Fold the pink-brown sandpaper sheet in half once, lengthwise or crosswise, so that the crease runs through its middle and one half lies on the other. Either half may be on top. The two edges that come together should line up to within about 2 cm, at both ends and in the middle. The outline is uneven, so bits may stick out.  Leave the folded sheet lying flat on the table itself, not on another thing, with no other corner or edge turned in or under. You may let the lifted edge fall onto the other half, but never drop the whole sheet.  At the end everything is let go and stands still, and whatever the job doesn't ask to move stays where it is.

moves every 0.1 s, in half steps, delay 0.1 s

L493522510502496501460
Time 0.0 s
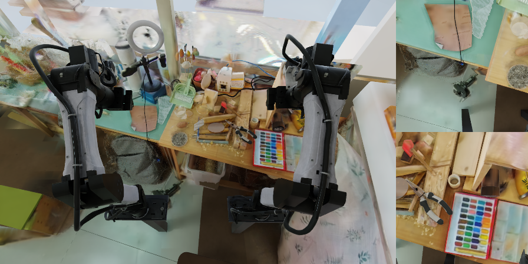C558 R569633360502587549600499498092 L432636361502589546600498499092

L486542523504490501460
L476572534504486501460
L469588538504484501477
L465598537504482501489
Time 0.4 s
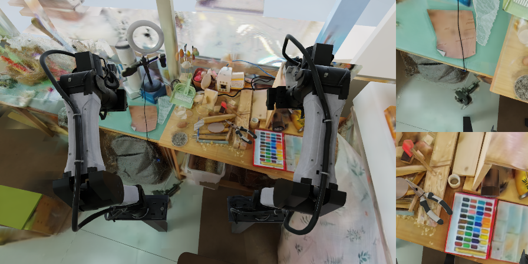C558 R569633360502587549600499498092 L430644367500587549600500501036

L460600536504480501500
L458600537504480499500
L458602537504480499500
L459610539501480498500
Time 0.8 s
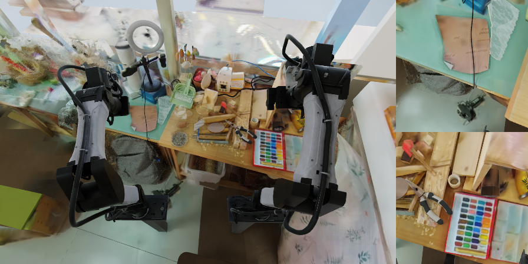C558 R569633360502587549600499498092 L424661376495584554600501508030

L459614539499480498500
L459612539499478498500
L458612537499478498500
L458612537499478498500
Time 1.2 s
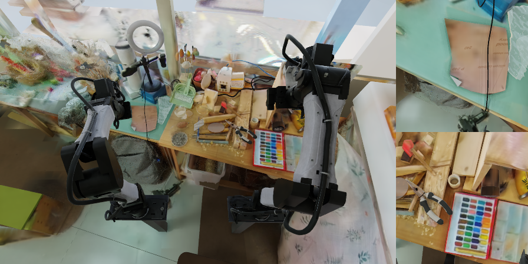C558 R569633360502587549600499498092 L419678385490582556599501516030

L456614535499478498500
L456614535501478498500
L455614533501478498500
L462600527499480498500
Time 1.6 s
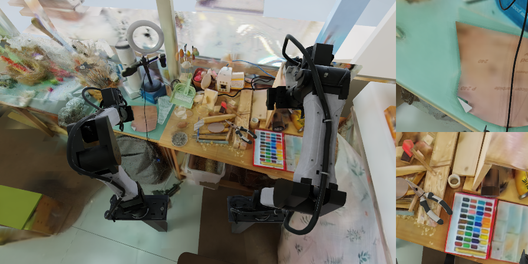C558 R569633360502587549600499498092 L413696394485579559597501524030

L468586519498482499500
L477552507498488499500
L483526499499490498500
L487506499502492499500
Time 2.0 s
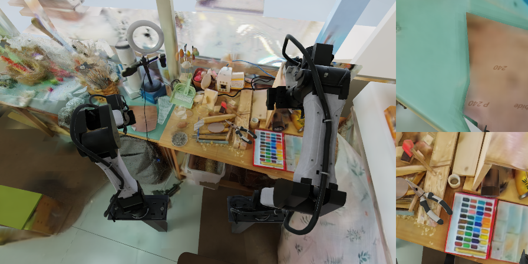C558 R569633360502587549600499498092 L409708397482580557596501529030

L489504499502494499500
L491506496499494498500
L491506496
L493506496
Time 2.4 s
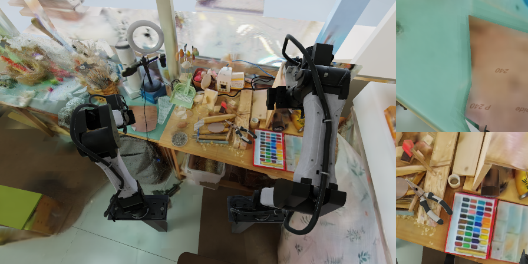C558 R569633360502587549600499498092 L409708398481580558595501530030

L495506497
L498502499
hold
hold
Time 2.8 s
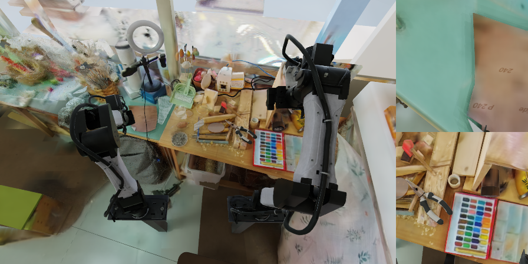C558 R569633360502587549600499498092 L408709397480580557595500532030

hold
L499514527
L499526554
L499526571
L502522572507500502500
L504522565509502502500
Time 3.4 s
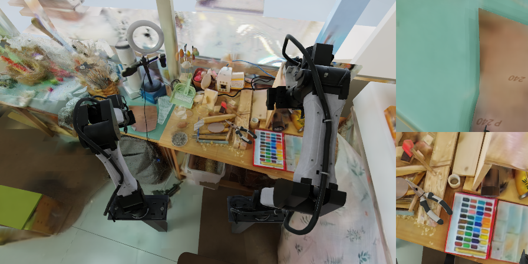C558 R569633360502587549600499498092 L406716402480582554594500534030

L511526553505502503500
L513524544
L512510540505504503500
L510504537507504502500
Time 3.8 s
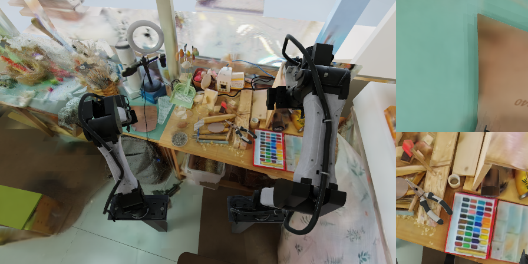C558 R569633360502587549600499498092 L406723408479582554594501535030

L509502531507504502500
L512504528504504501500
L512504526
L512500526506504500500
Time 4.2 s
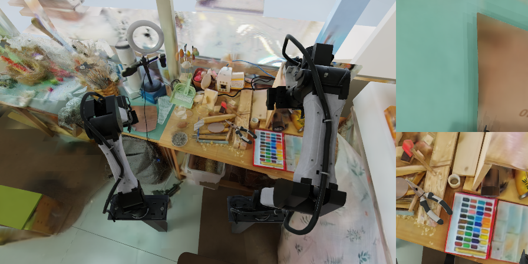C558 R569633360502587549600499498092 L406726409479582554594501535030

L512498526507504502500
L513502523504504501500
L514504519
L514500519
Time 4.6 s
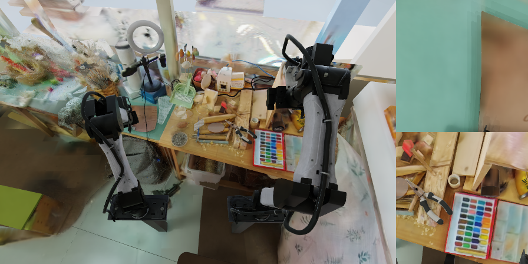C558 R569633360502587549600499498092 L405727410479581555594501535030

L515500516
L515500516
L515500516
L515500516
L513500511
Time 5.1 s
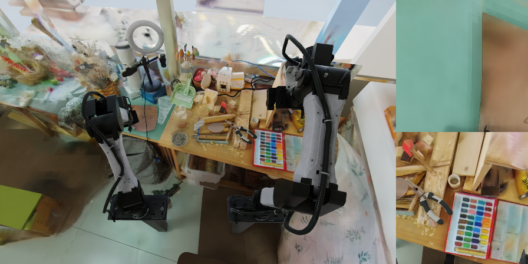C558 R569633360502587549600499498092 L405727411479580556594501535030

L512500507
L509500504
L505500503
hold
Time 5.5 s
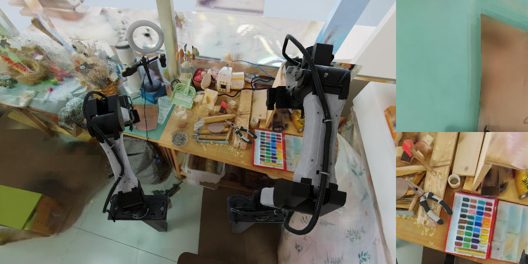C558 R569633360502587549600499498092 L407727412479580556594501534030

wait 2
L500492500500502500500
L502484501500506500500
L506478507500508500500
L510472512502510499500
L513476517502512501500
L514480521504514501500
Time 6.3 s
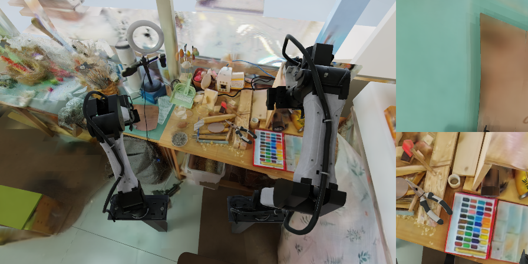C558 R569633360502587549600499498092 L407727413481581556595501532030

L509482518504512501500
L503492512502508501500
L500502508
L500504506
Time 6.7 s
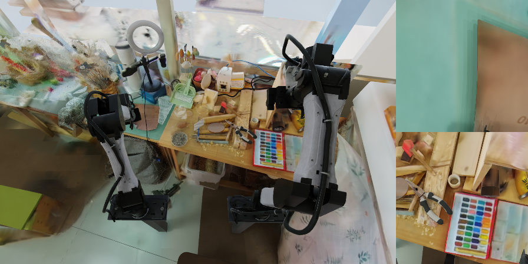C558 R569633360502587549600499498092 L409726415483580557596500528030

L498504507
L498506507
L499506504
L500506500
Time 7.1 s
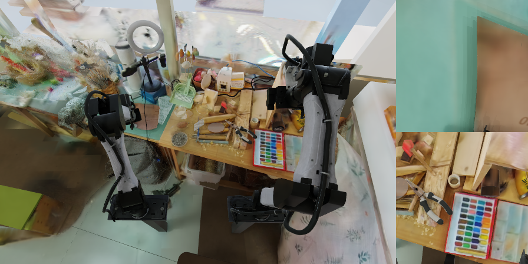C558 R569633360502587549600499498092 L409727415483580558596500528030

L499506498
L499504498
L499504498
L499504498
L499504498
L499504498
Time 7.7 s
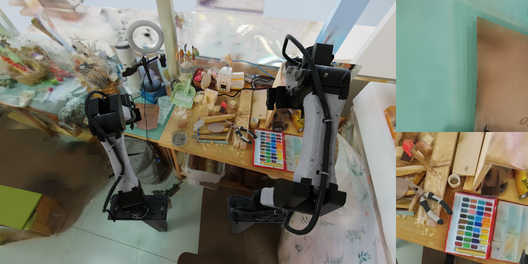C558 R569633360502587549600499498092 L409727416483580558596500527030

L499504498
L499504498
L499504498
L499504498
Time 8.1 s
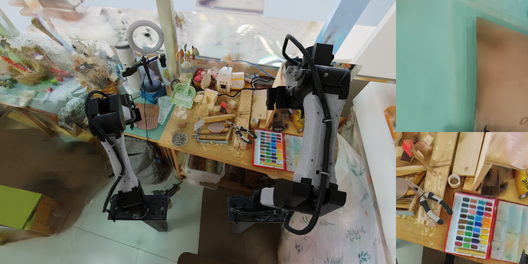C558 R569633360502587549600499498092 L409727416483580558596501527030

L499504498
L499504498500500500469
L499504498500500500469
L494506493496496501491
L495504491
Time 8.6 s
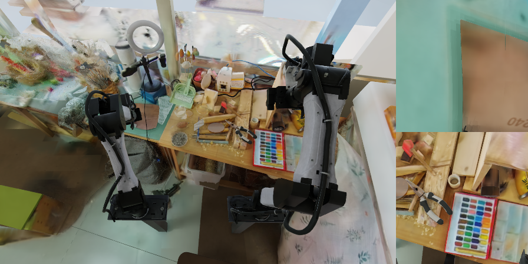C558 R569633360502587549600499498092 L410727417484579559597500525000

L498504492
L498504492
L498504494
L498502494
L499502496
L497502497
L497502497
L499502496
hold
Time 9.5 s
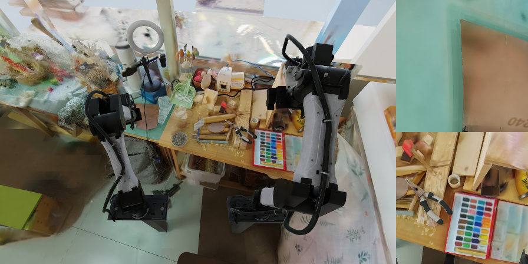C558 R569633360502587549600499498092 L410727417484579559597500526000

hold
L497502497
L497502497
hold
L499490498
L501478498
L503462495
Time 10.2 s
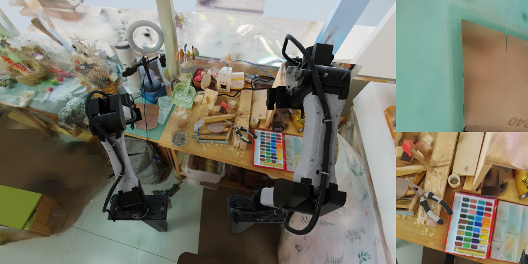C558 R569633360502587549600499498092 L410727416484580558596500526000

L502446493
L502448501506502500500
L503450510511502501500
L502452520515504500500
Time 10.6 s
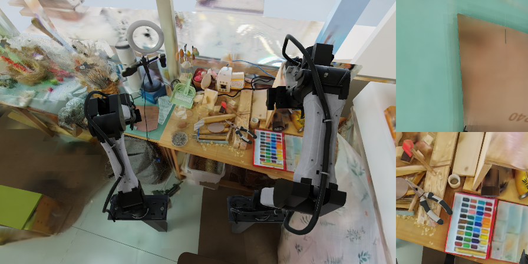C558 R569633360502587549600499498092 L410727412483583553596502527000

L502450520515504500500
L502450522515504500500
L502450522515504500500
L503454524515504500500
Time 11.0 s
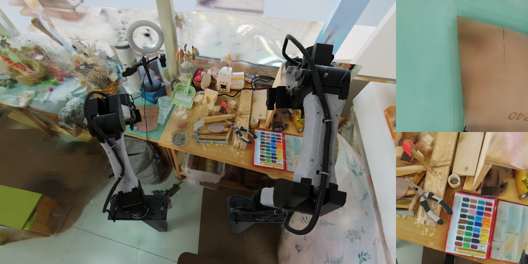C558 R569633360502587549600499498092 L410726412483583553596502527000

L502462520513504501500
L502478514508502500500
L504492507
L503500503
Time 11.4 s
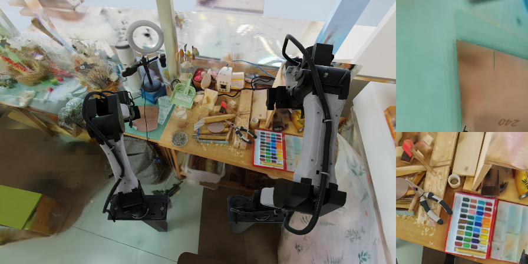C558 R569633360502587549600499498092 L410721414483580557596501527000

hold
hold
hold
hold
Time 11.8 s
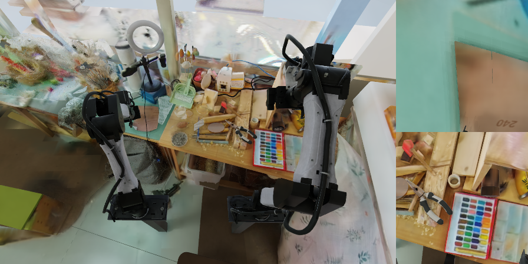C558 R569633360502587549600499498092 L410721415483580558596501527000

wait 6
L500504506500496500536
L497506511500490500536
L496512514500486500521
L494518516500486500500
L496522516498486501500
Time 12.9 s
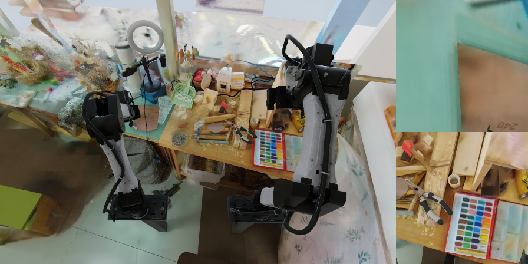C558 R569633360502587549600499498092 L410721415482580558596500529035

L497528511498490501500
L496528509499492502500
L496524509499494502500
L498520507
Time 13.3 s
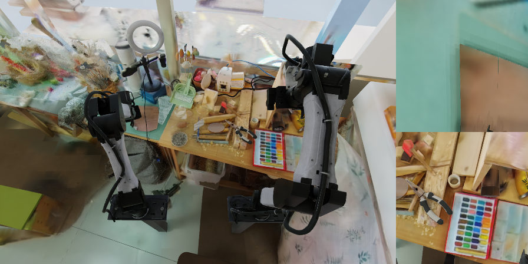C558 R569633360502587549600499498092 L409723416480580557594500533035

L500516506
L500514508
L500514508
L500512506
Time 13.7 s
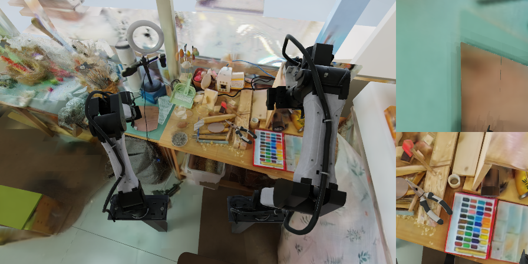C558 R569633360502587549600499498092 L409724416480580557594500534035

L497504505
L497500503
hold
hold
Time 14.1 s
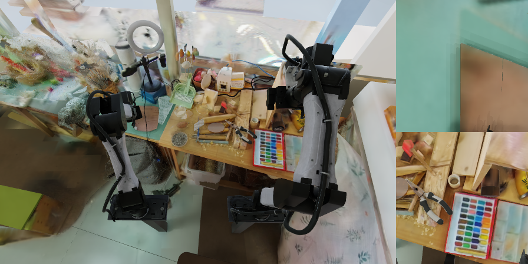C558 R569633360502587549600499498092 L409725417478580556594501535035

hold
L500506500
L500510500
L500512500
L500512500
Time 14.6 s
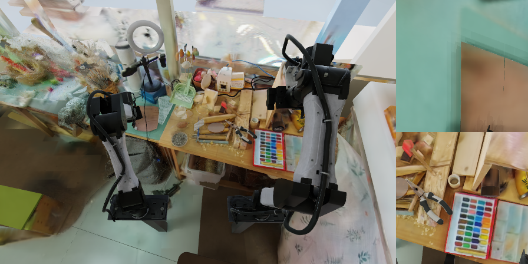C558 R569633360502587549600499498092 L409726417478580556594501535035

L499512498
L501514498
L503514495
L502514493
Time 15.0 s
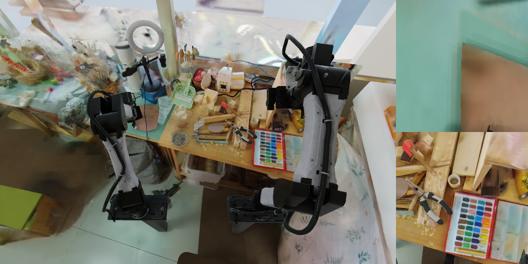C558 R569633360502587549600499498092 L409726418478579557594501535035

L502514493
L502514493
L502514491
L502512491
L502512491
L502512491
L502512491
L502512491
L502512491
L502512493
L502512493
L502510493
L502510493
L502510493
L502510493
L502510493
L502510493
L502508493498500499464
L502506493498500499464
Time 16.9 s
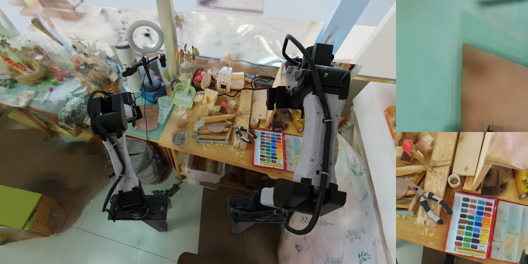C558 R569633360502587549600499498092 L409726418478579558594501534024

L499508488496500499487
L501506489495500497491
L501506489495500497491
L502506491498500499491
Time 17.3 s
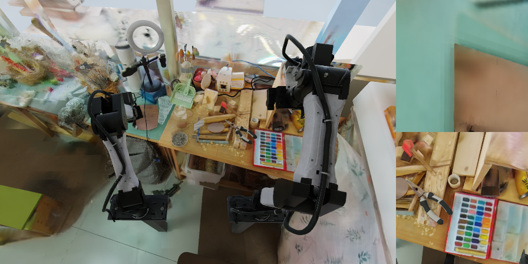C558 R569633360502587549600499498092 L409726418478578558594501534009

L500504492
L502506491
L504506491
L502506493
L502504493
L500504494
L502504493
L501502496
hold
L488498495
L477496492
L453490480498496501491
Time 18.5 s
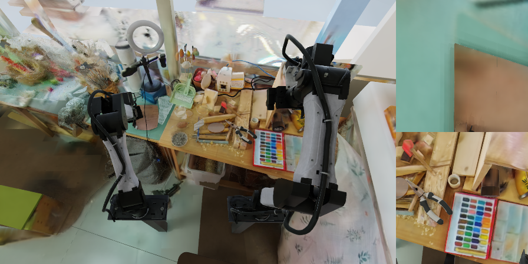C558 R569633360502587549600499498092 L409726418478578558594501534009

L426486467498494501491
L410486449499484502491
L402486434497478505491
L417486426498468507491
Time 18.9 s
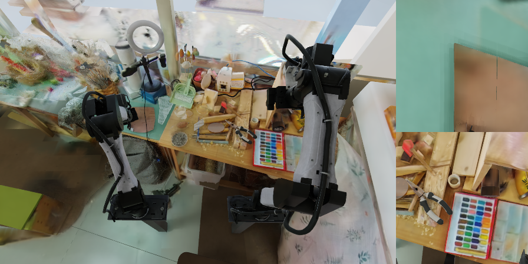C558 R569633360502587549600499498092 L403726413480580557593497537009

L430486422500460508491
L434486427500452508491
L434486436500450508491
L441486454500458508491
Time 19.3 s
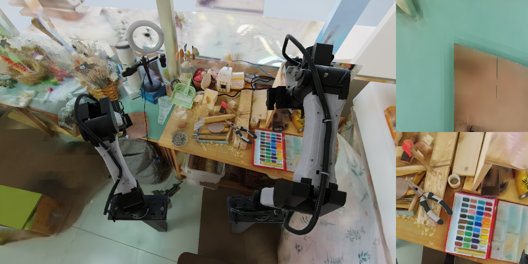C558 R569633360502587549600499498092 L397726402472580553587498550009

L437486462500460508491
L434486467500462508491
L429486470501464510491
L431486468499466511491
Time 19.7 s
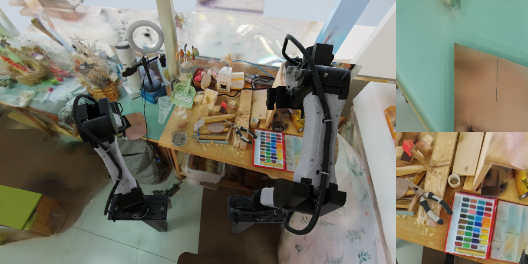C558 R569633360502587549600499498092 L393726399466580549579497561009

L437490468498470509491
L442490473498474509491
L446490478498474509491
L445490480498476509491
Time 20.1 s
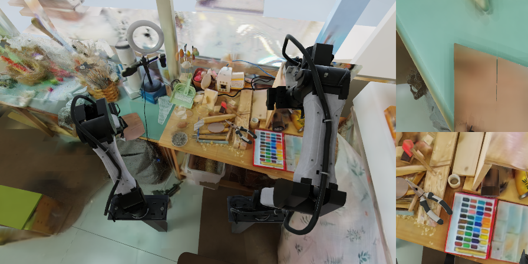C558 R569633360502587549600499498092 L389726396462580545573497568009

L443490483498476509491
L446490486498478509491
L451490487497482511491
L456490492499484511491
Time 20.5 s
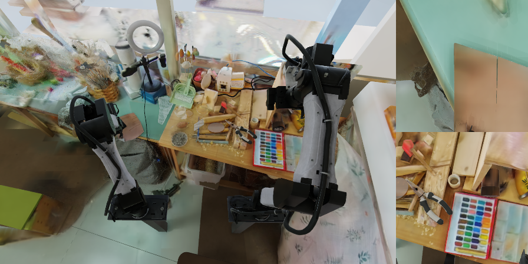C558 R569633360502587549600499498092 L387727395459581543570497572009

L459490495499488511491
L462490496500488508491
L464490498500490508491
L476482509504494505491
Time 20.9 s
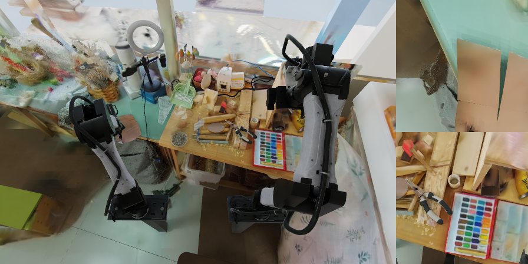C558 R569633360502587549600499498092 L384729391456582537566502575009

L485464529510500507491
L489460534512500505491
L492466529512502505491
L496472522509502504491
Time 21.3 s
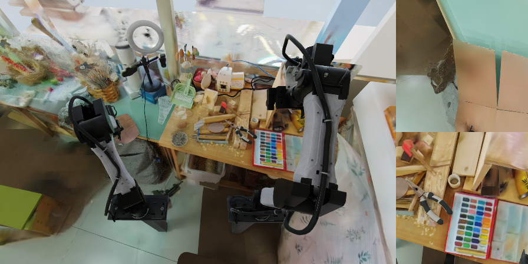C558 R569633360502587549600499498092 L382729391454582535565503576009

L500478515507502502491
L501480512507502502491
L501482510
L502490506
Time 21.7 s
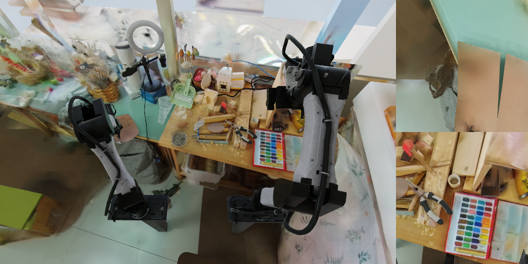C558 R569633360502587549600499498092 L382727392453580538565502576009

hold
L504504499
L502504499
L501504498
L504504499
L504504499
L503504497
L501504498
L501504498
L501504498
L502500493499504496540
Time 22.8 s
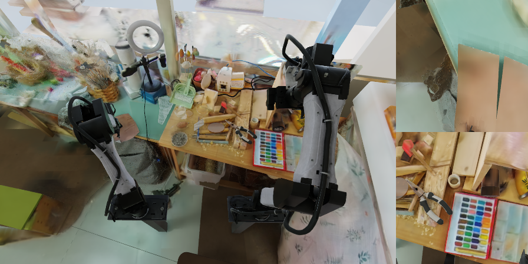C558 R569633360502587549600499498092 L381726393453579539565501576009

L501496489500508494540
L502488477506516484540
L498482463509520474523
L498484455515518466514
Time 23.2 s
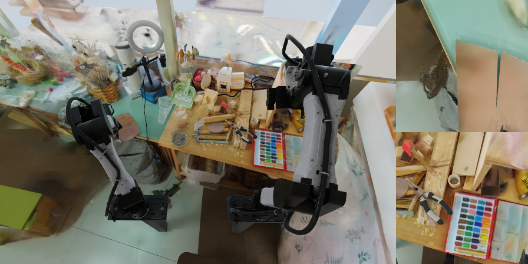C558 R569633360502587549600499498092 L382724392459581542568496574060

L506492457518518460500
L520506455518518455500
L527510455520516453500
L531510456522516452500
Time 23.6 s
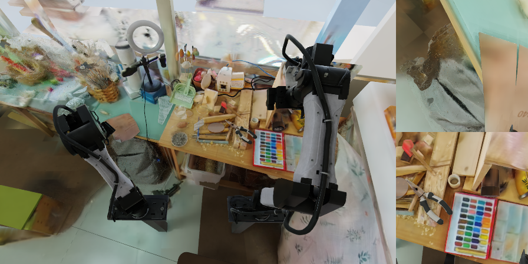C558 R569633360502587549600499498092 L379722384475582552568477569069

L532506458522514454500
L533506462524516454500
L534504467526516453500
L533506476529516454500
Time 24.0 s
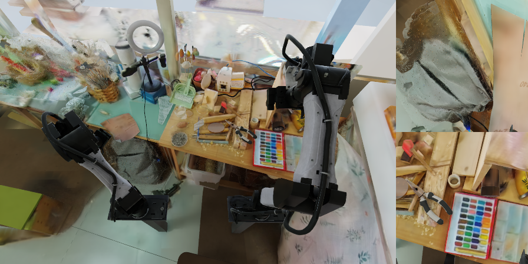C558 R569633360502587549600499498092 L380723377495579562563454563069

L538516479526516453500
L541528484526518451500
L539528491526518451500
L529522500529518454500
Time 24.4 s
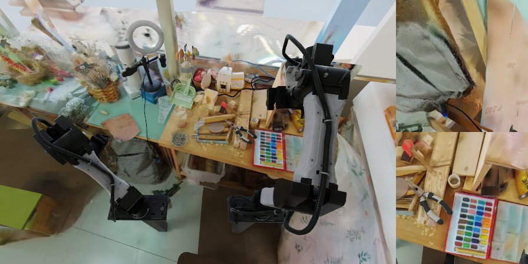C558 R569633360502587549600499498092 L384725373514569571553434553069

L520516505531516456500
L518516505530516460500
L518514503529514465500
L515512502527512470500
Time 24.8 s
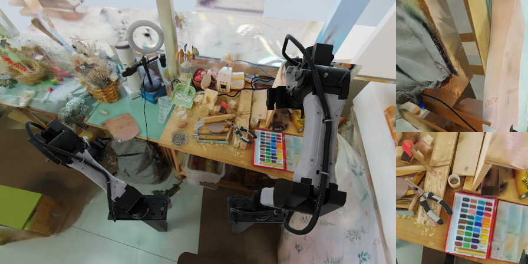C558 R569633360502587549600499498092 L386728373532556577541419542069

L513506501521508477500
L510508499521508479500
L510512499521508477500
L510516497517506481500
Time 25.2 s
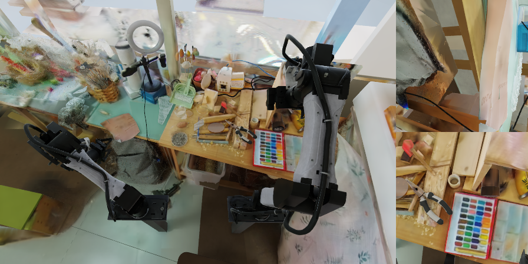C558 R569633360502587549600499498092 L387729374540544580533411532069

L507510496513504486500
L505504496509502489500
L501504498506502492500
L501508496504500493500
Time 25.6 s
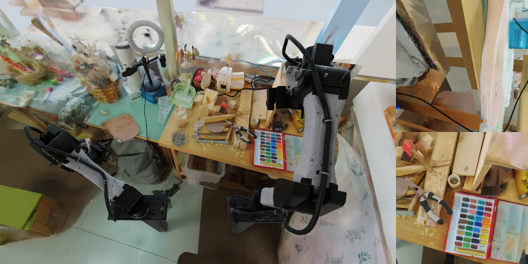C558 R569633360502587549600499498092 L388730374544539581530409528069

L501510496504500493500
L504510493502500493500
L503504497
hold
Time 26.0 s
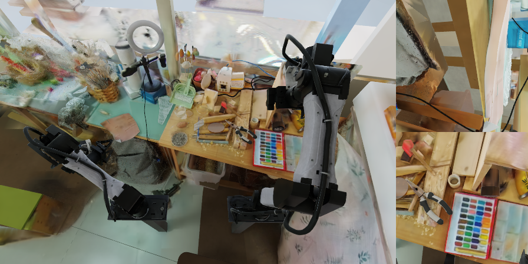C558 R569633360502587549600499498092 L388731374545536582527407526069

hold
hold
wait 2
L508500512
L518500526
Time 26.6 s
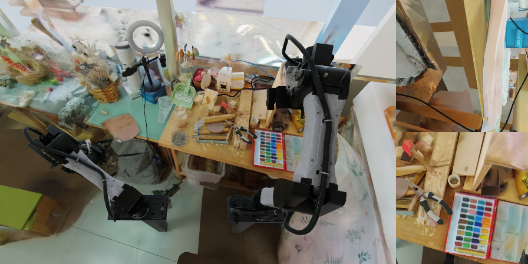C558 R569633360502587549600499498092 L388731374545536582528407525069

L533498543
L554498549493500490500
L548498536488500487500
L540498530485498485500
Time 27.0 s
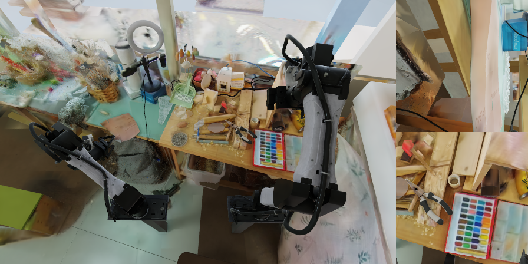C558 R569633360502587549600499498092 L390730381545534583532407521069

L530494531490496493500
L530492533492496494500
L530494525490496493500
L524494520490496494500
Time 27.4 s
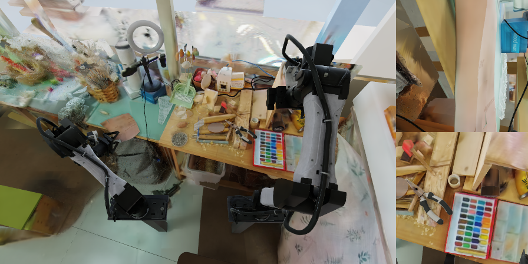C558 R569633360502587549600499498092 L394730386546534582529407522069

L518492518493496496500
L518488518494496500500
L517488516494496500500
L514480513494496500500
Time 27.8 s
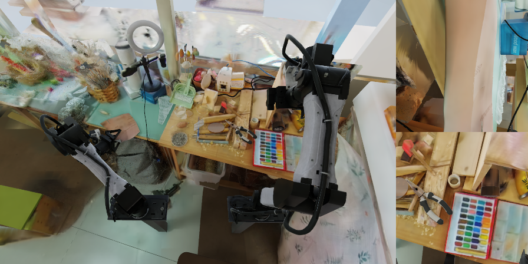C558 R569633360502587549600499498092 L396730388546534582527407524069

L510470514
L508470512
L505472511
L506480507
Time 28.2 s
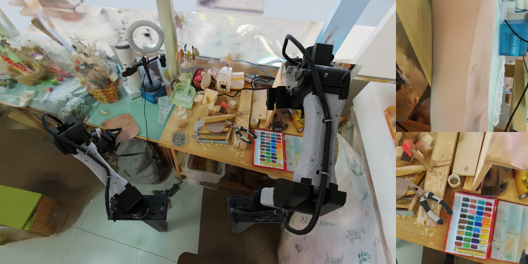C558 R569633360502587549600499498092 L397729389546535582525407526069

L506482507
L504482507
L504480507
L502484508
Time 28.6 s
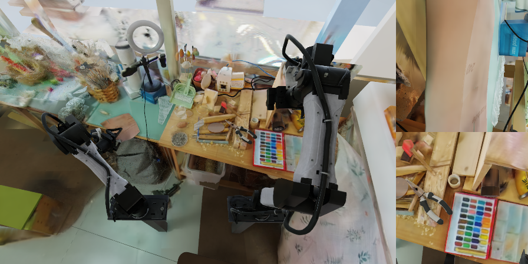C558 R569633360502587549600499498092 L398728389546536582525407526069

L501492504
hold
hold
hold
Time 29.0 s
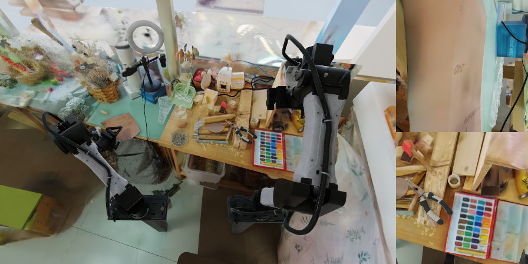C558 R569633360502587549600499498092 L398727390545536582526407527069

hold
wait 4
L501496502502500501460
L501496502502498501460
L502496501502496499460
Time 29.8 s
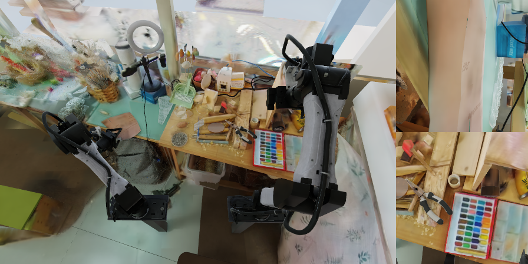C558 R569633360502587549600499498092 L398726390544536582527407526039

L502496499499496498470
L502498499498494499482
L500498500498494501491
L500500500498496499491
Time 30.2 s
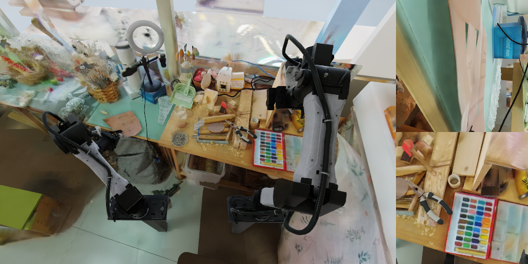C558 R569633360502587549600499498092 L398725390542535584528407525009

L498502501497496497491
hold
hold
hold
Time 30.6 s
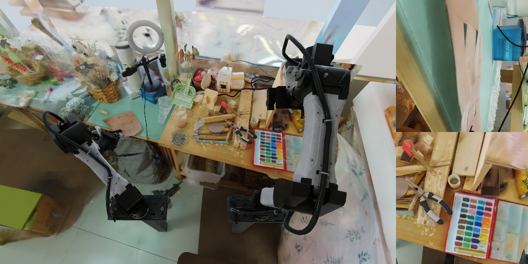C558 R569633360502587549600499498092 L398725390541535584527407526009

hold
hold
hold
hold
L500498500495502505491
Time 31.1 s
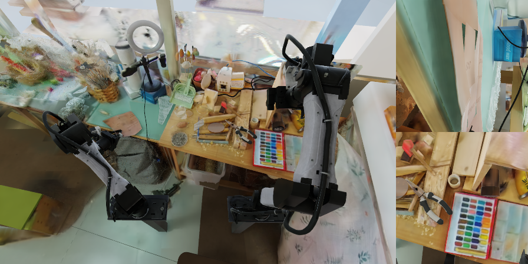C558 R569633360502587549600499498092 L398725390541536584526407526009

L500494500489502512491
L498486507484504525491
L490478517482508538491
L482478524480512545491
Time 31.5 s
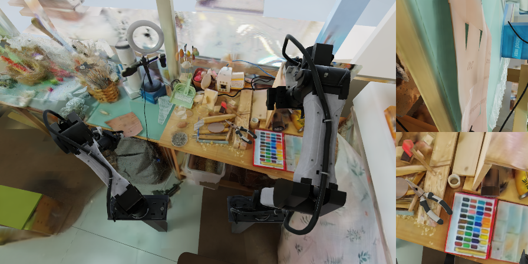C558 R569633360502587549600499498092 L400725389541545579527411536009

L473478530481514551491
L468480532484516552491
L469484532481518551491
L466486535483520551491
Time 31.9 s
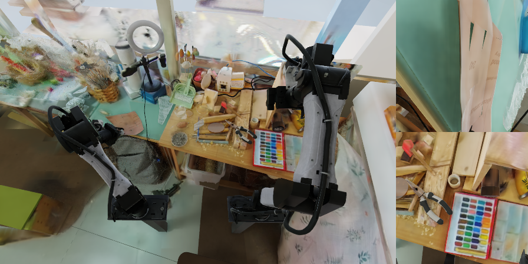C558 R569633360502587549600499498092 L401722392538563568545423546009

L465484537483524551491
L461484538485528548491
L461484538487530548491
L461492538488532545491
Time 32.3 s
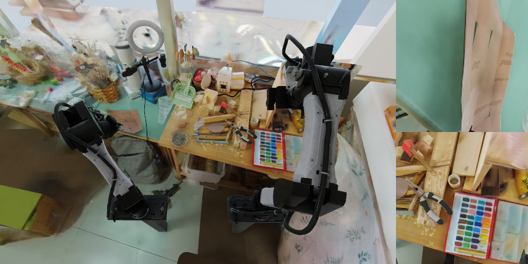C558 R569633360502587549600499498092 L398720396532577555565440547009

L468506532485532544491
L473518529483530542491
L477524523481530543491
L477522523481528543491
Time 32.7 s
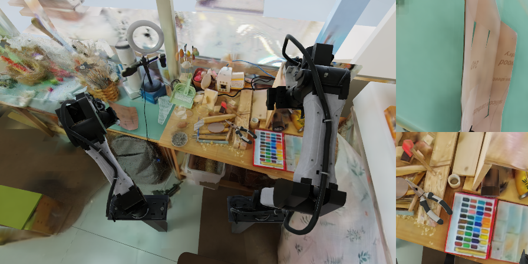C558 R569633360502587549600499498092 L395716402522586546582458539009

L475520522482528545491
L476522519482526545491
L478522517483524542491
L480524510484518532491
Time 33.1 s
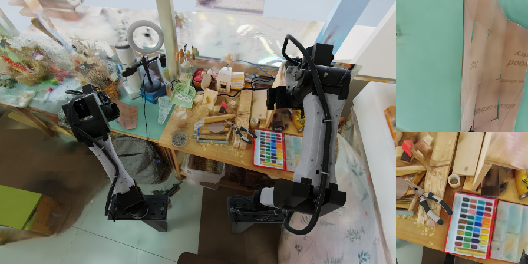C558 R569633360502587549600499498092 L394716407509592538593479529009

L479524508486516531491
L479522508487518533491
L484522509488516530491
L485520513488516530491
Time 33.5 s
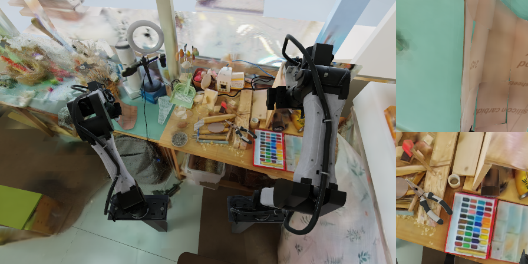C558 R569633360502587549600499498092 L393716408498594533597495522009

L484520515490514530491
L482520511492510523491
L483518507494506514491
L485518504494504508491
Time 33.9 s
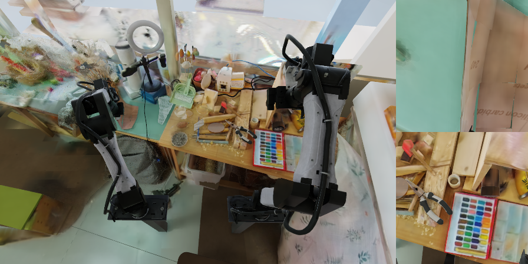C558 R569633360502587549600499498092 L393716410489594531599506515009

L487518504495502505491
L487518506495502505491
L488520503
L492516502
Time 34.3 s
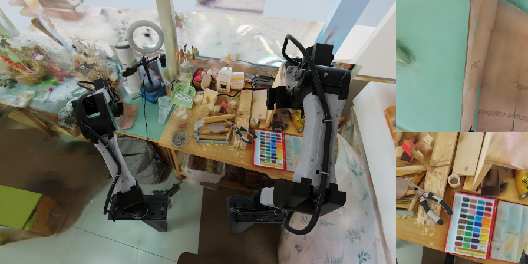C558 R569633360502587549600499498092 L392717410487594530599509514009

L496510499
L498508499
L501508498
L501506498
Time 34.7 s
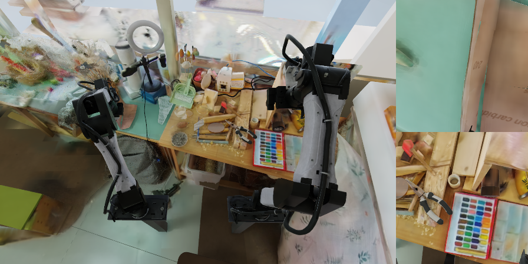C558 R569633360502587549600499498092 L391718411485594530598511514009

L503506497
L503506497
L503506497
L503506497
L503504497
L503506497
L503504497
L505504496498500507491
L510502497499500517491
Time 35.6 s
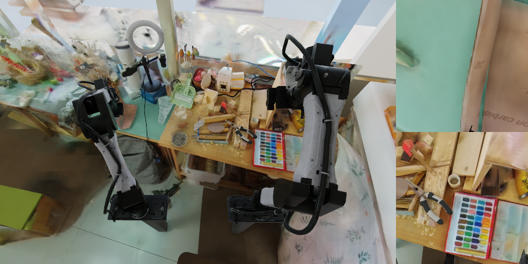C558 R569633360502587549600499498092 L391718411485594529598511514009

L516502498497500532491
L525500493494502539491
L531496491494502531491
L530496489496502528491
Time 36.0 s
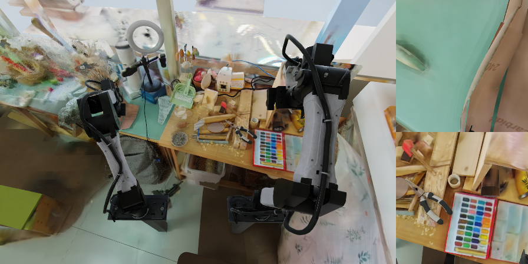C558 R569633360502587549600499498092 L391718412469591529595528514009

L526498488496500530492
L523498487496500524492
L525500487496500522491
L526502488496500522492
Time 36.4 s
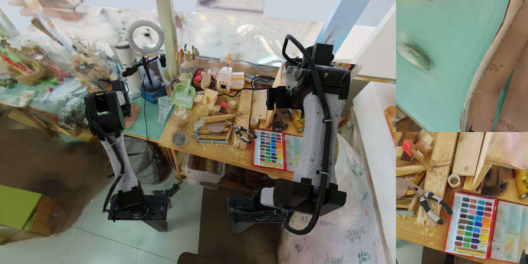C558 R569633360502587549600499498092 L392718412454584528589544513009

L523502487496502516492
L521502488498502507492
L517504487
L517504487
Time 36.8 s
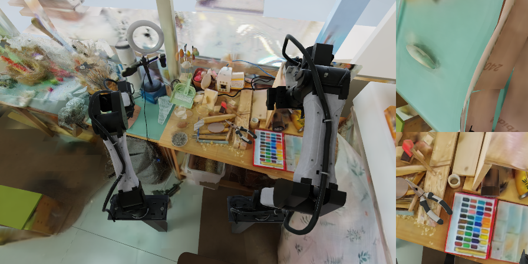C558 R569633360502587549600499498092 L394717412446580527584553513009

L518504489
L518504489
L516504489
L512506492
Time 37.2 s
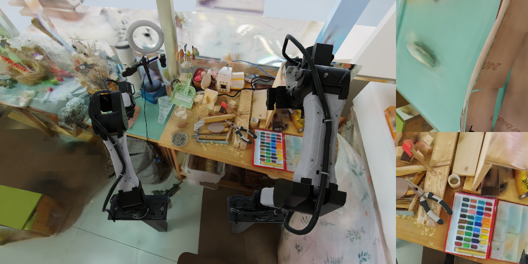C558 R569633360502587549600499498092 L394717411446579528584553513009

L507506494
L503506495
L501506496
L499506498
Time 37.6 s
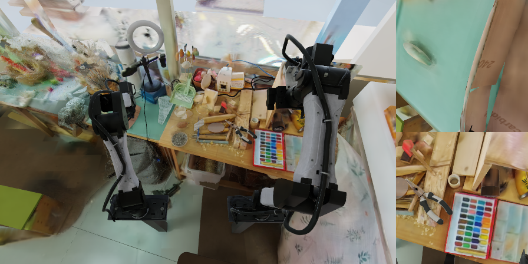C558 R569633360502587549600499498092 L396717411447580528584552512009

L499506498
L499506498
L499504498
L499506498
L499504498
L499504498
L499504498
L499504498
L499504498
L498504499501502487536
L498504499503504474535
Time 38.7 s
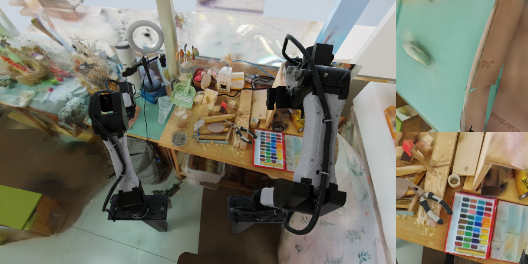C558 R569633360502587549600499498092 L396718411448581528585551512015

L496498507509506466523
L477476521517502466500
L473468522517502466500
L475458530520504467500
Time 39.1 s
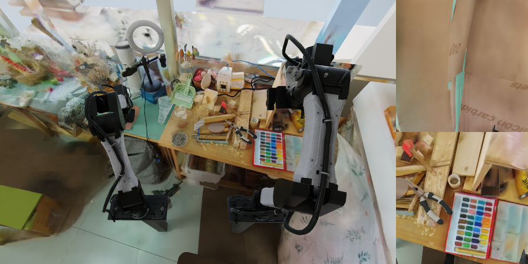C558 R569633360502587549600499498092 L399724407469591526595530508043

L475450543525506470500
L472444549527506471500
L472446548525506470500
L469450546525506470500
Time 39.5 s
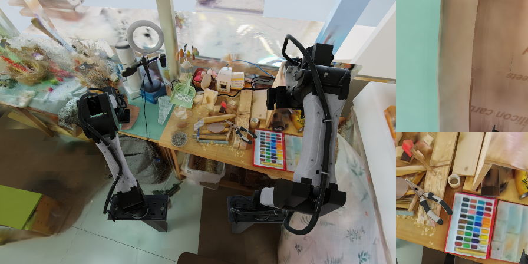C558 R569633360502587549600499498092 L399724406491595530599507509043

L471456544520506484500
L472460539518506497500
L474458539517504508500
L469458538514502513500
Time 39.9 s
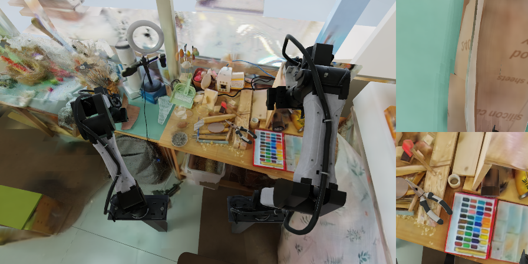C558 R569633360502587549600499498092 L399723407506594534599491508043

L464460535513500515500
L462460536513500515500
L466466528510500514500
L471476516507498510500
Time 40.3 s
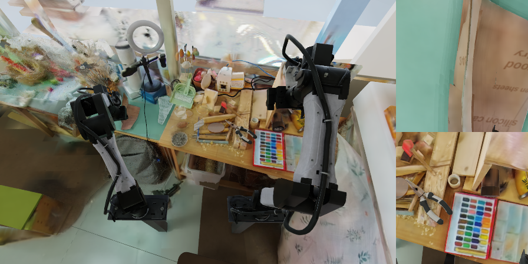C558 R569633360502587549600499498092 L398721410505593537599492506043

L479486508505498509500
L487488504502498506500
L493490504
L497490503
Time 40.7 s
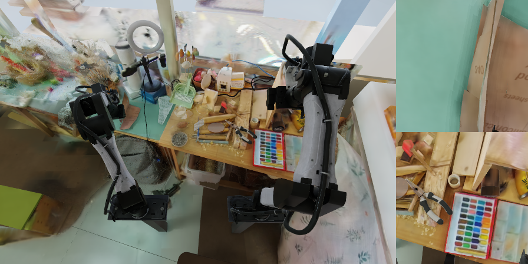C558 R569633360502587549600499498092 L395719411501592539600496506043

L500494500
L503498497
L503498497
L501496498
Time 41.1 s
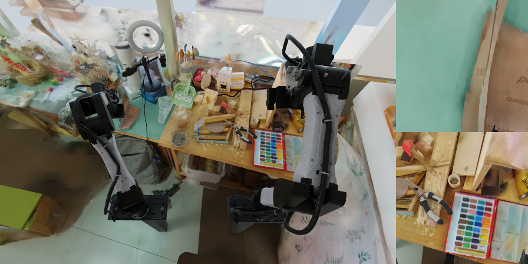C558 R569633360502587549600499498092 L395719412501592539600496506043

hold
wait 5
L507498502503506503500
L514498504504510507500
L517500510505516511500
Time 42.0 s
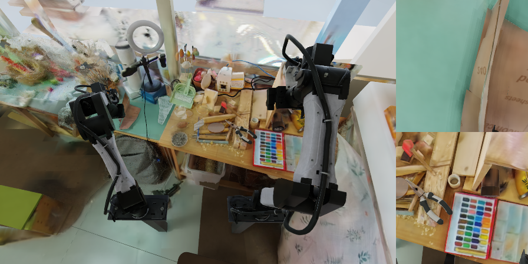C558 R569633360502587549600499498092 L395719411501592539600497506043

L522506510504520513500
L519510507501518512500
L523512508501520510500
L524512512503520510500
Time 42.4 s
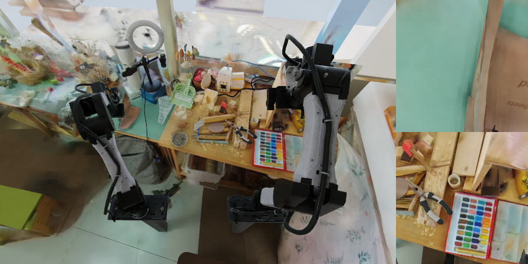C558 R569633360502587549600499498092 L395718413498591542600502500043

L523516514503522510500
L523518508500516506500
L523520502499512502500
L521520500498508501500
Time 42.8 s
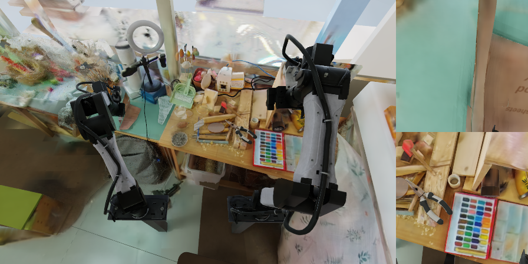C558 R569633360502587549600499498092 L395717415498589545600506493043

L520520498498506499500
L520522498498506499500
L520522498498506499500
L520520496
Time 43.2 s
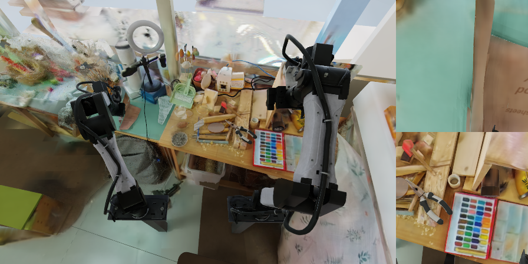C558 R569633360502587549600499498092 L395717416497589545599507491043

L515518496
L507514496
L503512497
L503510497
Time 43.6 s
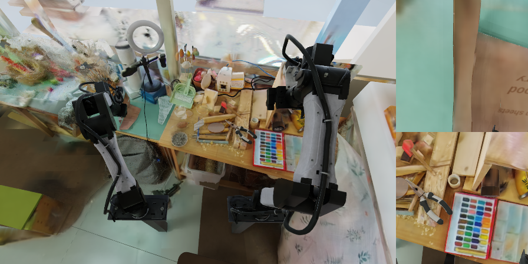C558 R569633360502587549600499498092 L397718415498589545599507489043

L503510497
L501510498
L501508498
L499506498
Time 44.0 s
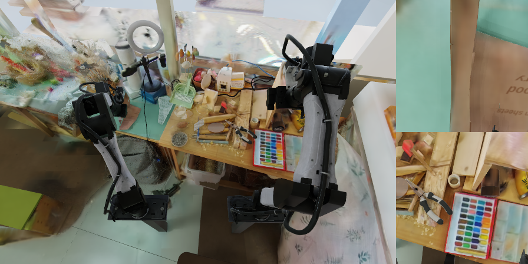C558 R569633360502587549600499498092 L397719415499590545599507489043

hold
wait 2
L498508501
L498512501
L498516501
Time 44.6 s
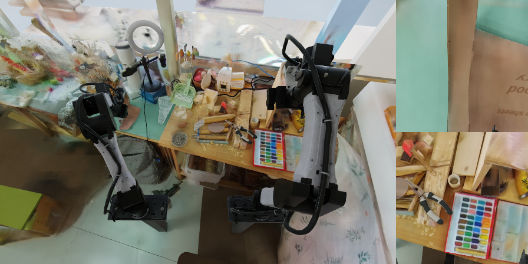C558 R569633360502587549600499498092 L397720415499590544599506489043

L499516498
L498518499
L499512498
L499510496
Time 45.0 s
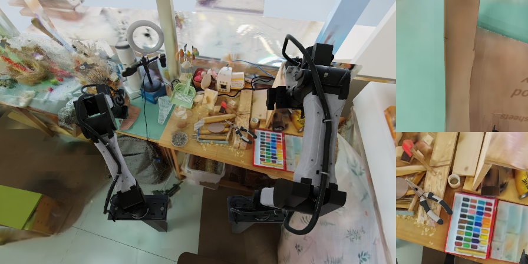C558 R569633360502587549600499498092 L397722415499590544599506489043

L498506499
L498504499
L498504499
hold
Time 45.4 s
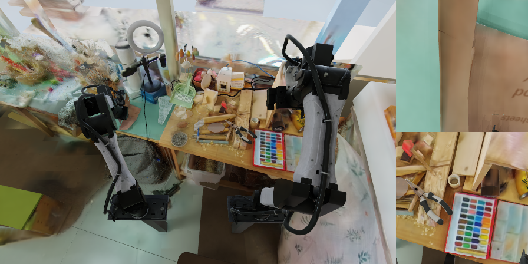C558 R569633360502587549600499498092 L397724415499590544599506489043

hold
L498502499500498500460
L498500499500498500460
L498500499500500500481
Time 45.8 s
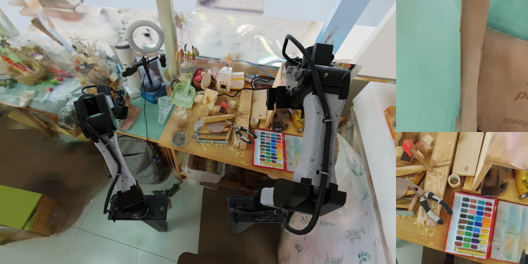C558 R569633360502587549600499498092 L397723415499589545599507489013

L501502496498500499493
L501502496498500499493
L501502496498500499493
hold
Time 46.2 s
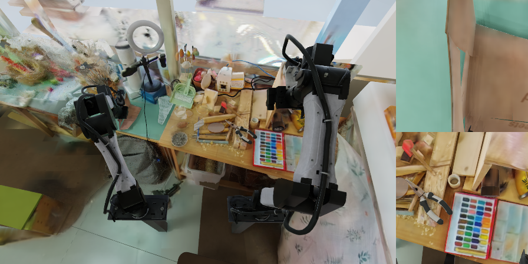C558 R569633360502587549600499498092 L397723416499589545599507489007

L501500498
L501498498
L500496500
L500496500
L501496502
L501494502
L498494501
L499496502
L499496502
L499496502
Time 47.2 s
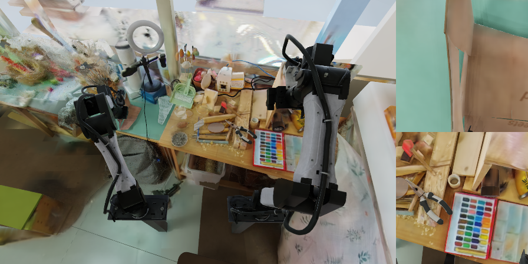C558 R569633360502587549600499498092 L397723415499590544599506489007

L499496502
L499496502
L499496502
L499496502
L499496502
L499496502
L495496504503496510493
L493496506502494516493
L487498504502488529493
L486498502501484539493
L485500498499478546493
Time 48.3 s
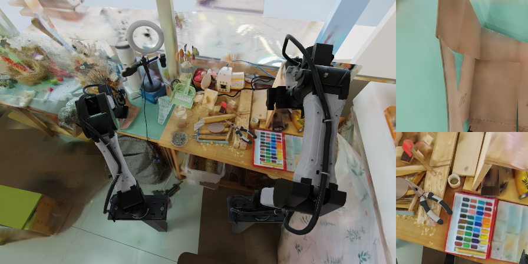C558 R569633360502587549600499498092 L397723417493589546599513490007

L478500496498476551493
L473500493498474551493
L471498494496472551493
L473502491496474553493
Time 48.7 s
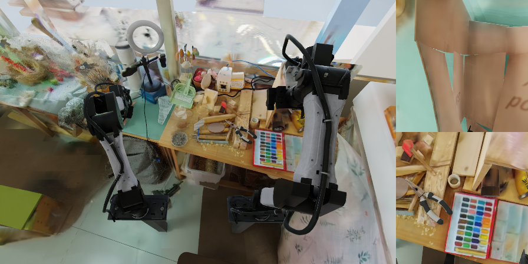C558 R569633360502587549600499498092 L396723419470584545593536496007

L476508490497478555493
L481512485495482555493
L484514480491484555493
L486512479490486551493
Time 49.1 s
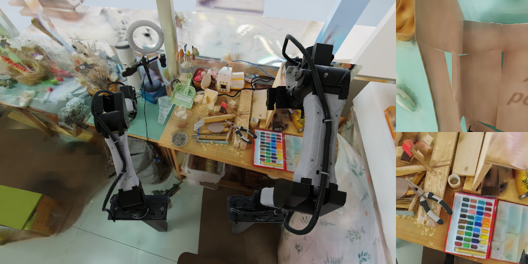C558 R569633360502587549600499498092 L395723421447573543582558503007

L488510479490488546493
L485508477491490534493
L487506477492492523493
L488506479496494514493
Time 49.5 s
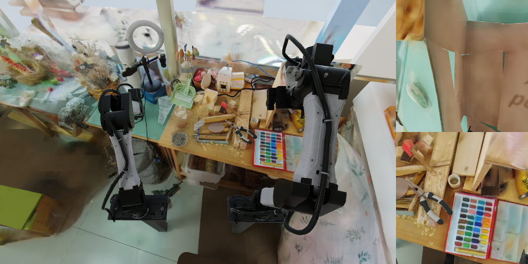C558 R569633360502587549600499498092 L395724420433563540570572503007

L491504484498494509493
L494506485498494507493
L494506487498494507493
L495506489499496504493
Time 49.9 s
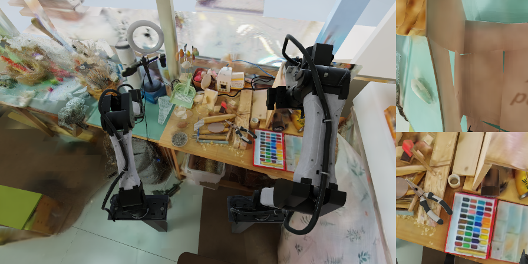C558 R569633360502587549600499498092 L394724419431561538567574503007

L498504494
L501504496
L501504498
L502504499
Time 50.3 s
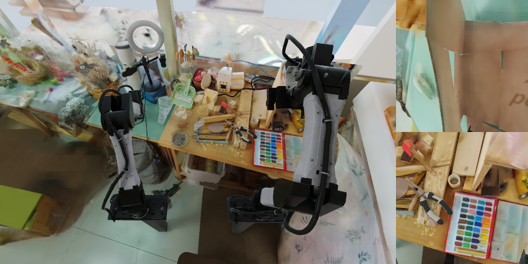C558 R569633360502587549600499498092 L393725418429560537566575504007

L504504499
L502502501
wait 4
L500490500501500489526
L496480501503500480526
L499470504506500469517
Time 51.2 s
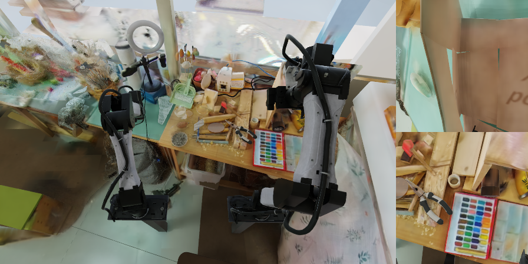C558 R569633360502587549600499498092 L393724417429561536566575503022

L512474513509504458500
L509474518513504465500
L506474521514502477500
L504474520512502484500
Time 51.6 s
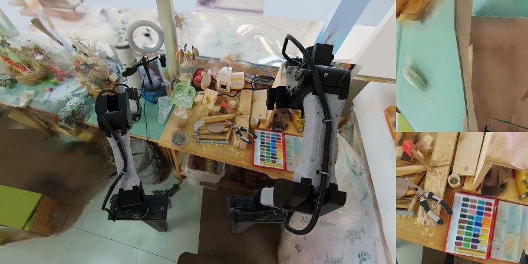C558 R569633360502587549600499498092 L394724416437570534575567502031

L504474520511502488500
L504474520511504488500
L504474520509504489500
L503474518508502491500
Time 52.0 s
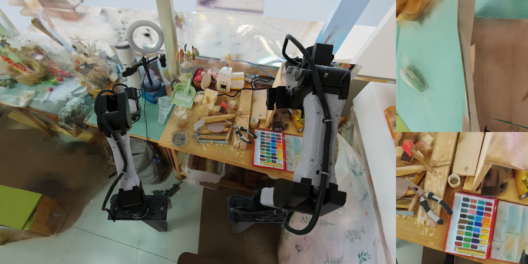C558 R569633360502587549600499498092 L395724416439571535577564503031

L498476515507500496500
L493476512508500500500
L490476507505498505500
L487478504504496505500
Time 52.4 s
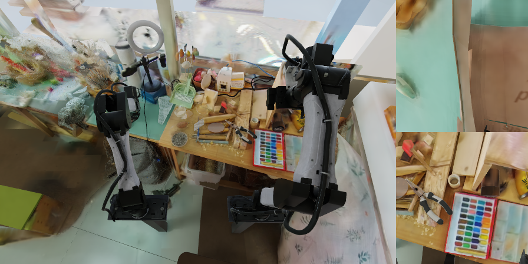C558 R569633360502587549600499498092 L397724418445574538581559502031

L486482502504496505500
L487488499502496506500
L489492499502496506500
L494496500
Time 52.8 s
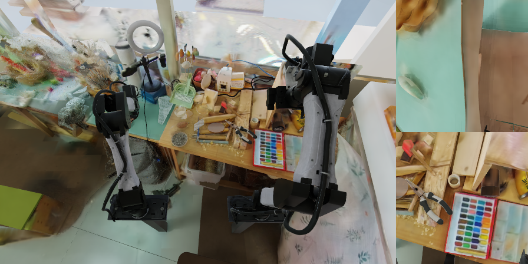C558 R569633360502587549600499498092 L396722418444573539580560504031

hold
hold
hold
hold
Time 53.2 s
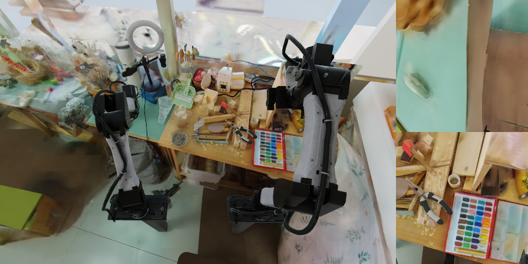C558 R569633360502587549600499498092 L395721418442572538579561505031

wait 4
L502502499
L513496494498502501509
L524488491499502502509
L540474480
L553466468
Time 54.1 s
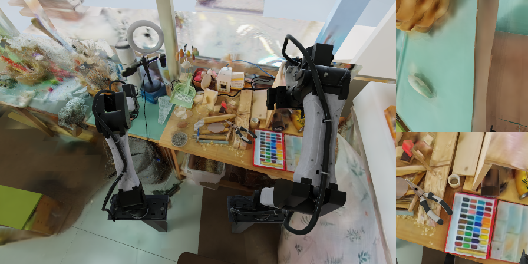C558 R569633360502587549600499498092 L395719418441571539578562506039

L560462464500504492500
L556462461503504482500
L538464464506504469500
L531470468507506460500
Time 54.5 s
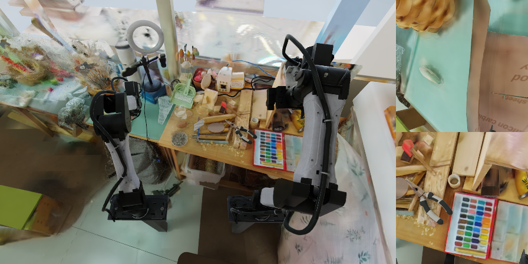C558 R569633360502587549600499498092 L401709415443571542580560507039

L526482476508510456500
L518494476506508457500
L517512479501506466500
L522524483497506476500
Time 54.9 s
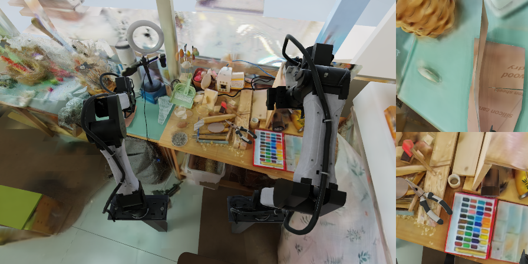C558 R569633360502587549600499498092 L403701413456576549589545509039

L522530483494506485500
L517530481493504490500
L513528482491502492500
L512526482491502492500
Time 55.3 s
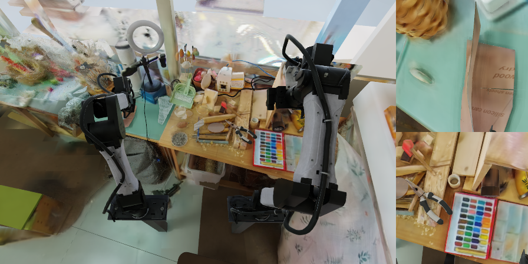C558 R569633360502587549600499498092 L404702413461577550591540508039

L509520487494502493500
L506514490
L502510493
L499504496
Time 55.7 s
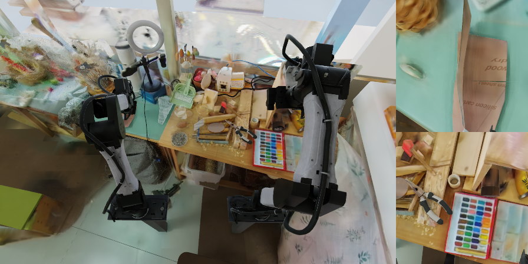C558 R569633360502587549600499498092 L405704411464580549592538506039

hold
hold
hold
hold
L490498503504502493460
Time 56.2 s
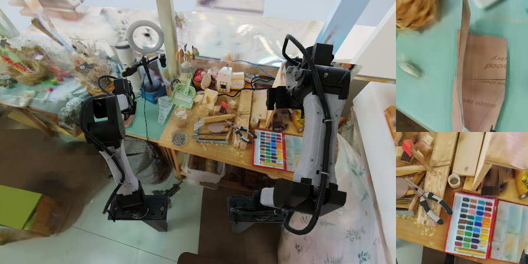C558 R569633360502587549600499498092 L405704411464580548593537506039

L481498505506502484460
L468496513510506470485
L465492523514508461500
L465486539518512453500
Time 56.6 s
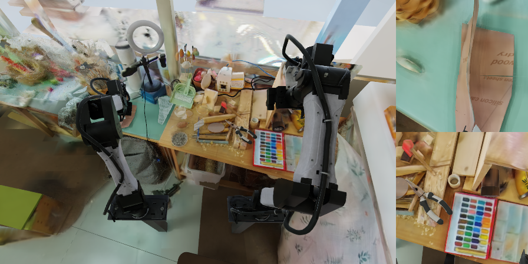C558 R569633360502587549600499498092 L400705409472583549596528508000

L472492549519514451500
L484516552516516448500
L491530555514514446500
L495548562514514448500
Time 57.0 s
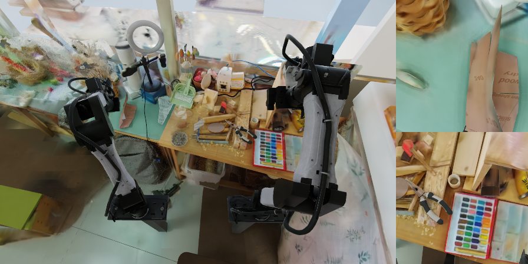C558 R569633360502587549600499498092 L392703414492583556600504508000

L498556565515512450500
L512568557510512462500
L525570545507510473500
L529554535506510484500
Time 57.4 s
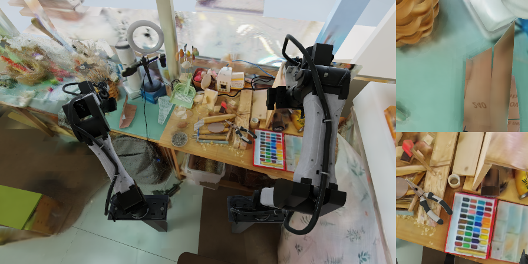C558 R569633360502587549600499498092 L390713421512580559598481505000

L528540532506508490500
L525532528507506496500
L526530524506504500500
L532536516501504504500
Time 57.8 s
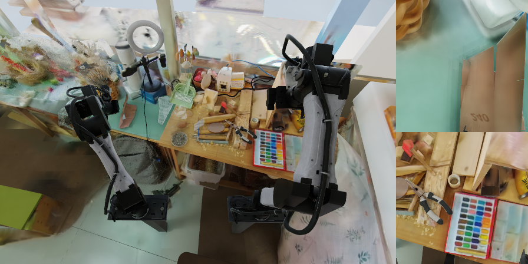C558 R569633360502587549600499498092 L390718424515577561597477504000

L537546506497506503500
L534548503495504505500
L525546501494504510500
L525548499493502510500
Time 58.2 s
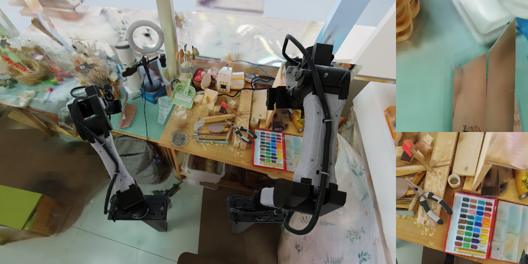C558 R569633360502587549600499498092 L393719425514577563598480503000

L523542500494502510500
L521540500494504510500
L519540501495504512500
L516534504496504509500
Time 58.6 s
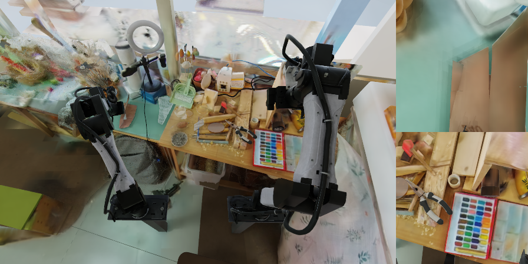C558 R569633360502587549600499498092 L394722425510578562599484504000

L517534501496504507500
L517530501495504505500
L516530499497504503500
L517528501497506503500
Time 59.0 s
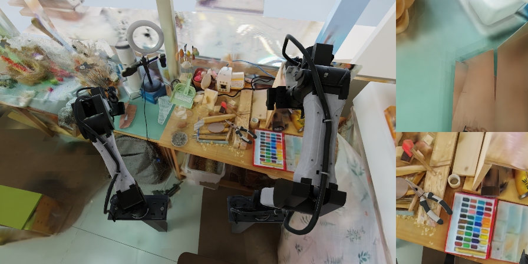C558 R569633360502587549600499498092 L394723425508578562599486504000

L517528501497506503500
L516526499497506503500
L510520499
L505514496
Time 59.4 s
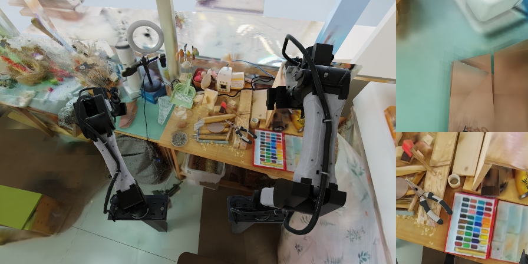C558 R569633360502587549600499498092 L396725425508579561599488503000

L503512497
L503510497
L503508497
L503506497
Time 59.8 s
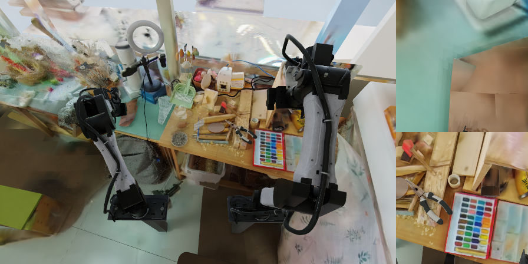C558 R569633360502587549600499498092 L396725425508579561599488502000

L503506497
L501506498
L503506497
L501506498
L501506498
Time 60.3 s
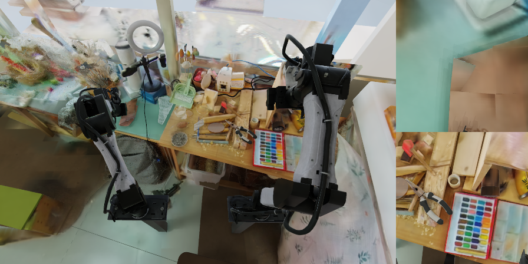C558 R569633360502587549600499498092 L396725425508579561599488502000

L501504498
L501504498
L501504498
L501504498
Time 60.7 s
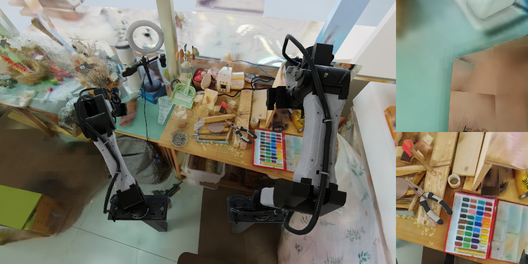C558 R569633360502587549600499498092 L396725425508579561599488502000

L501504498
L502504499
hold
hold
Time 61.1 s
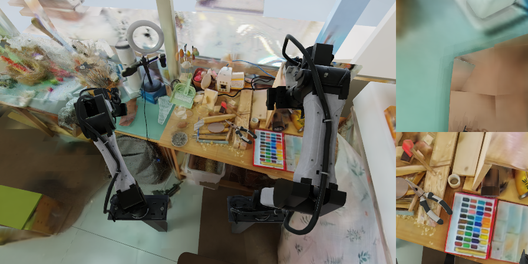C558 R569633360502587549600499498092 L396726425508579561599488502000

hold
hold
hold
hold
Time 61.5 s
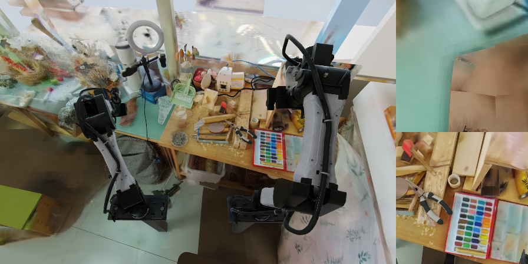C558 R569633360502587549600499498092 L396726425508579561599488502000

hold
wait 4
L501488498
L501476498496500501500
L503452489493500504500
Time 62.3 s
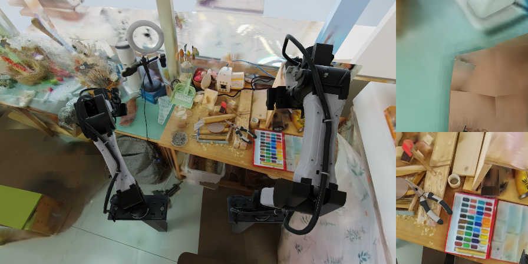C558 R569633360502587549600499498092 L396726425508579561599488502000

L503428482492500509500
L503408474495500512500
L498390471499502517500
L490386472504500520500
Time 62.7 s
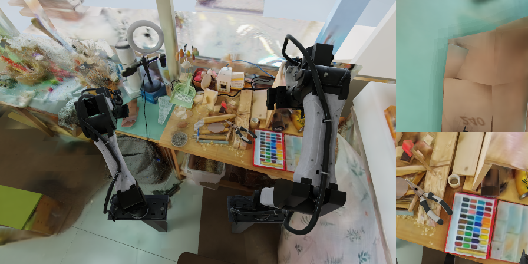C558 R569633360502587549600499498092 L400726418510586549599487503000

L482386482508500521500
L480392489510500520500
L480402495511500518500
L480410497513500517500
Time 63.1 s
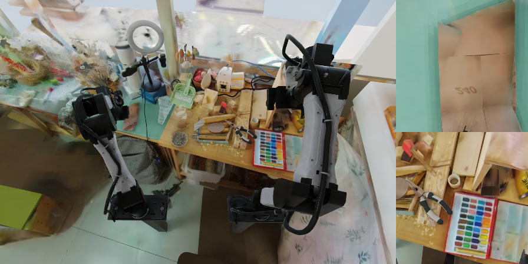C558 R569633360502587549600499498092 L402721411507590543600491502000

L482414501513500515500
L482414503515500515500
L483414505514500513500
L483414505514498513500
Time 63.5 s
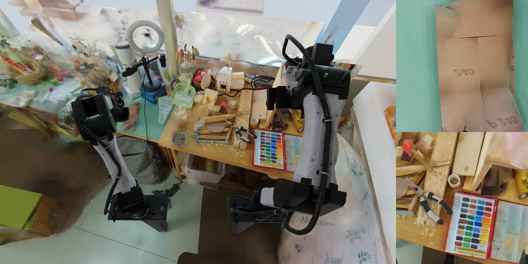C558 R569633360502587549600499498092 L403720407505592540600494502000

L481414505516498512500
L480416510516500512500
L480418516518500512500
L479418521518500512500
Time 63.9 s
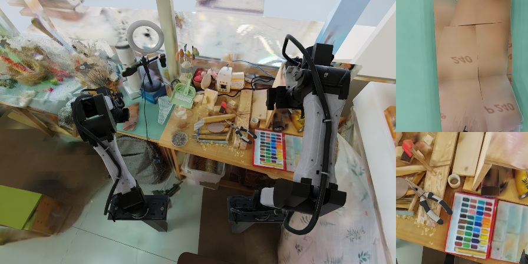C558 R569633360502587549600499498092 L403719405504592538600495502000

L479418521520498511500
L479418521520498511500
L479418523519498509500
L479426523519498509500
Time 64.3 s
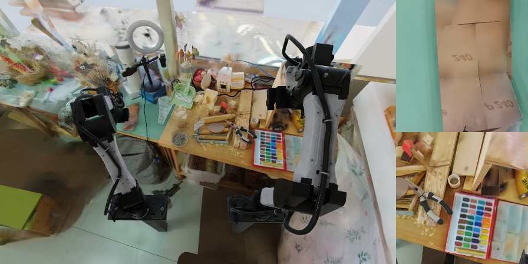C558 R569633360502587549600499498092 L403717405503592539600496502000

L482444518514500506500
L487466512509500504500
L494484508
L495492505
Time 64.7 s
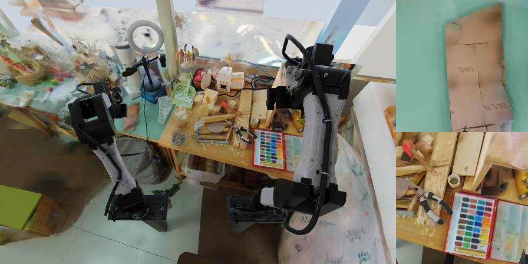C558 R569633360502587549600499498092 L402711407500590544600499501000

L495492505
L495492505
L495492505
L495492505
L495492505
L495494505
L497496503
hold
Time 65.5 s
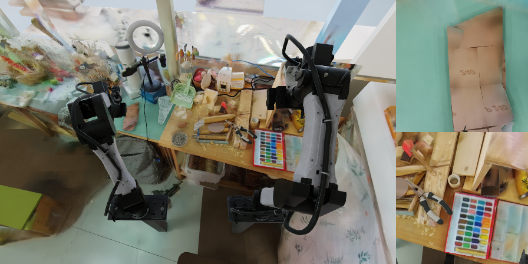C558 R569633360502587549600499498092 L401710408500589545600500501000

hold
hold
L506502486498500501500
L511506472498498499500
L517516451494498500500
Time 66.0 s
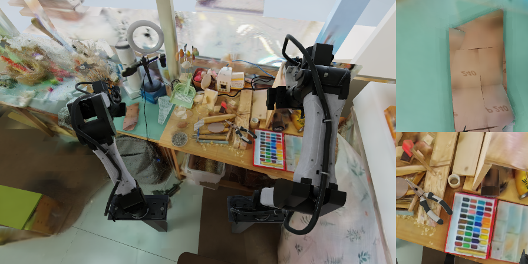C558 R569633360502587549600499498092 L401708408499589546600500501000

L524536431487496498500
L524560431484494496500
L518570441485492498500
L512560455487492498500
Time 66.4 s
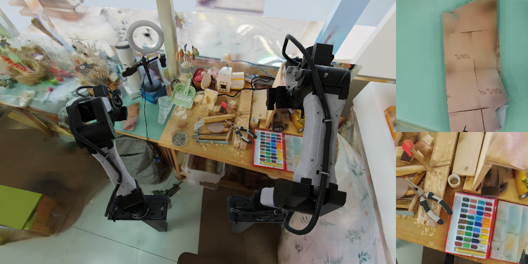C558 R569633360502587549600499498092 L404710402499589546600500501000

L509556466487494498500
L507558475489494499500
L509558474487494498500
L510570470484494496500
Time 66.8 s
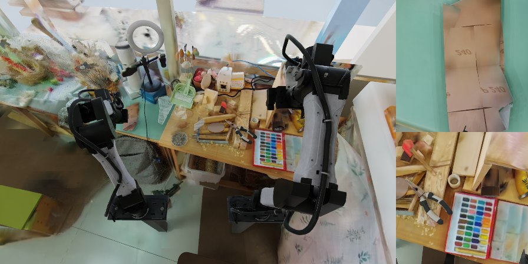C558 R569633360502587549600499498092 L403712401498588547600501502000

L511576472482496495500
L513580471482496495500
L511576472482496495500
L510568476484496496500
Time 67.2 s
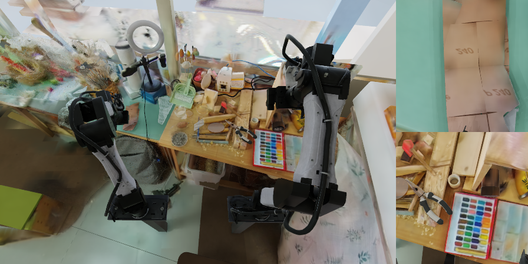C558 R569633360502587549600499498092 L403716402498589546600501503000

L509566479484496496500
L509560479487496498500
L509558479487496498500
L510556478487496498500
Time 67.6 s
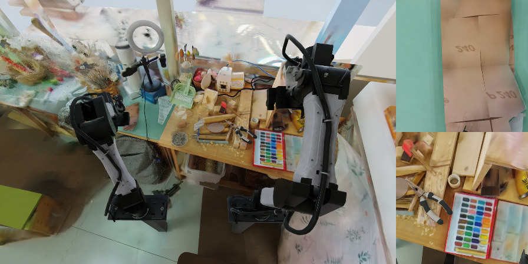C558 R569633360502587549600499498092 L403719402498589546600501503000

L512556476486496496500
L511554474486496496500
L511550474486496496500
L513550473484496496500
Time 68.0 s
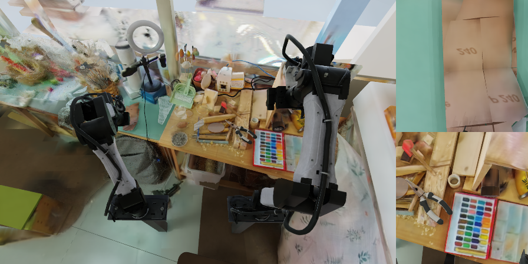C558 R569633360502587549600499498092 L403720402498589546600501503000

L513550473484496496500
L513550473486496496500
L510542476489498497500
L509528481491498498500
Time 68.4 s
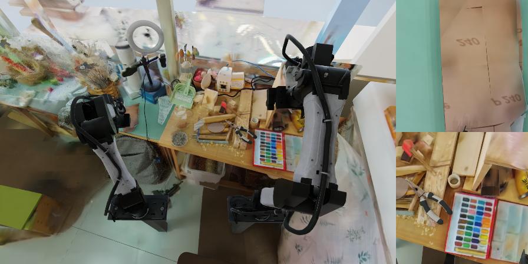C558 R569633360502587549600499498092 L403723401498590544600500504000

L507518488493500498500
L504516486493500498500
L505516488
L505514488
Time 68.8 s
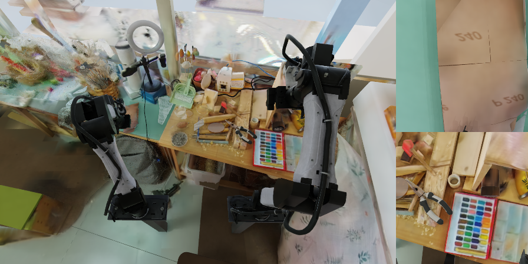C558 R569633360502587549600499498092 L403724400498590543600500505000

L505514488
L506512490
L504510493
L502508493
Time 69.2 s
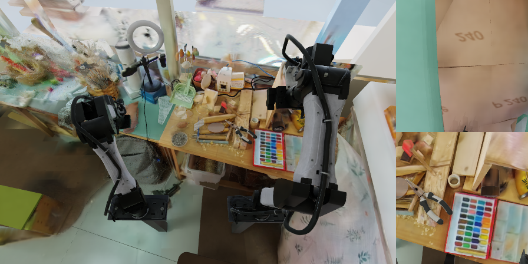C558 R569633360502587549600499498092 L403724400498590543600500505000

L502508493
L503508495
L503508495
L503506495
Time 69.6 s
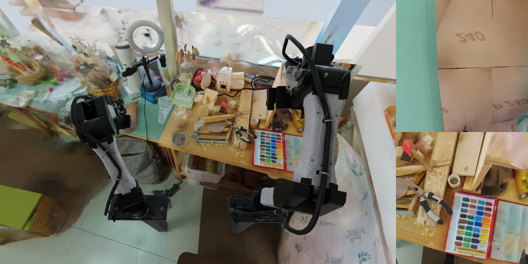C558 R569633360502587549600499498092 L403724400498590543600500505000

L503506495
L503506495
L503506495
L503506495
L503506495
L503506495
L503506495
L503506495
L503506495
L501504502
L498502507
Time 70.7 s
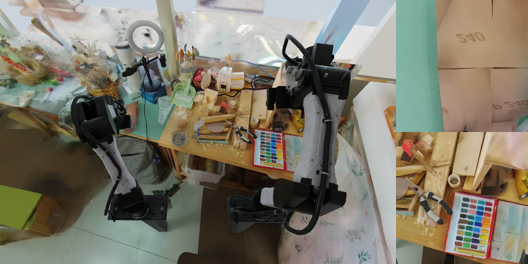C558 R569633360502587549600499498092 L403725400498591542600500505000

L498502507
L495500512
L492500517
L491500519
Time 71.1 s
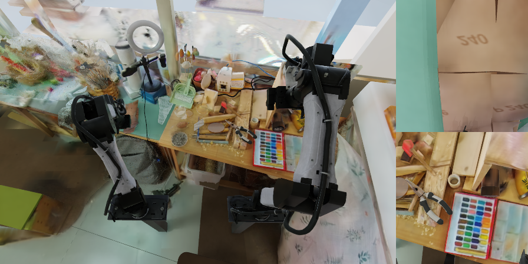C558 R569633360502587549600499498092 L403725401499591541600499505000

L491498521
L490496522
L491494519
L492492517
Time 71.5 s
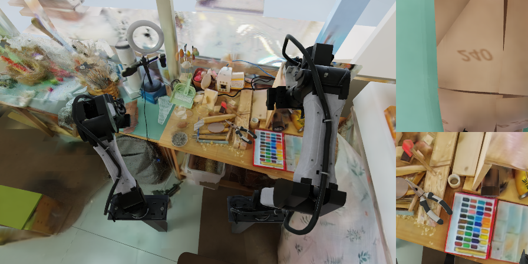C558 R569633360502587549600499498092 L402726402499592540600499505000

L494490516505500503500
L494490514
L494490514
L494490514
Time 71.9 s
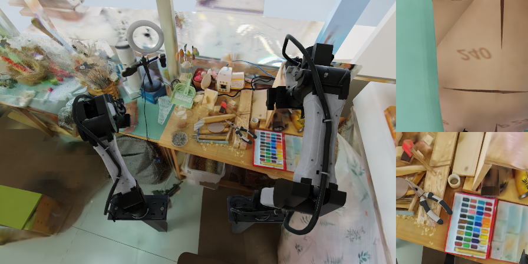C558 R569633360502587549600499498092 L402726402499592540600499505000

L494490514
L494490514
L494490514
L494490514
L494490514
L494490514
L494490514
L496492514
L495492512
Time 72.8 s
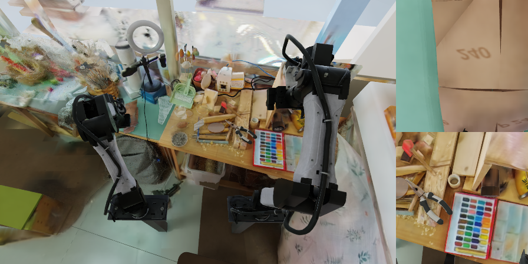C558 R569633360502587549600499498092 L402726402499592540600499505000

L497492511
L497492511
L497492511
L497492511
L497492511
L497490511
L497492511
L497492511
L497492511
L496484509
L496476509
L496454514
L496436514507500502500
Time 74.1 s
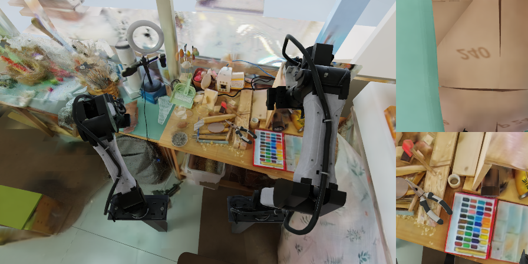C558 R569633360502587549600499498092 L402726402499592539600499505000

L495406512511500503500
L495376512518500503500
L491352513529500506500
L491340513540500507500
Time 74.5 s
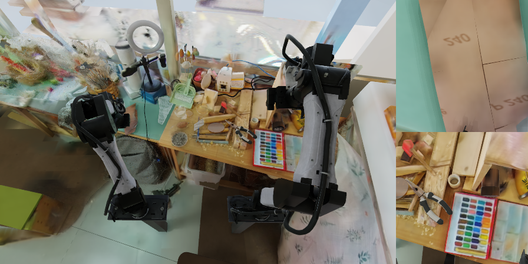C558 R569633360502587549600499498092 L404721398500594534600497506000

L496340499544502508500
L497346490545502506500
L494358487545502506500
L496366487545502504500
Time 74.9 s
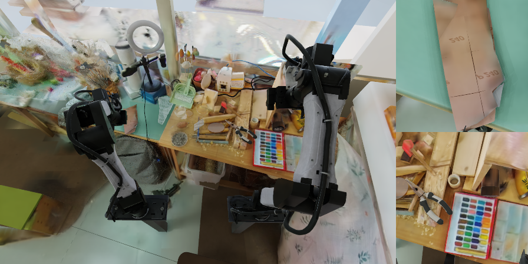C558 R569633360502587549600499498092 L405706394498589545600499506000

L496394499537504504500
L494416510530504504500
L493432519524504504500
L492436517522504504500
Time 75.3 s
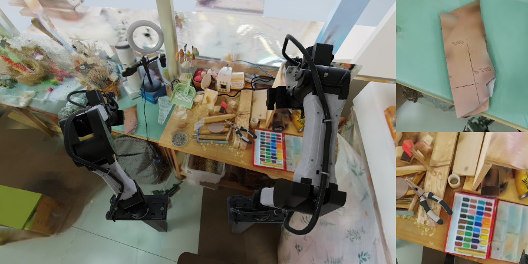C558 R569633360502587549600499498092 L405699391498585552600498506000

L491432519523504506500
L491432519523504506500
L492440517520502505500
L495458512514502504500
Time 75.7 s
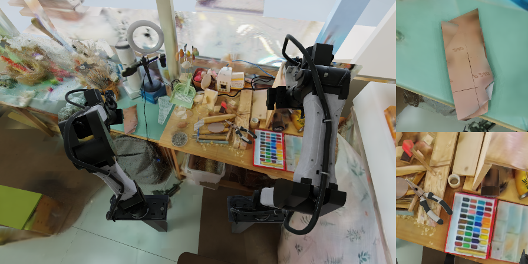C558 R569633360502587549600499498092 L405695392498583556600499505000

L498478507507502502500
L499492504
L497494503
L497494503
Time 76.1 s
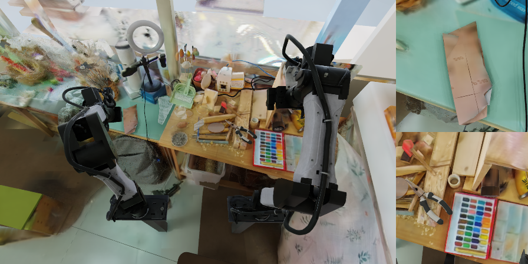C558 R569633360502587549600499498092 L404692392498580560600499504000

L497494503
L499494502
L499494502
L499496502
L499496502
L499498502
L499498502
L499498502
L499498502
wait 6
L501522489492500500500
L504544476485500498500
L506568463477500498500
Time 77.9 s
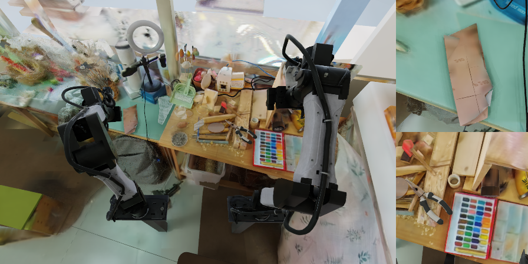C558 R569633360502587549600499498092 L404691393497580560600500504000

L509594452468502497500
L512620440462502496500
L516632433459502495500
L517632435459502495500
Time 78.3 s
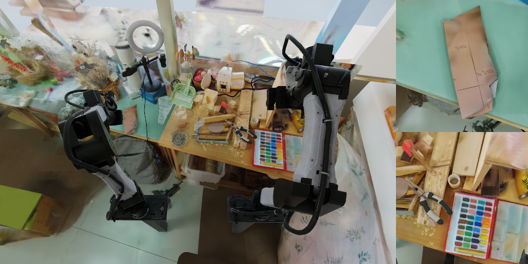C558 R569633360502587549600499498092 L404699390497585553600501504000

L517626441463502496500
L514620448468504497500
L517614449470504496500
L516598460476504496500
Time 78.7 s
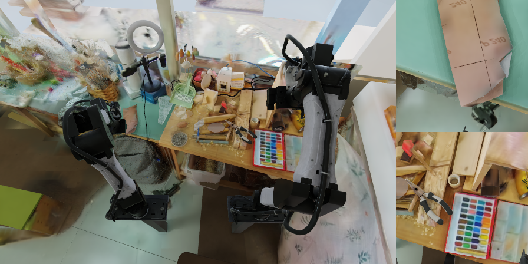C558 R569633360502587549600499498092 L404714385498591541600501503000

L517584470480504497500
L516566483484502496500
L516554491484502496500
L514540506489500497500
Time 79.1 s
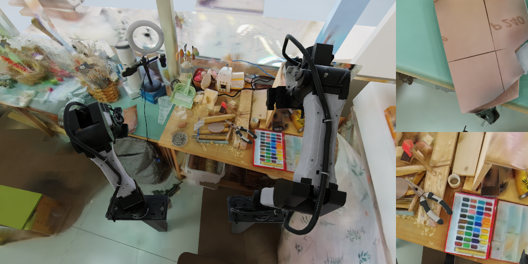C558 R569633360502587549600499498092 L404722384499593537600500502000

L513528517491502498500
L515524510491500498500
L516528504491500496500
L516530498488498495500
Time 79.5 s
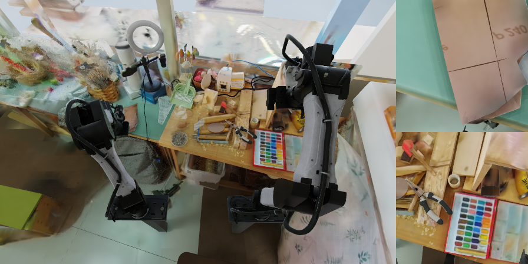C558 R569633360502587549600499498092 L404723389498593538600502501000

L516532498488498495500
L517530495488498495500
L518530497488498495500
L518532497488498495500
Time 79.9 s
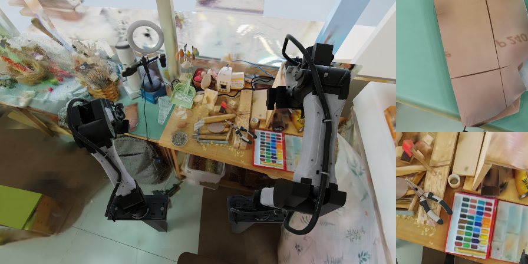C558 R569633360502587549600499498092 L403722391498593538600501501000

L516532498488498495500
L518532491488498495500
L516532485488500495500
L518532482488500495500
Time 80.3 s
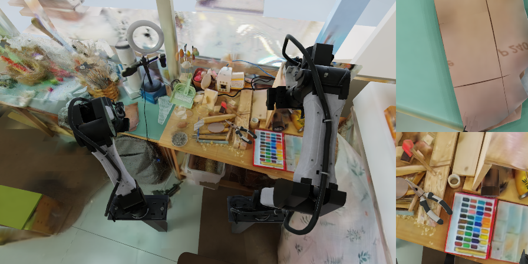C558 R569633360502587549600499498092 L403722393498593538600501501000

L518532482488500495500
L518532482488500495500
L518532482488500495500
L514526484489498497500
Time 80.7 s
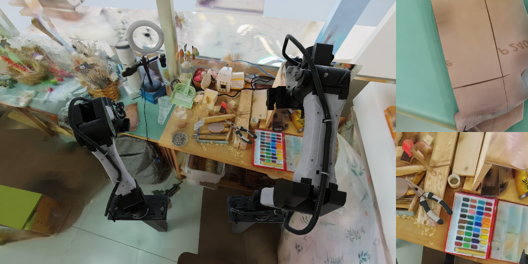C558 R569633360502587549600499498092 L404724393499593536600500501000

L507514490493498498500
L505508495
L503506497
L501504498
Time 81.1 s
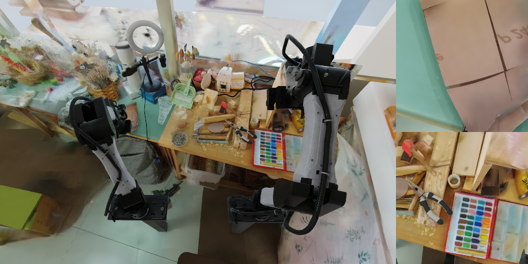C558 R569633360502587549600499498092 L405726391500594533600500502000

L501502498
hold
hold
hold
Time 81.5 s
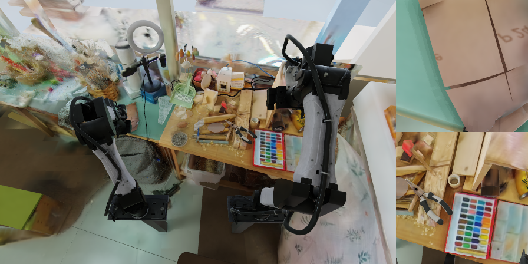C558 R569633360502587549600499498092 L405726391500595533600499502000

hold
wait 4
L501496510
L501492518
L499478525
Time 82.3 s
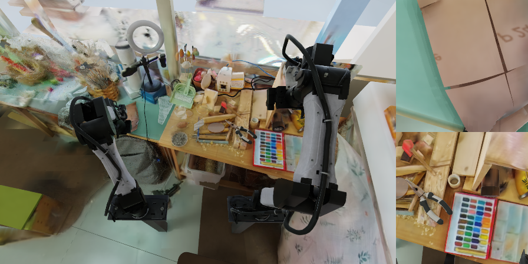C558 R569633360502587549600499498092 L405726391500595532600499502000

L498466528
L494444524507500502500
L491428519511498503500
L492436517511498503500
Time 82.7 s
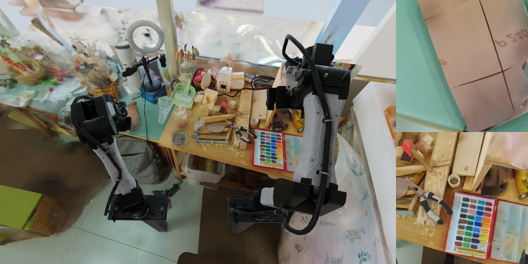C558 R569633360502587549600499498092 L406724393502596529600498501000

L490440522514498504500
L490450524514498504500
L492460517511498503500
L492460517511498503500
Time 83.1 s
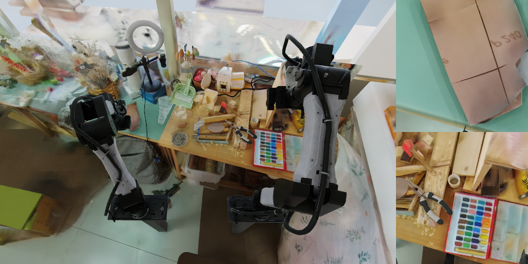C558 R569633360502587549600499498092 L406721393502596529600498501000

L492460517511498503500
L494464514509500504500
L494478510507500502500
L497492505
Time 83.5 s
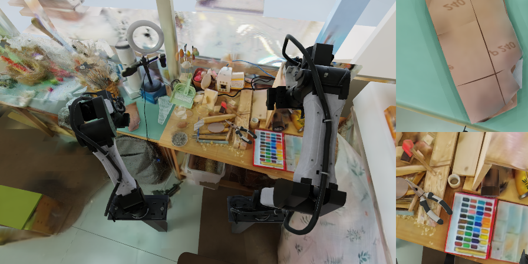C558 R569633360502587549600499498092 L405717395500594533600499502000

hold
hold
L499474496506500500540
L498446492513498501540
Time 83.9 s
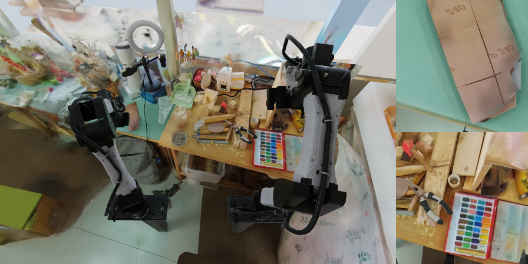C558 R569633360502587549600499498092 L405716395500594534600500502008

L501420487519498501540
L504416476518498499540
L503424466518496497540
L501430460515496496524
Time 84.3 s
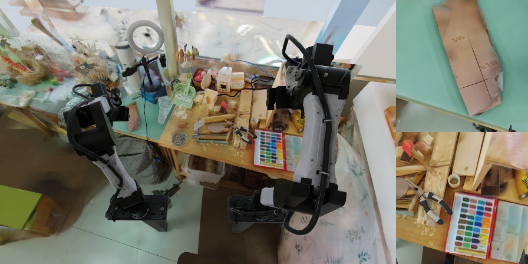C558 R569633360502587549600499498092 L405700397498588547600502501075

L503434458513496496508
L503434458513496496500
L503440458513496494500
L501448460511496495500
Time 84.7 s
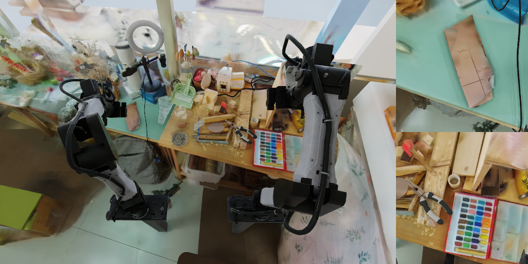C558 R569633360502587549600499498092 L405683393496582557600503503090

L502480470505498495500
L502508479498498494500
L503530480492498494500
L501534481490498494500
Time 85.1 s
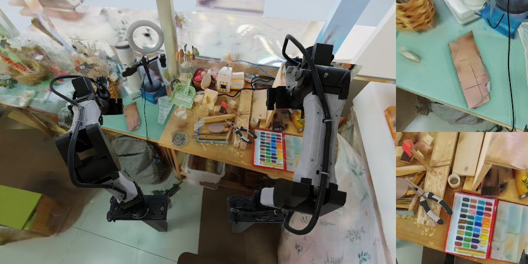C558 R569633360502587549600499498092 L405675390496577563600503504090

L501534481492498494500
L499532484492498494500
L499524488495498495500
L498514494
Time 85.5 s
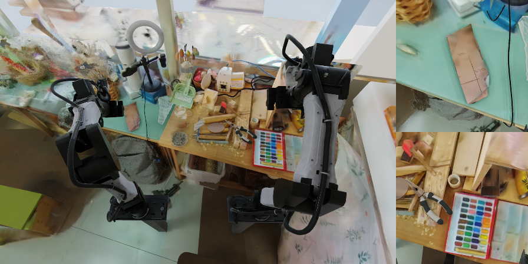C558 R569633360502587549600499498092 L405677389497579561600501504090

L501512496
L500508500
L500506500
L498504501
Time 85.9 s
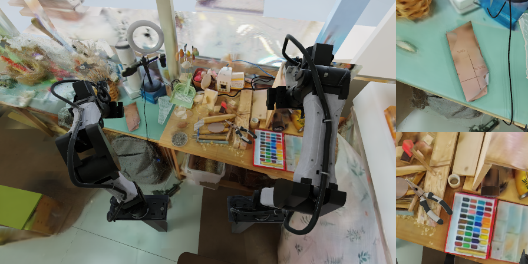C558 R569633360502587549600499498092 L405678388497579561600500505090

L500504500
L501504502
L501504502
hold
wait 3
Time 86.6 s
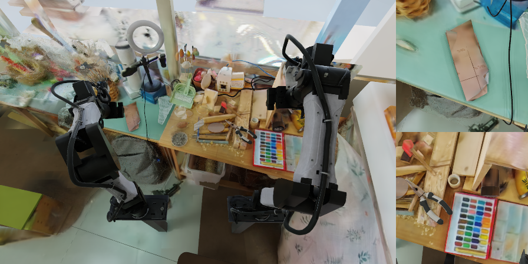C558 R569633360502587549600499498092 L405679388497580560600500505090

hold
hold
hold
hold
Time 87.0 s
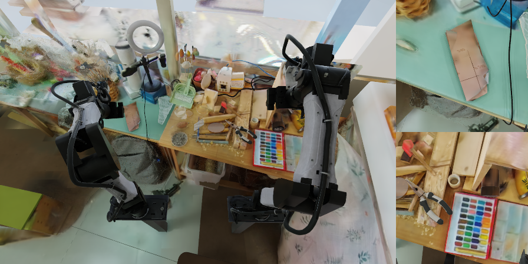C558 R569633360502587549600499498092 L405679388497580560600500505090

hold
hold
hold
hold
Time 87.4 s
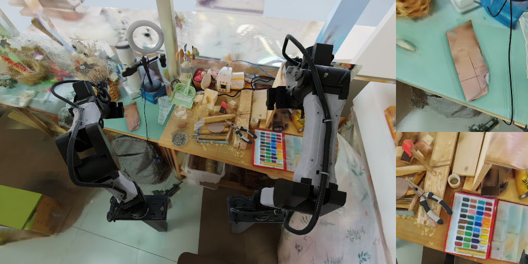C558 R569633360502587549600499498092 L405679388497580560600500505090

hold
hold
hold
hold
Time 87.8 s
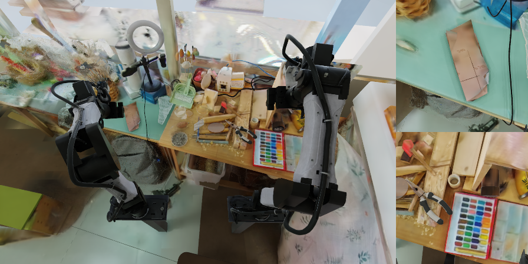C558 R569633360502587549600499498092 L405679388497580560600500505090

done
